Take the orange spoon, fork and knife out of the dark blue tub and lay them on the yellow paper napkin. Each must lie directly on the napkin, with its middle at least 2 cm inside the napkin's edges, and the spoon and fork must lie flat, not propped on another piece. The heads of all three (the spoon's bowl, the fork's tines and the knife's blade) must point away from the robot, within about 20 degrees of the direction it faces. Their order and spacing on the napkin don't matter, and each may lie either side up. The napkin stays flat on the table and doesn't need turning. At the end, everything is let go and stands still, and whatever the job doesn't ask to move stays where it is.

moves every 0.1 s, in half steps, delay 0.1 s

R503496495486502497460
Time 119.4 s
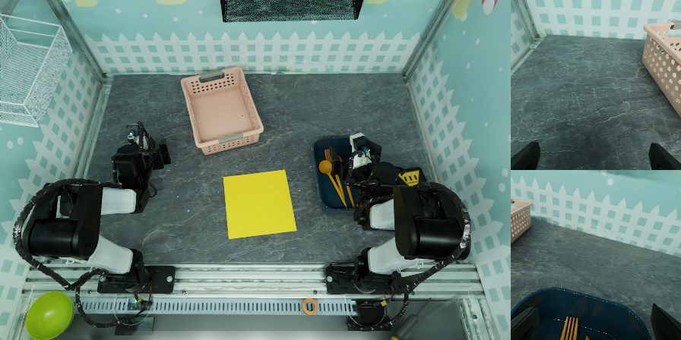C562 R563694374475514596595484527091 L415704378487539591599500514091

R505490487471504496460
R508484480448510491460
R512498477429514490472
R514542464401516487482
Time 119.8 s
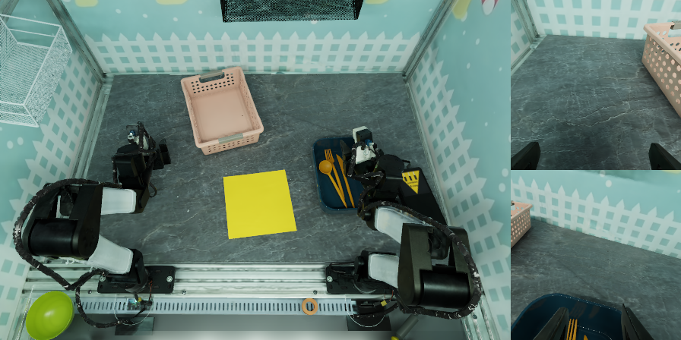C562 R564685374476520595595484527035 L415704378487539591599500514091

R515582449383518487495
R518592435374520486500
R518578426379518486500
R521570421386518486500
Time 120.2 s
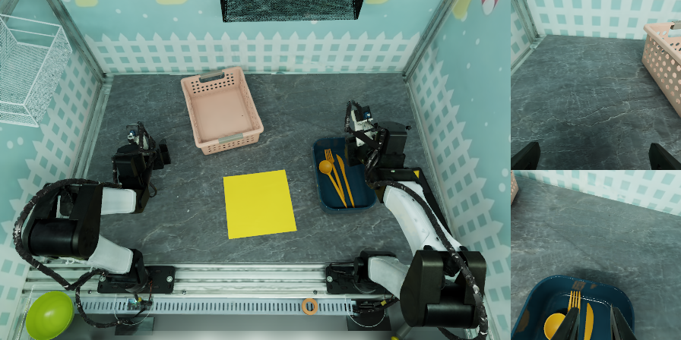C562 R565686374484560579596491526024 L415704378487539591599500514091

R520562414389518488500
R517550414402516489500
R514538417412514491500
R513528423428512492500
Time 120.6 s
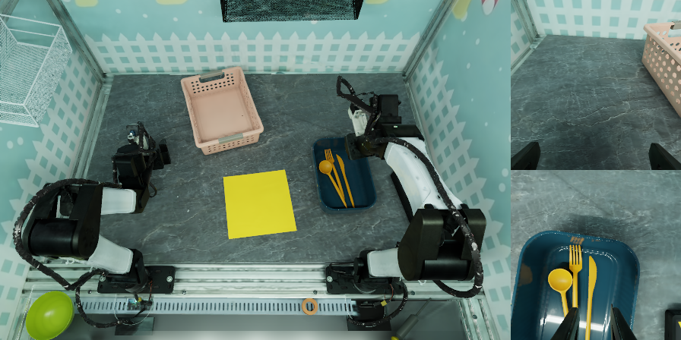C562 R567692368492590543598498522024 L415704378487539591599500514091

R509522430440510494500
R507514443457508496500
R505508455472504497500
R503504468482502495500
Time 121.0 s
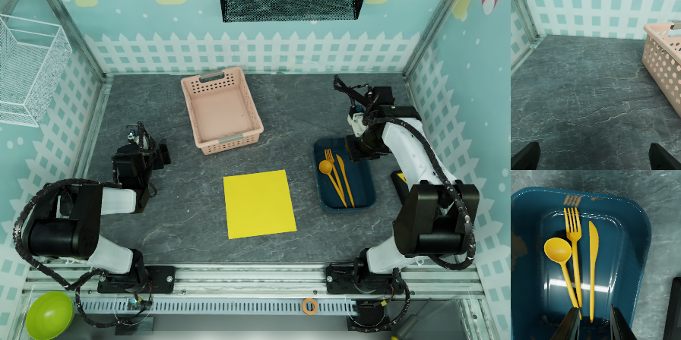C562 R568695362495598520598502518024 L415704378487539591599500514091

R502502479488502496500
R502500483490502497500
R501500485490502497500
R500500487492500498500
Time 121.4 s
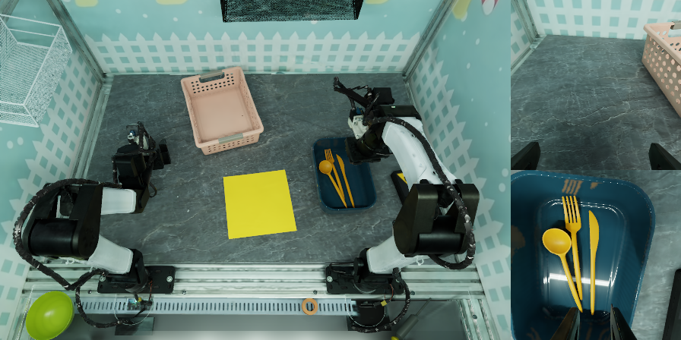C562 R568695360495599517599502517024 L415704378487539591599500514091

R500502491
R500502496
hold
hold
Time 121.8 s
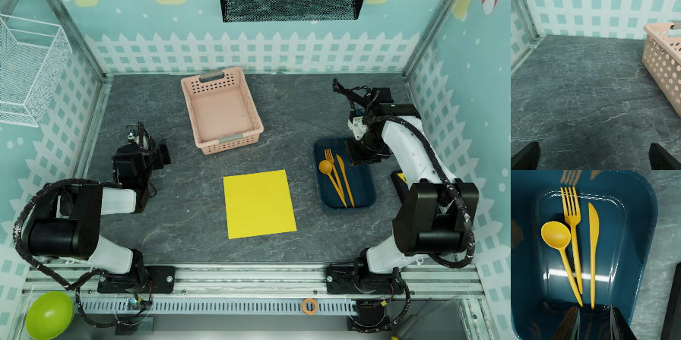C562 R568695359496599513599501517024 L415704378487539591599500514091

hold
hold
R498534499503502499500
R498568499
R497592496
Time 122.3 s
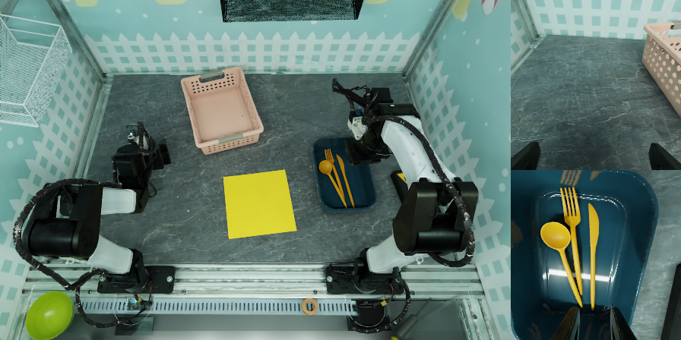C562 R568697359496599513599501517024 L415704378487539591599500514091

R500594500502504501500
R501580512506504501500
R499570515509502500500
R500556513509502500500
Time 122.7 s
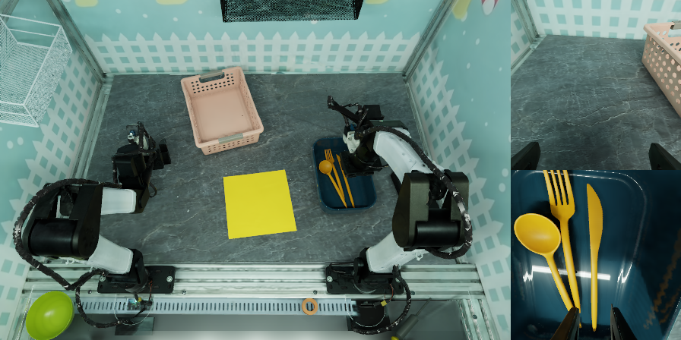C562 R568710357497599511599502516024 L415704378487539591599500514091

R499548511507500499500
R500532509
R500522504
R502514501
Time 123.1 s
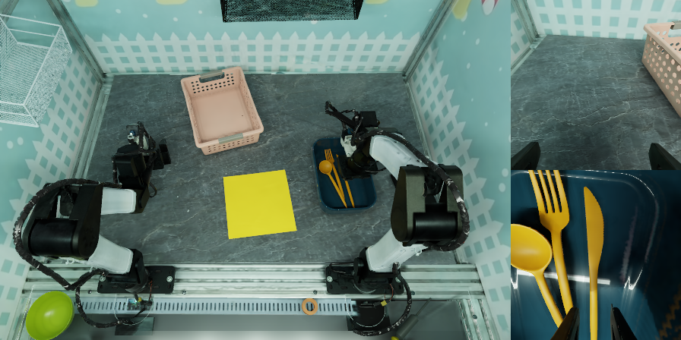C562 R568716358497599513599501516024 L415704378487539591599500514091

R502512496
R501512494
R502512492
R501510494
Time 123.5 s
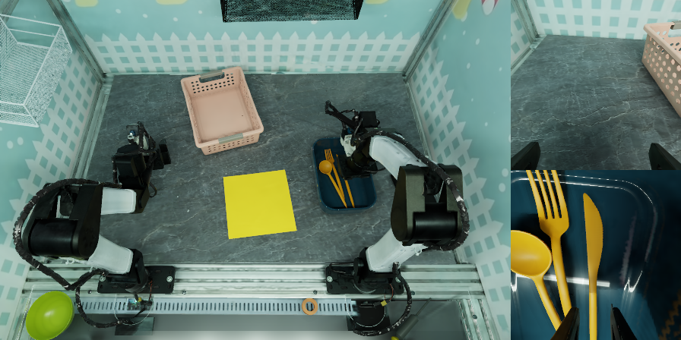C562 R568716359497599514599501516024 L415704378487539591599500514091

R501506498
hold
hold
hold
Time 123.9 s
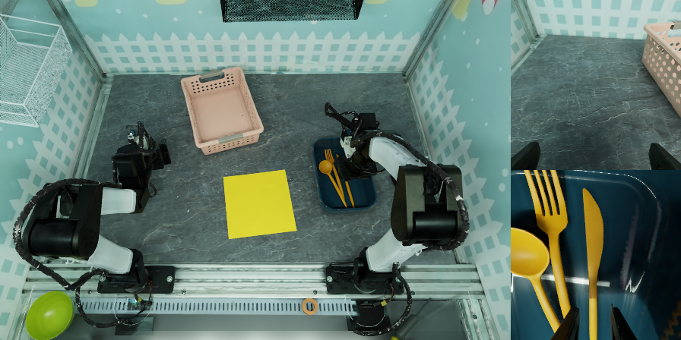C562 R568717358497599514599501516024 L415704378487539591599500514091

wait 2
R499506497
R499510497
R499516497
R500516500
R499516502
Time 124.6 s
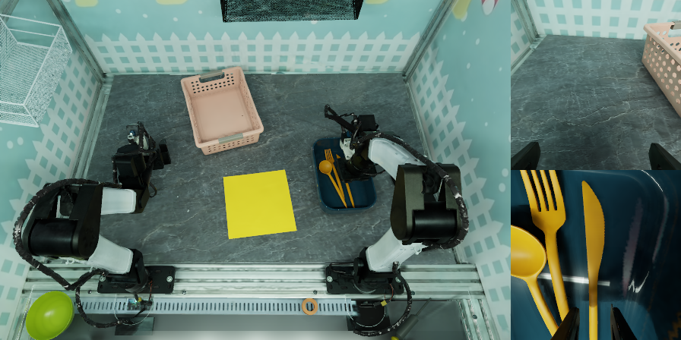C562 R568719358497599513599501516024 L415704378487539591599500514091

R500516504
R500518504
R500518504
R500516504
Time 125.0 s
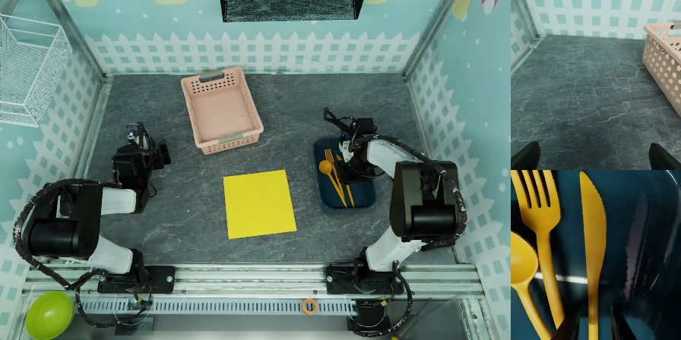C562 R568722357497599513599501516024 L415704378487539591599500514091

R499518506
R499520506
R499524506
R499522506502502501476
R499522506502502501476
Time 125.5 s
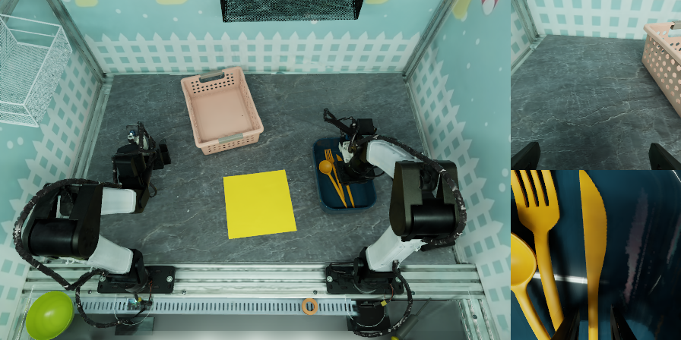C562 R568723358497599514599501515016 L415704378487539591599500514091

R500518500499502502492
R499518497499502502494
R499518497499502502494
R499518497499500502494
R499502497
R499486497
R499460497
R499436497
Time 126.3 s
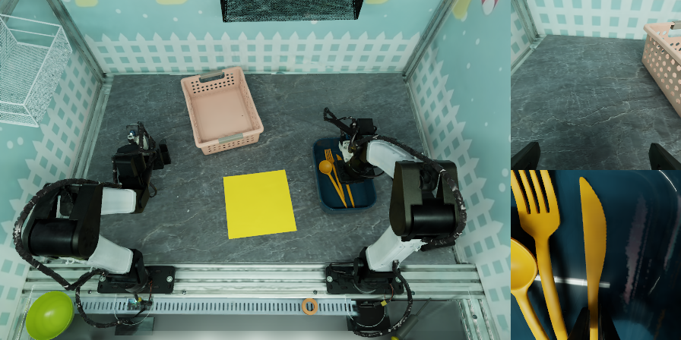C562 R568722358497599514599501515007 L415704378487539591599500514091

R500404500
R500380504
R497376501
R496384491
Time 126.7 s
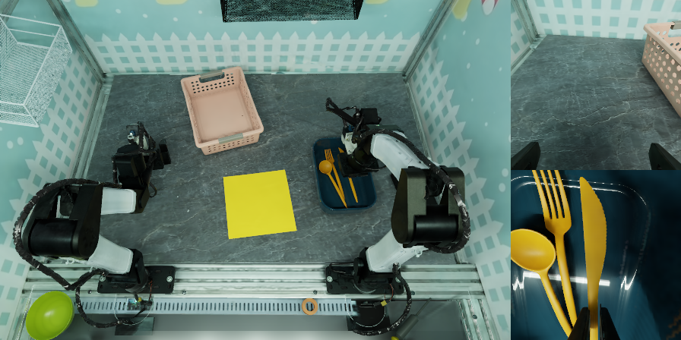C562 R568711360497599515599501515007 L415704378487539591599500514091

R482408479
R467424472
R447446468
R437456469
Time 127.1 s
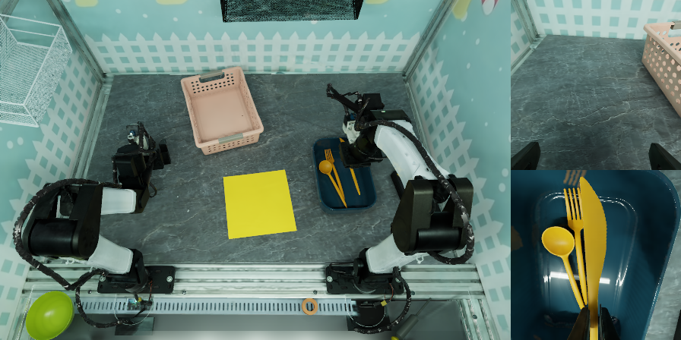C562 R564699359497599514599501516007 L415704378487539591599500514091

R456464480
R480468492503506499494
R498470499504508500494
R503470504506506501494
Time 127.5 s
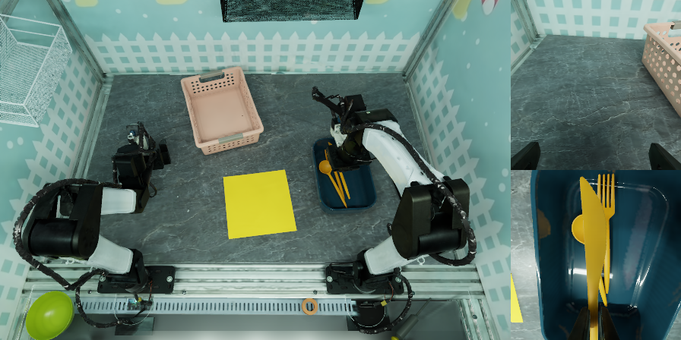C562 R557698355497599511598501518007 L415704378487539591599500514091

R504472505506504501494
R502472505506504501494
R500476504506502501494
R502484501
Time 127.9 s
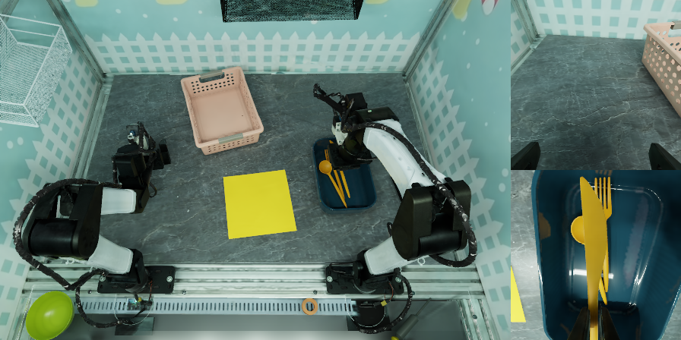C562 R557696356497599512599501516007 L415704378487539591599500514091

R503494499
hold
hold
hold
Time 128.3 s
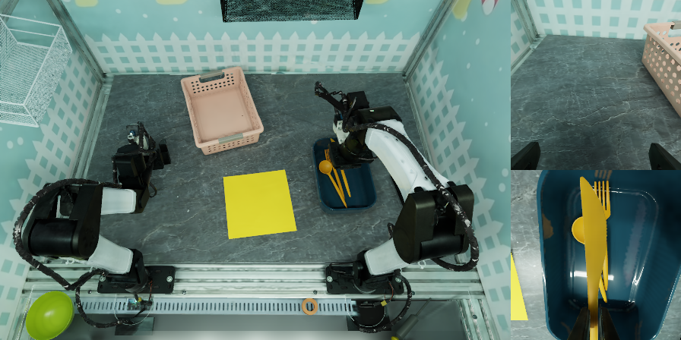C562 R557694355497599513599501515007 L415704378487539591599500514091

hold
R471496494
R445492485
R400490471500504500494
R370488459500508500494
R357494455500516500494
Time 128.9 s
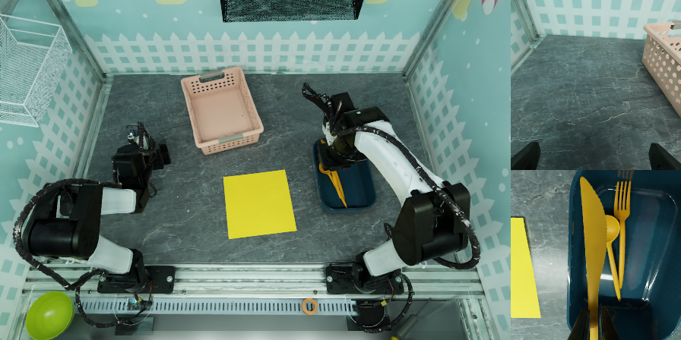C562 R547693353497599514598501518007 L415704378487539591599500514091

R357502455498522499494
R360524457496526498494
R362542458496528495494
R371568462497528496494
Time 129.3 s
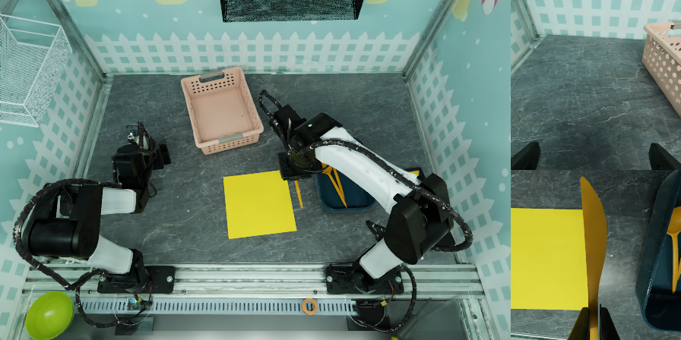C562 R521692345496599514599501516007 L415704378487539591599500514091

R378586470501528498494
R405604482503524499494
R425612493504520500494
R452606502505516503494
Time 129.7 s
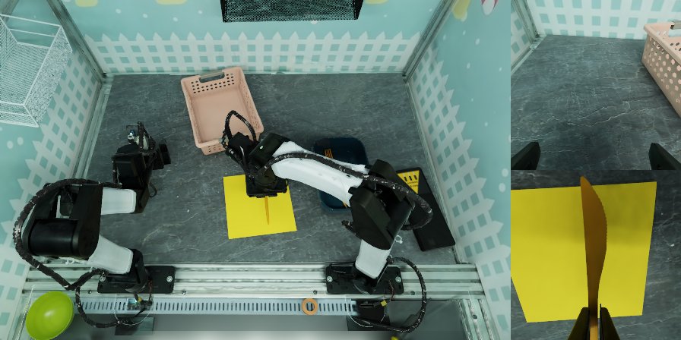C562 R503705338500599512600499508007 L415704378487539591599500514091

R472604501504512500494
R488586501504506500494
R490570502
R496548500
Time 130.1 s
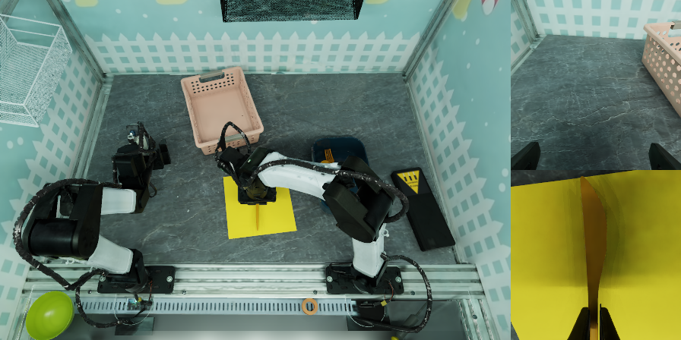C562 R499717338500599513600500503007 L415704378487539591599500514091

R498536499
R502530496
R506528492499500493494
R509528491499500493494
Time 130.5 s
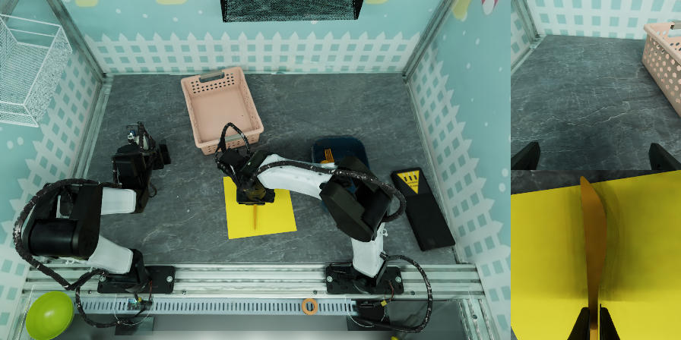C562 R497719340497599515600503502007 L415704378487539591599500514091

R510528489497500492494
R509524491498500495494
R507514495
R503506499
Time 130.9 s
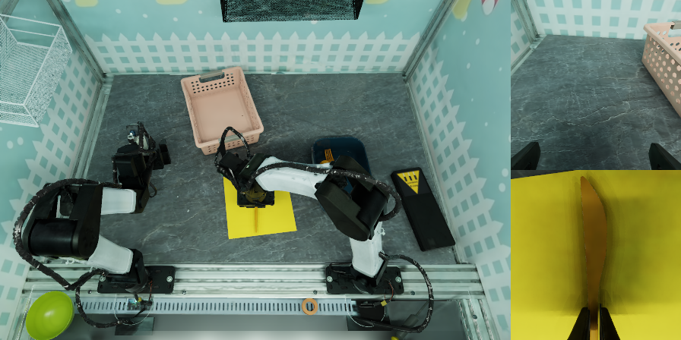C562 R498722338500599514600500502007 L415704378487539591599500514091

hold
hold
hold
hold
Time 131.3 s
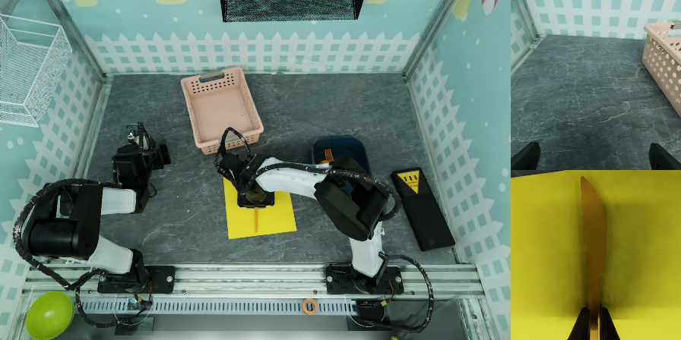C562 R498722339500599514600500502007 L415704378487539591599500514091

R501500498498500499520
R501500498498500499520
R501500498498500499515
hold
hold
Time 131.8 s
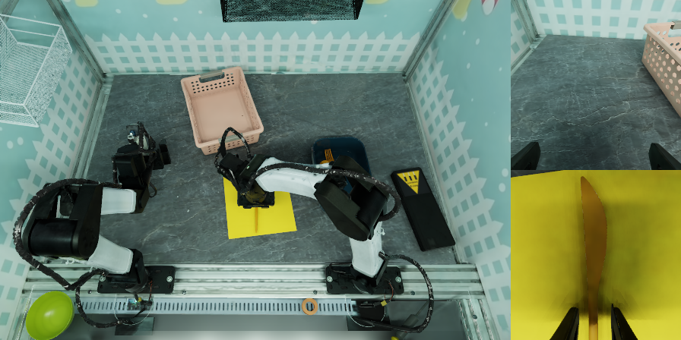C562 R498722339500599514600500502025 L415704378487539591599500514091

hold
R503468499
R503440499
R516394508500496500500
R527354517503494504500
R568346531504490505500
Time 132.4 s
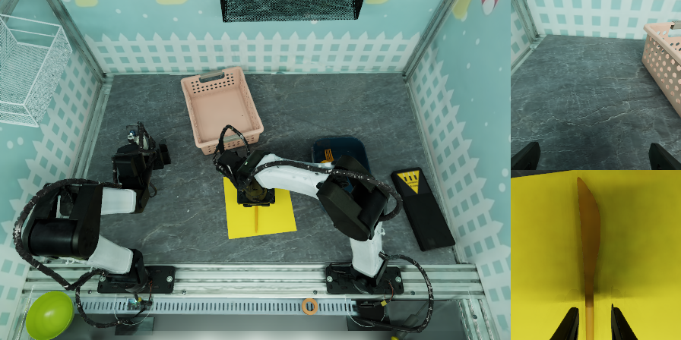C562 R499716338502599513600497503025 L415704378487539591599500514091

R606358544503486504500
R643402550500482500500
R654436551496478498500
R651468547497472501500
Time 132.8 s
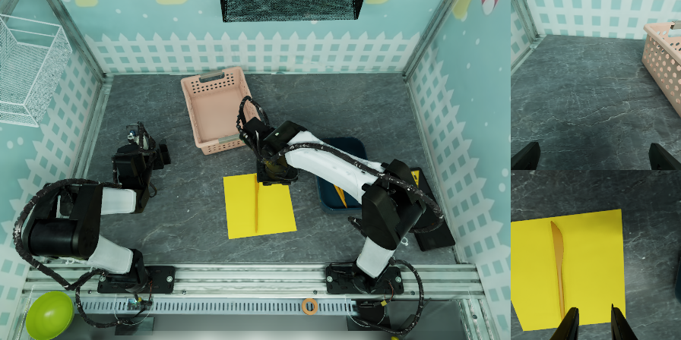C562 R515697347500599516600499504025 L415704378487539591599500514091

R649486544496468500500
R640498543498468504500
R629500547502468505500
R608502543503468506500
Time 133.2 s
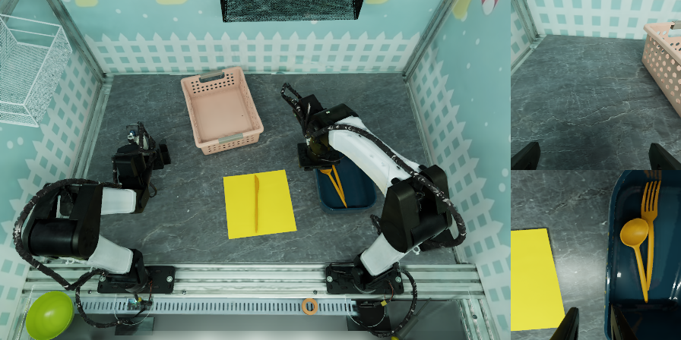C562 R541696356502599511600497509025 L415704378487539591599500514091

R590502544507470508500
R566500539509474509500
R552504534507478508500
R526504523505484507500
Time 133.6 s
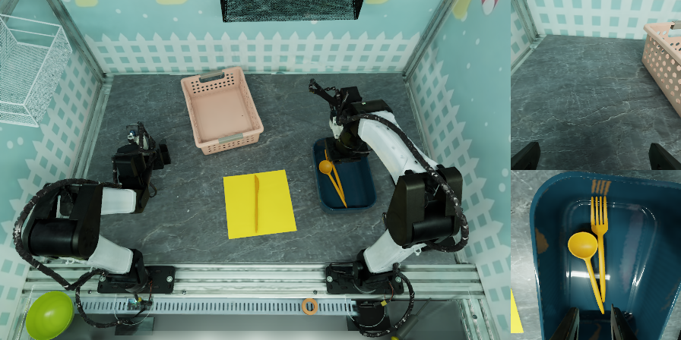C562 R558697361500599512599498517025 L415704378487539591599500514091

R506504514503486506500
R494498511505490507500
R494496511505492507500
R493496510505494507500
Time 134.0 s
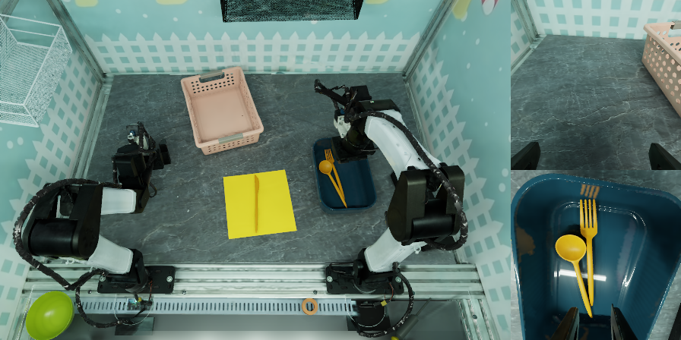C562 R561698363499599511598498521025 L415704378487539591599500514091

R493496510506496505500
R494496508504498505500
R497496505
hold
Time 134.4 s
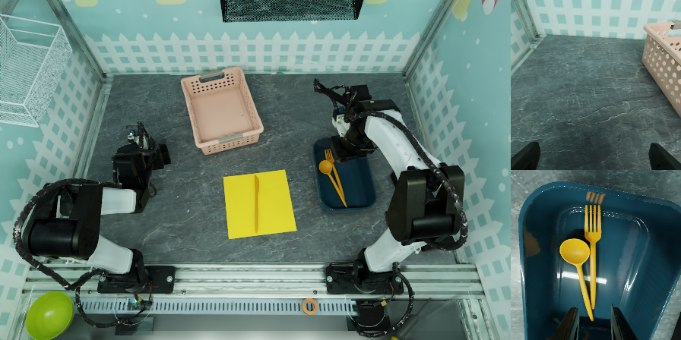C562 R560698363497599513597500523025 L415704378487539591599500514091

hold
hold
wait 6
R502520496500500500492
R505540494500502500492
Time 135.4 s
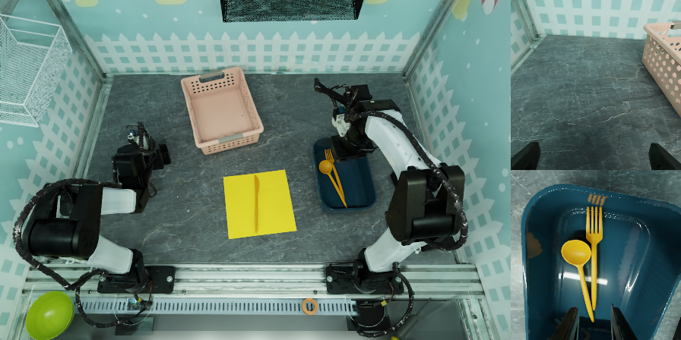C562 R560698364496599513597501523024 L415704378487539591599500514091

R506564492
R505572496
R501568507
R498564512506500501500
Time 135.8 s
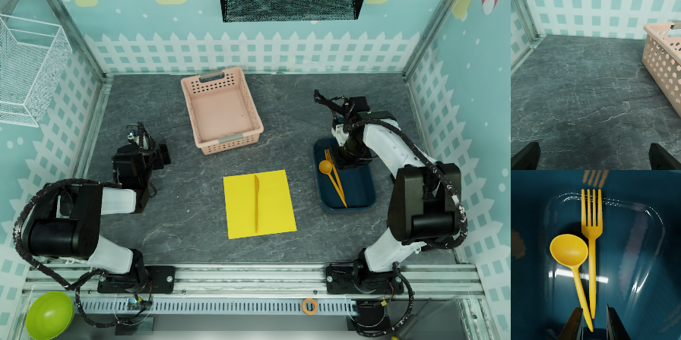C562 R561708361497599511597501522018 L415704378487539591599500514091

R499556515
R498552512
R499536511
R498524508
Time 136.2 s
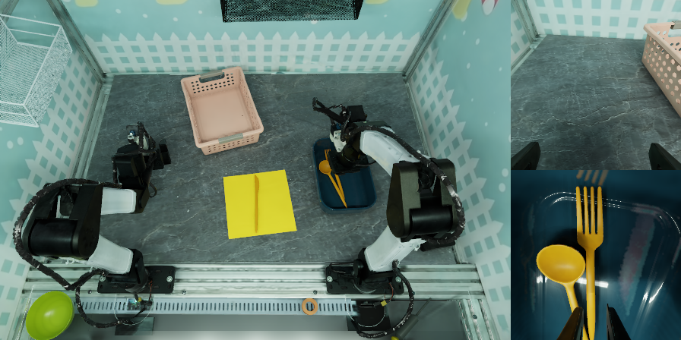C562 R561715362496599514597501522018 L415704378487539591599500514091

R498516504
R498516499
R500516496
R498514495
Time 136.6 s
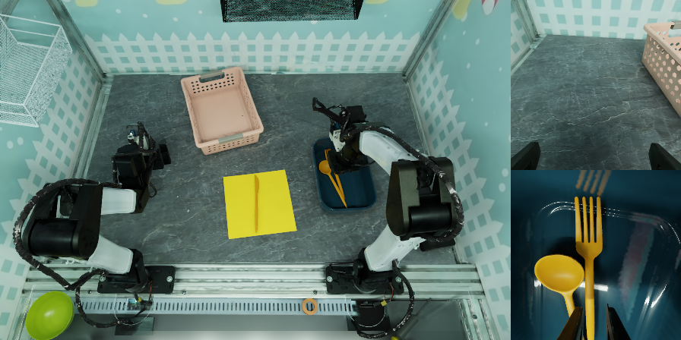C562 R561716363496599515597500522018 L415704378487539591599500514091

R498508495
hold
hold
hold
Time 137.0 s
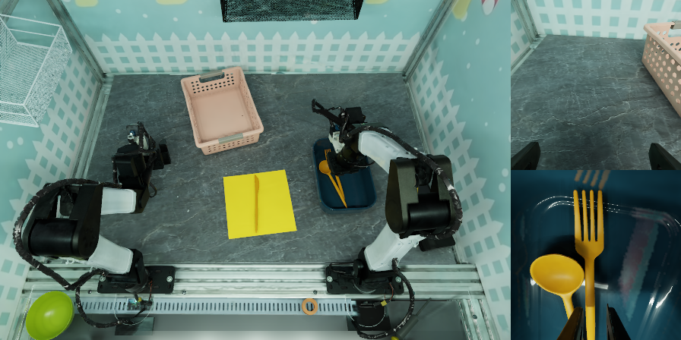C562 R561717363496599514597501522018 L415704378487539591599500514091

R498506499
R499512497
R498516499
R498516499
R498516504
R498516504
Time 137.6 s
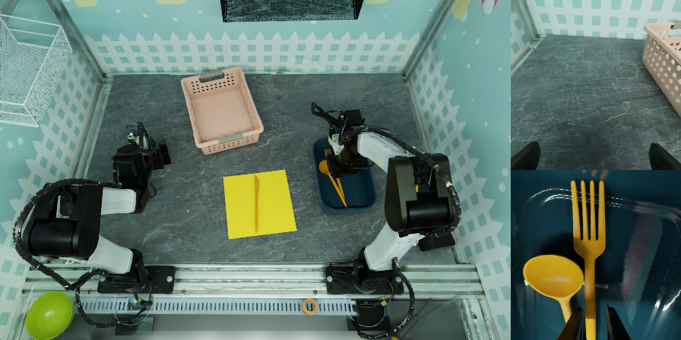C562 R561720362496599513597501522018 L415704378487539591599500514091

R498518504
R498520504
R498518504
R497514505
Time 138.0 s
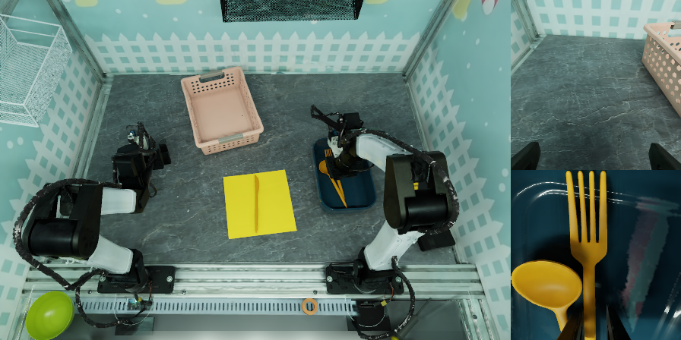C562 R561722362496599513597501522018 L415704378487539591599500514091

R497512505502500501482
R497512505503500499482
R499512502500500500493
R499512502500500500493
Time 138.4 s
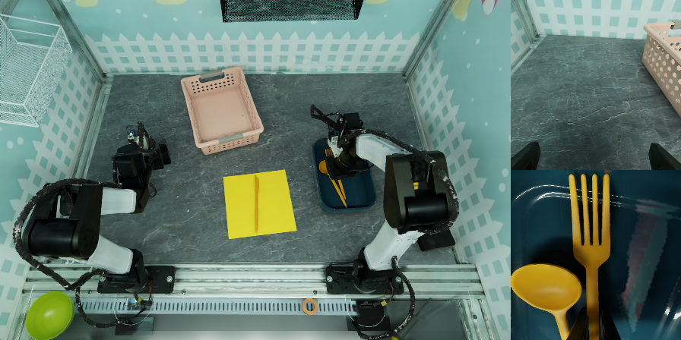C562 R561723362496599514597501522008 L415704378487539591599500514091

R499512502500500500493
R499500502
R499490502
R497466501
R497440501
R498408504
R498380508
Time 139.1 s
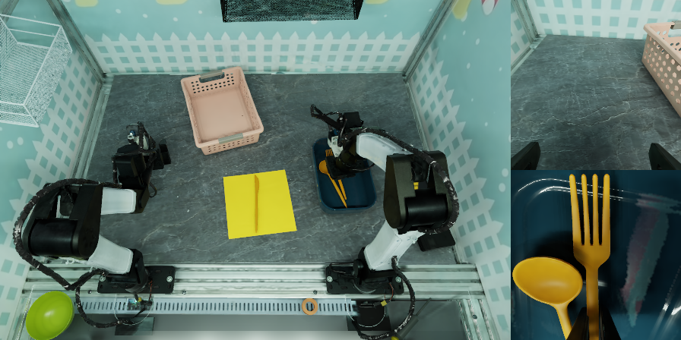C562 R561720362496599511597501522008 L415704378487539591599500514091

R496372503
R495380493
R482404479
R470422471
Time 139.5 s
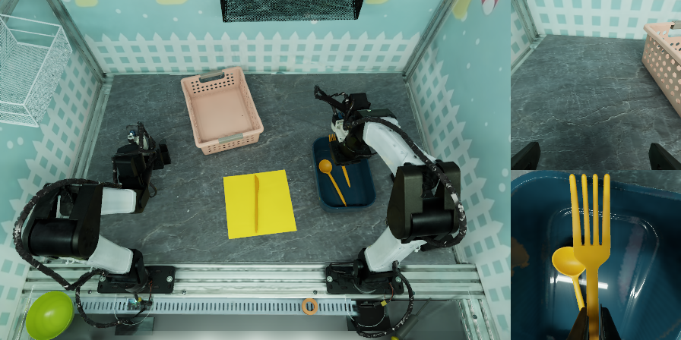C562 R561704365496599515598501522008 L415704378487539591599500514091

R451444463
R438454463
R457464475
R480468487504506497493
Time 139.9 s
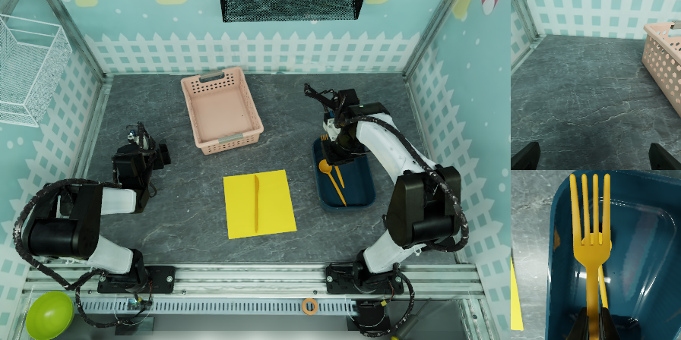C562 R552699360495599511597502525008 L415704378487539591599500514091

R501470498505508498493
R504470502508506497493
R504470505508504497493
R504470505508504497493
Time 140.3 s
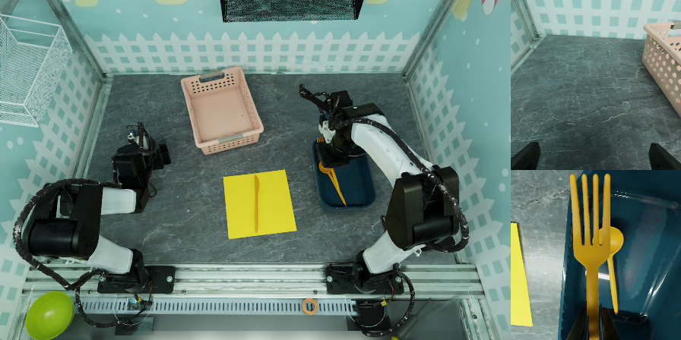C562 R550699358495599510597502523008 L415704378487539591599500514091

R506472505507502499493
R503482504
R502494501
hold
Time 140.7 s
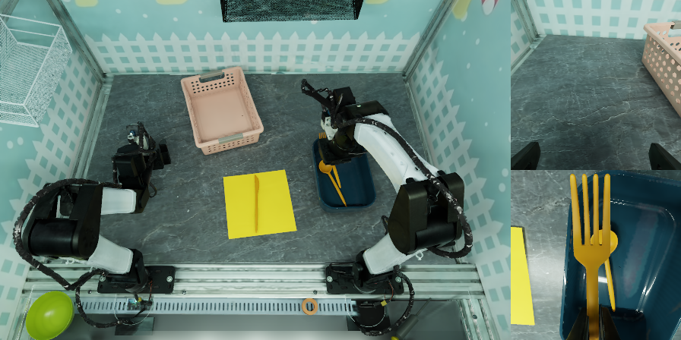C562 R551695359496599514597501522007 L415704378487539591599500514091

hold
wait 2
R475498492
R450496483500502500493
R411492472500506500493
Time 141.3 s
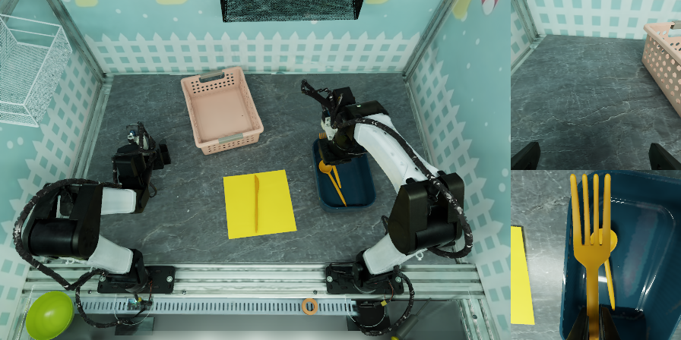C562 R550695358496599513598501522007 L415704378487539591599500514091

R383488461500510500493
R369490457500516500493
R368498454498522499493
R371516453495528497493
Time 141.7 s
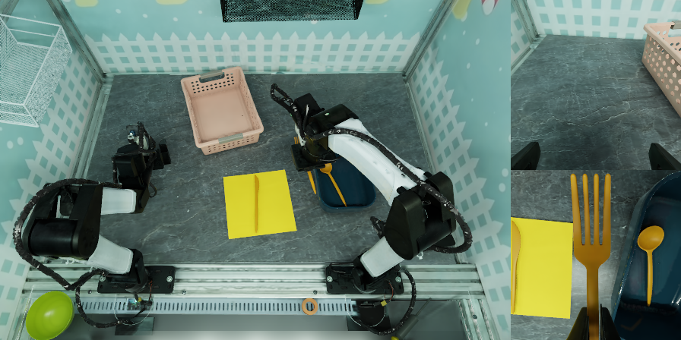C562 R530691352495599515597501524007 L415704378487539591599500514091

R373526454495532497493
R375542455496532495493
R375552458497532496493
R389574462500528496493
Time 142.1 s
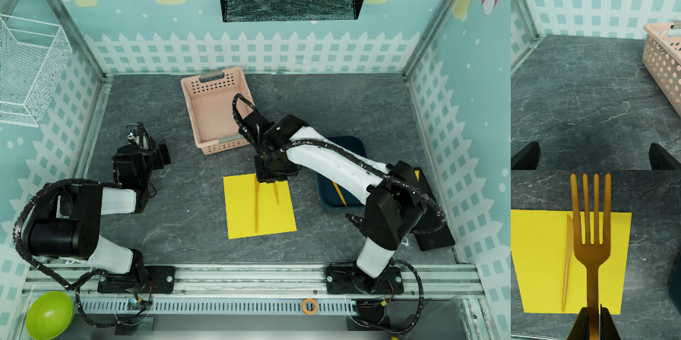C562 R507694344497599514599501516007 L415704378487539591599500514091

R397590469501526498493
R422600482503522499493
R437602495504518502493
R458594503505514503493
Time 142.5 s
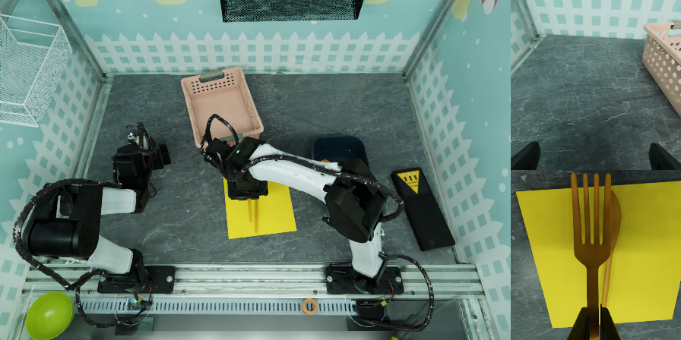C562 R492707337501599512600498508007 L415704378487539591599500514091

R476590503506510501493
R489580499504506497493
R494568499
R498550499
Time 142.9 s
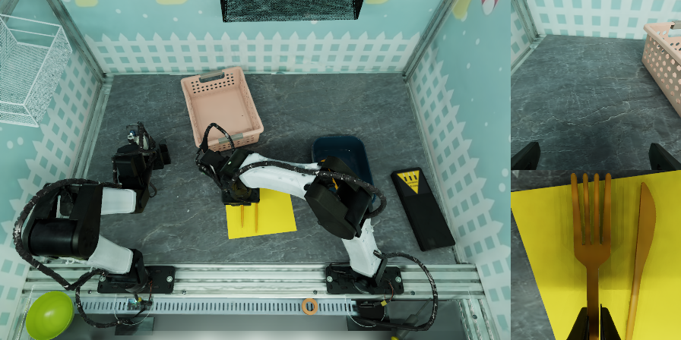C562 R488717338500599513600500503007 L415704378487539591599500514091

R504536497
R506530497
R507528495
R510528494
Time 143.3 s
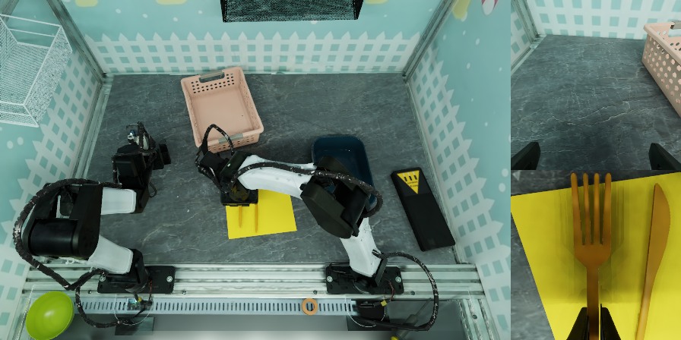C562 R486719339498599514600502502007 L415704378487539591599500514091

R511528492499500493493
R510526494498500495493
R505516494
R501506498
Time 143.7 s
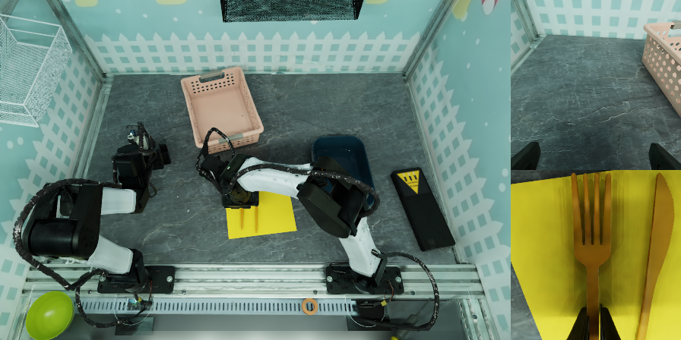C562 R488722338500599514600499502007 L415704378487539591599500514091

hold
hold
R500502500500500500519
R500502500500500500519
R500502500500500500515
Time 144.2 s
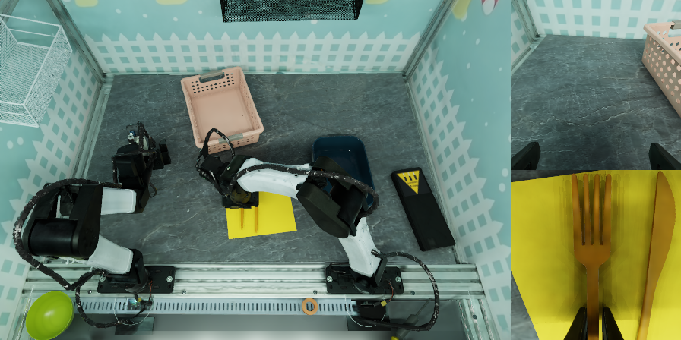C562 R488723338501599514600499502017 L415704378487539591599500514091

hold
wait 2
R501474498
R501448498
R514404503500494500500
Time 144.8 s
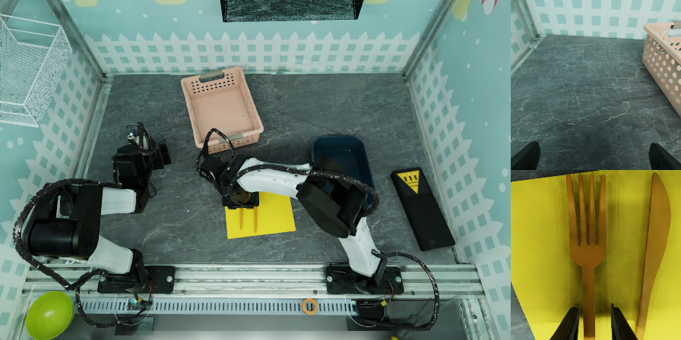C562 R488722338501599514600499502025 L415704378487539591599500514091

R524364506499490502500
R559344517502486505500
R591342525502480505500
R632376533499476502506
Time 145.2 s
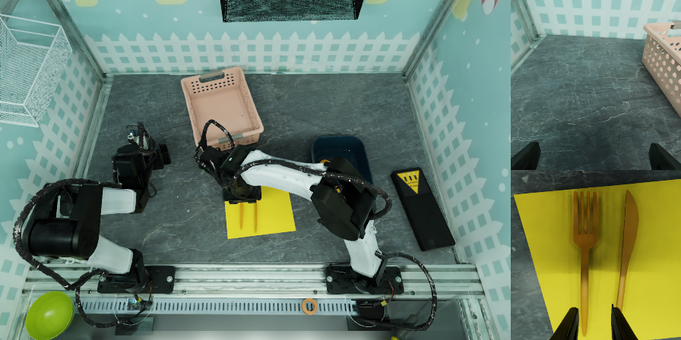C562 R491709339500599515600499506025 L415704378487539591599500514091

R651416531496472498506
R660456522494466495500
R654472521495462497500
R647478525497460501500
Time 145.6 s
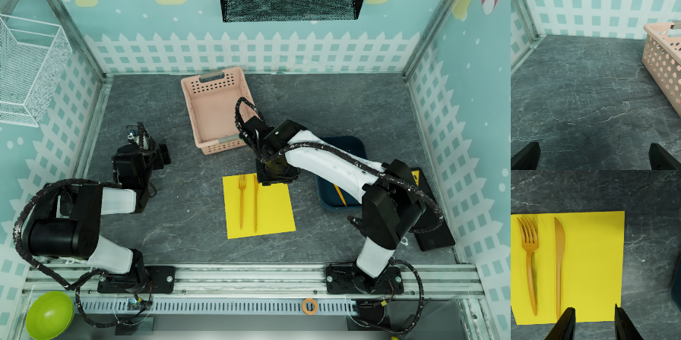C562 R514698346500599514599498513031 L415704378487539591599500514091

R641482528500458504500
R628486531502458505500
R617490531503460506500
R597492530505464507500
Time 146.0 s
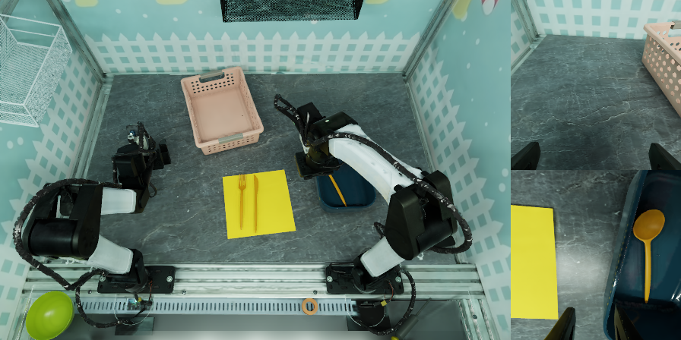C562 R540698351499599511597498524031 L415704378487539591599500514091

R584494525505466507500
R563490522507472508500
R552488518507478508500
R526484511507482508500
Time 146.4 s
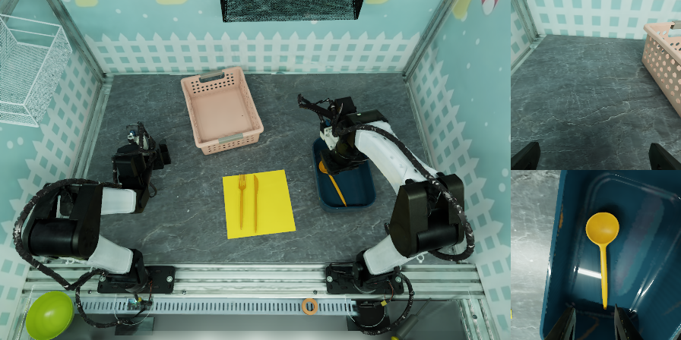C562 R555700355498600510594499533031 L415704378487539591599500514091

R509484505508486506500
R497482501506490505500
R496482500505492507500
R496480500505494507500
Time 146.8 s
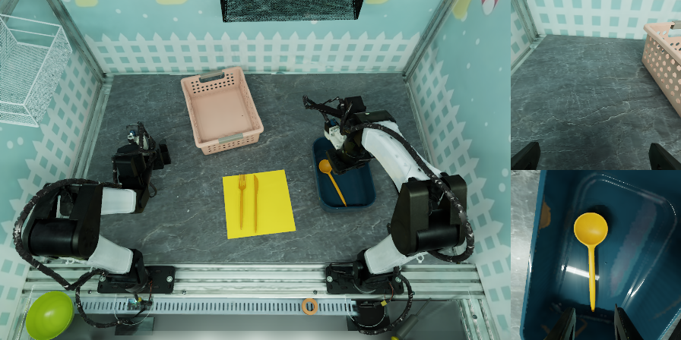C562 R558701356497599510593499537031 L415704378487539591599500514091

R496480500505496507500
R496480500506498505500
R499484502
R500492500
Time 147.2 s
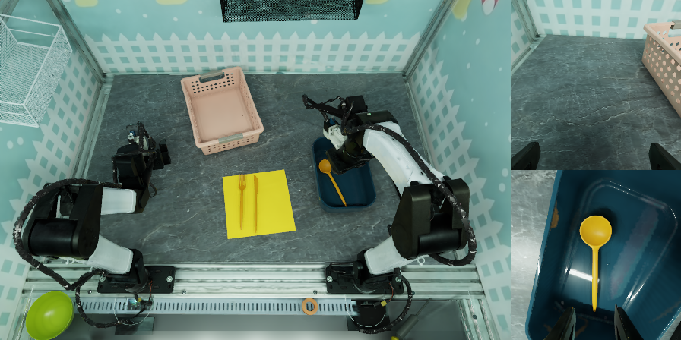C562 R557699356494599513592500540031 L415704378487539591599500514091

hold
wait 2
R501524503
R500548504
R500574504
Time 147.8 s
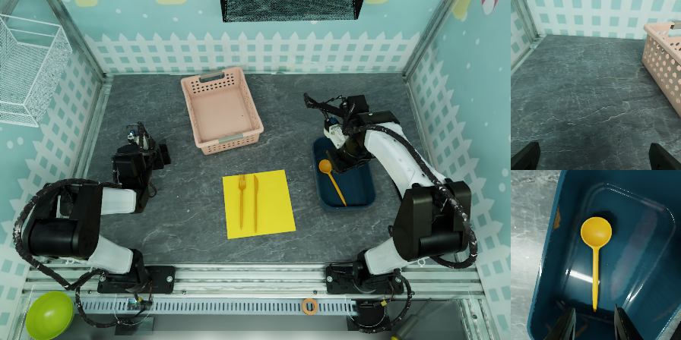C562 R557699356493599513592501540031 L415704378487539591599500514091

R499592506
R498590512
R495582518502502501500
R497566519
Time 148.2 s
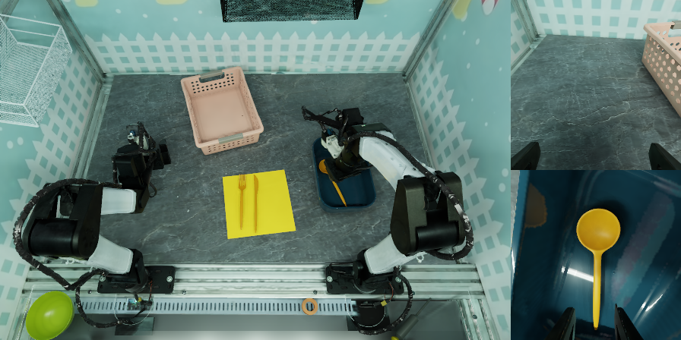C562 R557711355494599511592501540031 L415704378487539591599500514091

R496558516
R498550512
R498544508
R499540506
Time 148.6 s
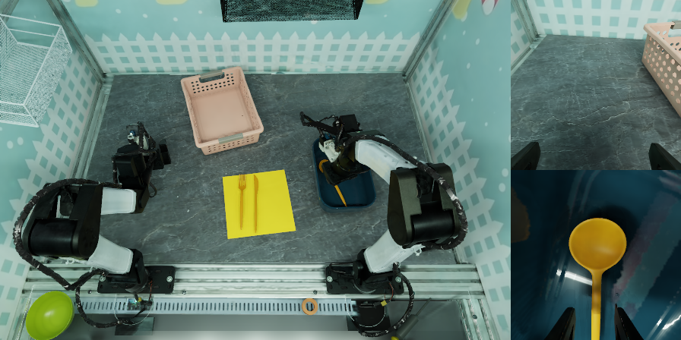C562 R557718356493599512592501540031 L415704378487539591599500514091

R499538502
R500536500
R501534498
R501528498
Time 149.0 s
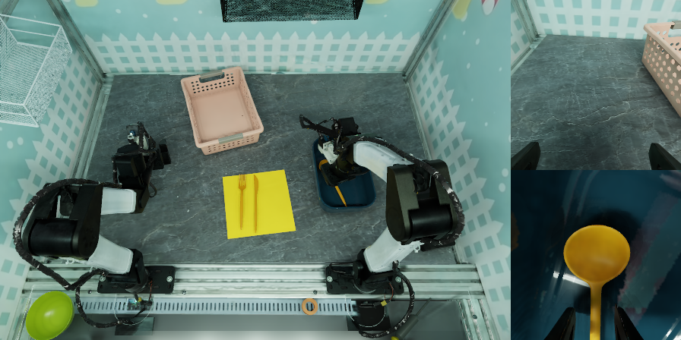C562 R557721357493599513592501540031 L415704378487539591599500514091

R501522498
R499520497496502498469
R500520496496502498469
R500518496496502498488
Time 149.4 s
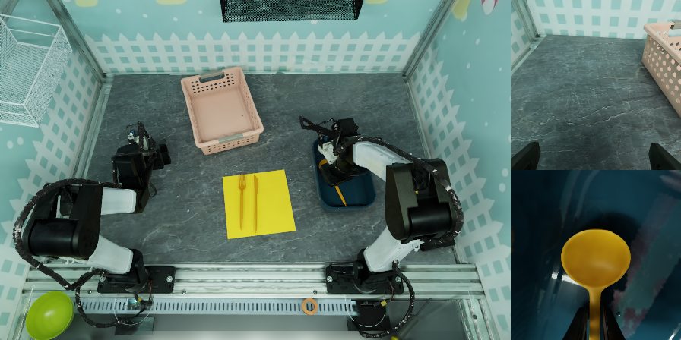C562 R557722357493599514592501540010 L415704378487539591599500514091

R500518496496502498493
R501518494496502498493
R501518494496502498493
R501506494
R501496494
R501470494
R501446494
R500414496
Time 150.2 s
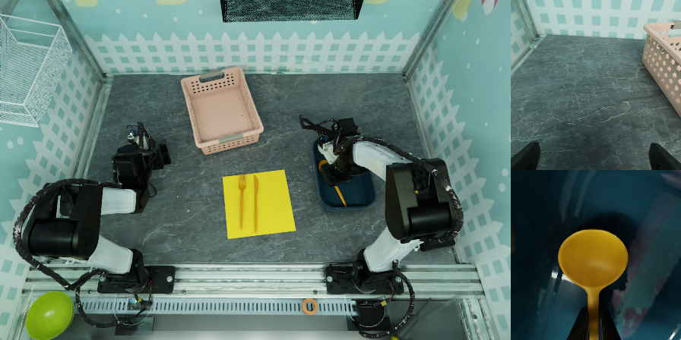C562 R557721357493599512592501539008 L415704378487539591599500514091

R500388500
R499382497
R499390488
R485414477495502497493
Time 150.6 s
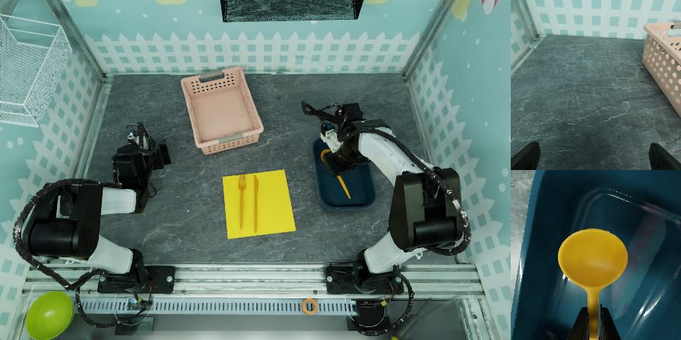C562 R556707359493599515592501539008 L415704378487539591599500514091

R471430469493502496493
R451450463495502497493
R440462464
R461472475
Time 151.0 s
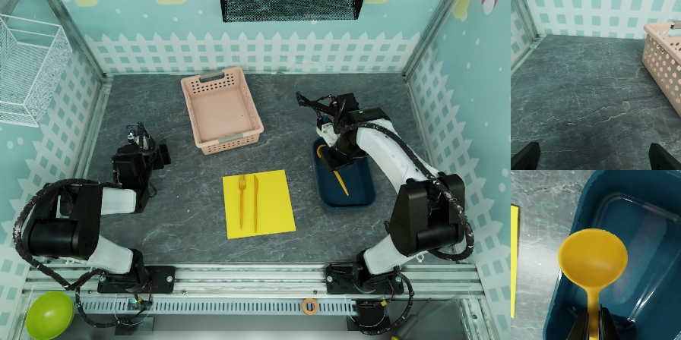C562 R550698356493599512592502540008 L415704378487539591599500514091

R484474487504506497493
R501476498505506498493
R504476502505504498493
R504476505505504498493
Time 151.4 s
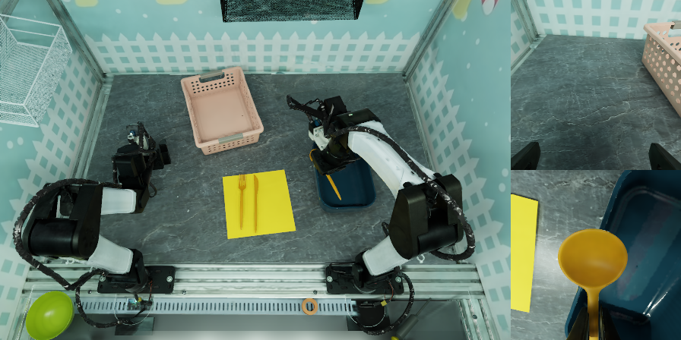C562 R546698353493599510592503540008 L415704378487539591599500514091

R503476504505502498493
R503480504505502498493
R502486501
R503496499
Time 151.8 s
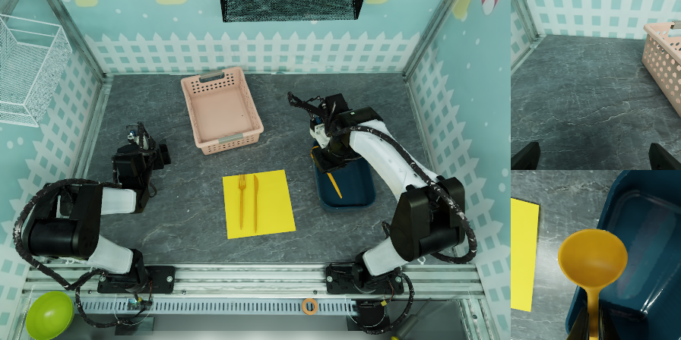C562 R547695354493599512592502538008 L415704378487539591599500514091

hold
hold
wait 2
R475496492500502500493
R452490484500506500493
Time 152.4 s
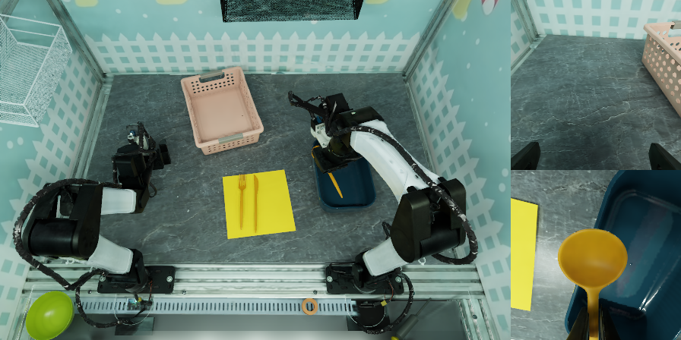C562 R547695354494599512593501538008 L415704378487539591599500514091

R412488470500514500493
R386488463502524501493
R374510457500536500493
R373534454496548498493
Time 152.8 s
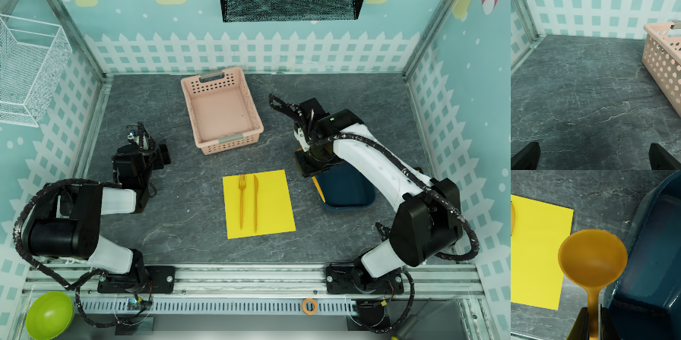C562 R532692349494599514593501536008 L415704378487539591599500514091

R393574463495554497493
R407598474498554499493
R437610492503548499493
R457618496504540500493
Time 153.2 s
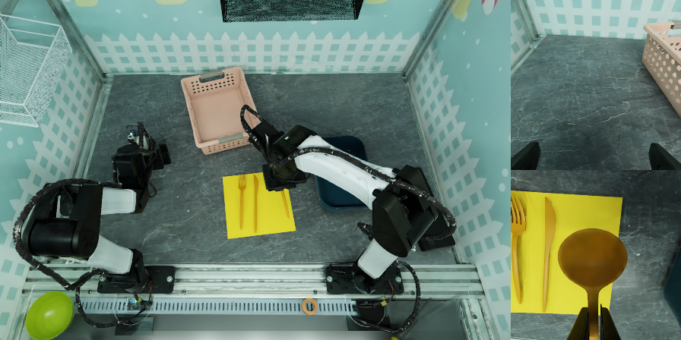C562 R514701341498599512598500518008 L415704378487539591599500514091

R476610503504528500493
R483596507506518501493
R486574509505510503493
R490562506504504500493
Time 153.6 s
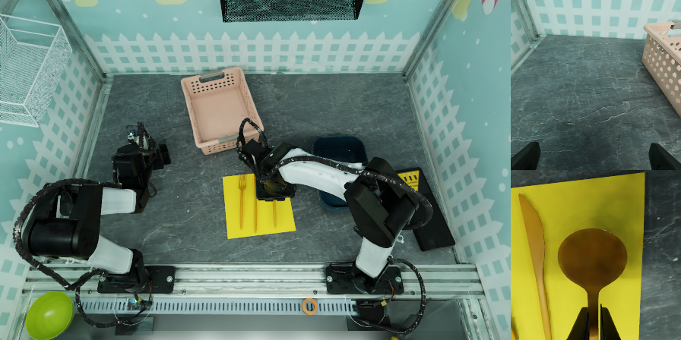C562 R511716341500599512600499504008 L415704378487539591599500514091

R494544503
R497534501
R502526496
R505524494
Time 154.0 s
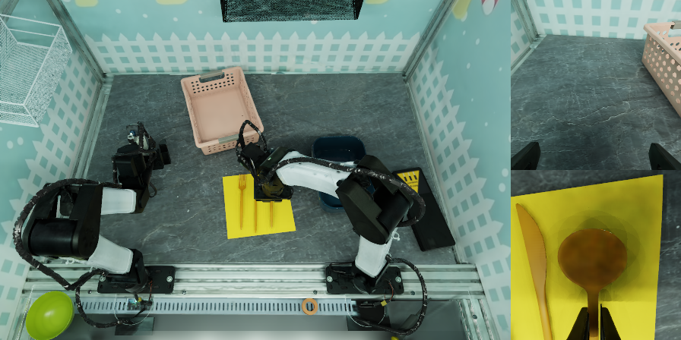C562 R509719342498599514600501502008 L415704378487539591599500514091

R508524493
R508526493
R506522492
R505514496
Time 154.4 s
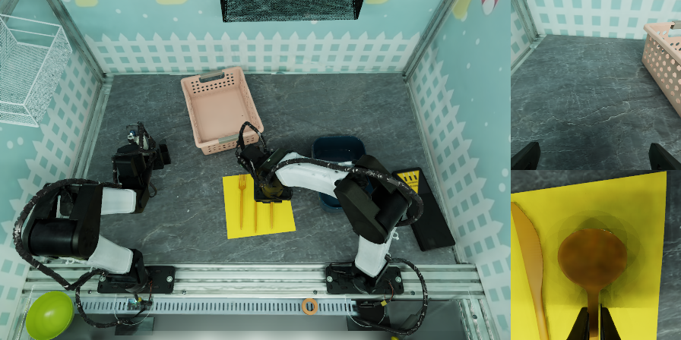C562 R509721342500599514600500503007 L415704378487539591599500514091

R501504498
R503504499
R503504499
R501504498
R501504498
R501502498
R501502498
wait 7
R501502498500500500519
R501502498500500500519
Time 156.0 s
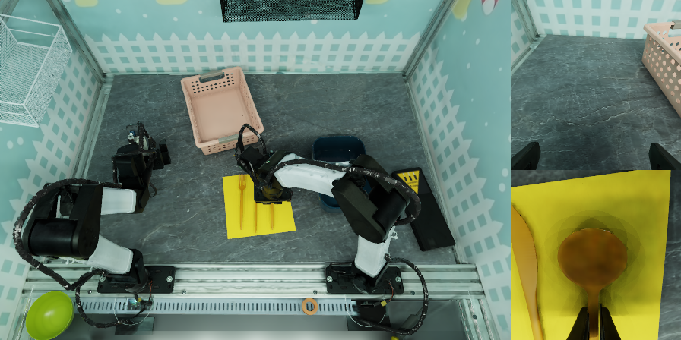C562 R510722341500599514600499503009 L415704378487539591599500514091

R501502498500500500515
R496498500
R496496500
R496496500
R497474501
R497450501
R509412500500500504540
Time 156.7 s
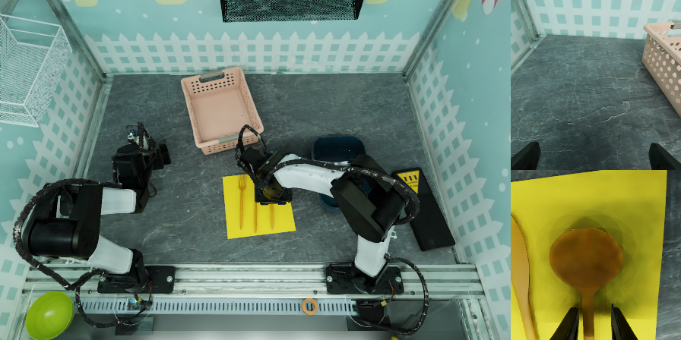C562 R511722341502599514600497503025 L415704378487539591599500514091

R519374503502500505540
R535354507504500509540
R548352507504500509526
R567380501502498505516
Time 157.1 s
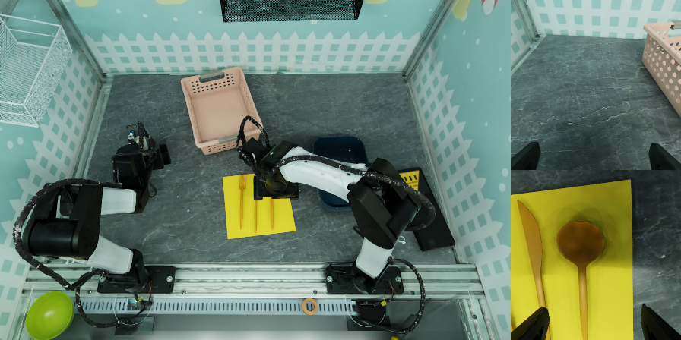C562 R513710341502599514600497502080 L415704378487539591599500514091

R572406497
R563428492498494504500
R552438495500494504500
R530450495502494505500
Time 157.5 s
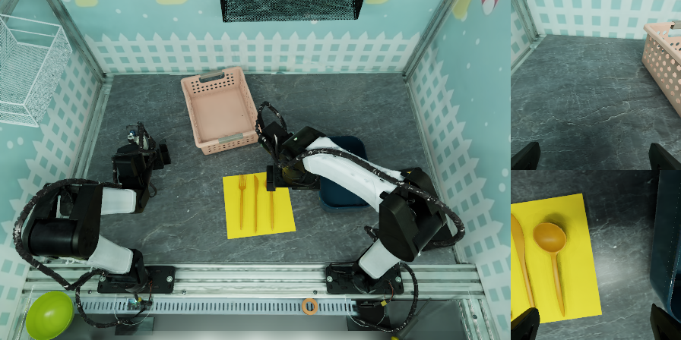C562 R524699342503599513600497501090 L415704378487539591599500514091

R515460497503494506500
R504466497503494508500
R500466500504496509500
R499466502506498510500
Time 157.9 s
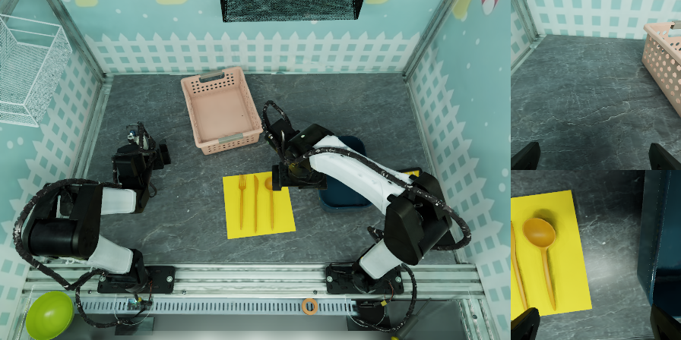C562 R527698341504599511600496502090 L415704378487539591599500514091

R499466502506498510500
R498470504507498508500
R498478504503500506500
R495490504
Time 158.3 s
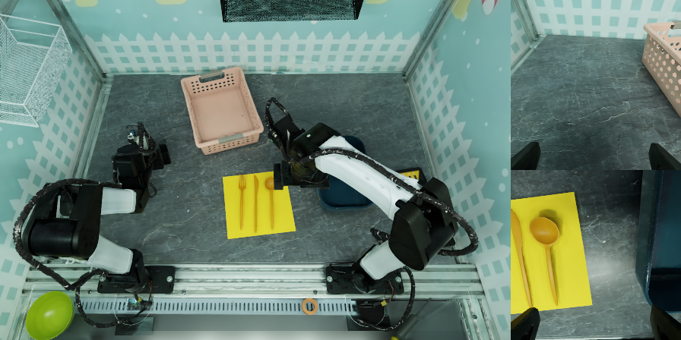C562 R527694341501599513600499503090 L415704378487539591599500514091

R498498504
hold
hold
hold
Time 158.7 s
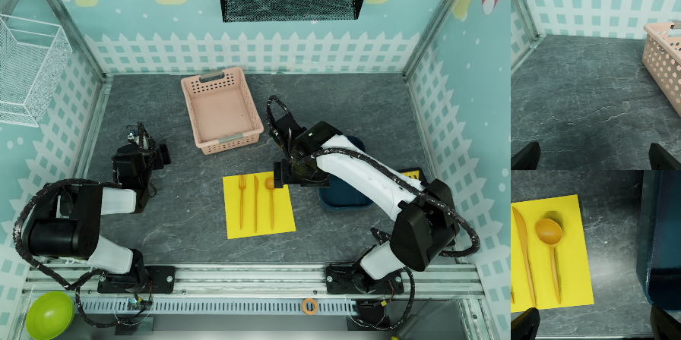C562 R527693341500599514600500503090 L415704378487539591599500514091

hold
hold
hold
hold
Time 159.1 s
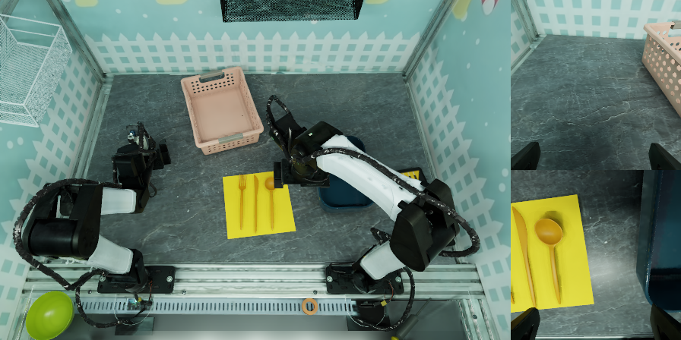C562 R527693341500599514600500503090 L415704378487539591599500514091

hold
hold
hold
hold
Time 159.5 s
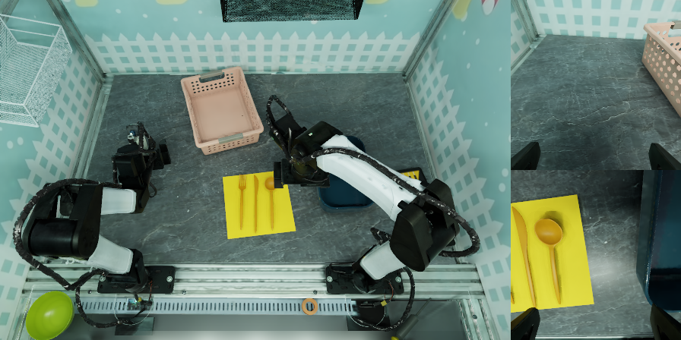C562 R527693341500599514600500503090 L415704378487539591599500514091

hold
hold
hold
hold
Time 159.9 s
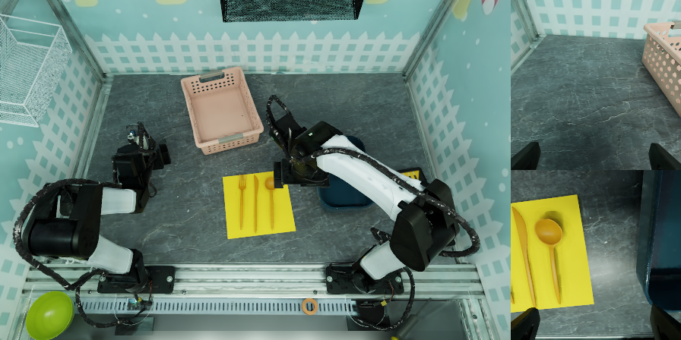C562 R527693341500599514600500503090 L415704378487539591599500514091

done
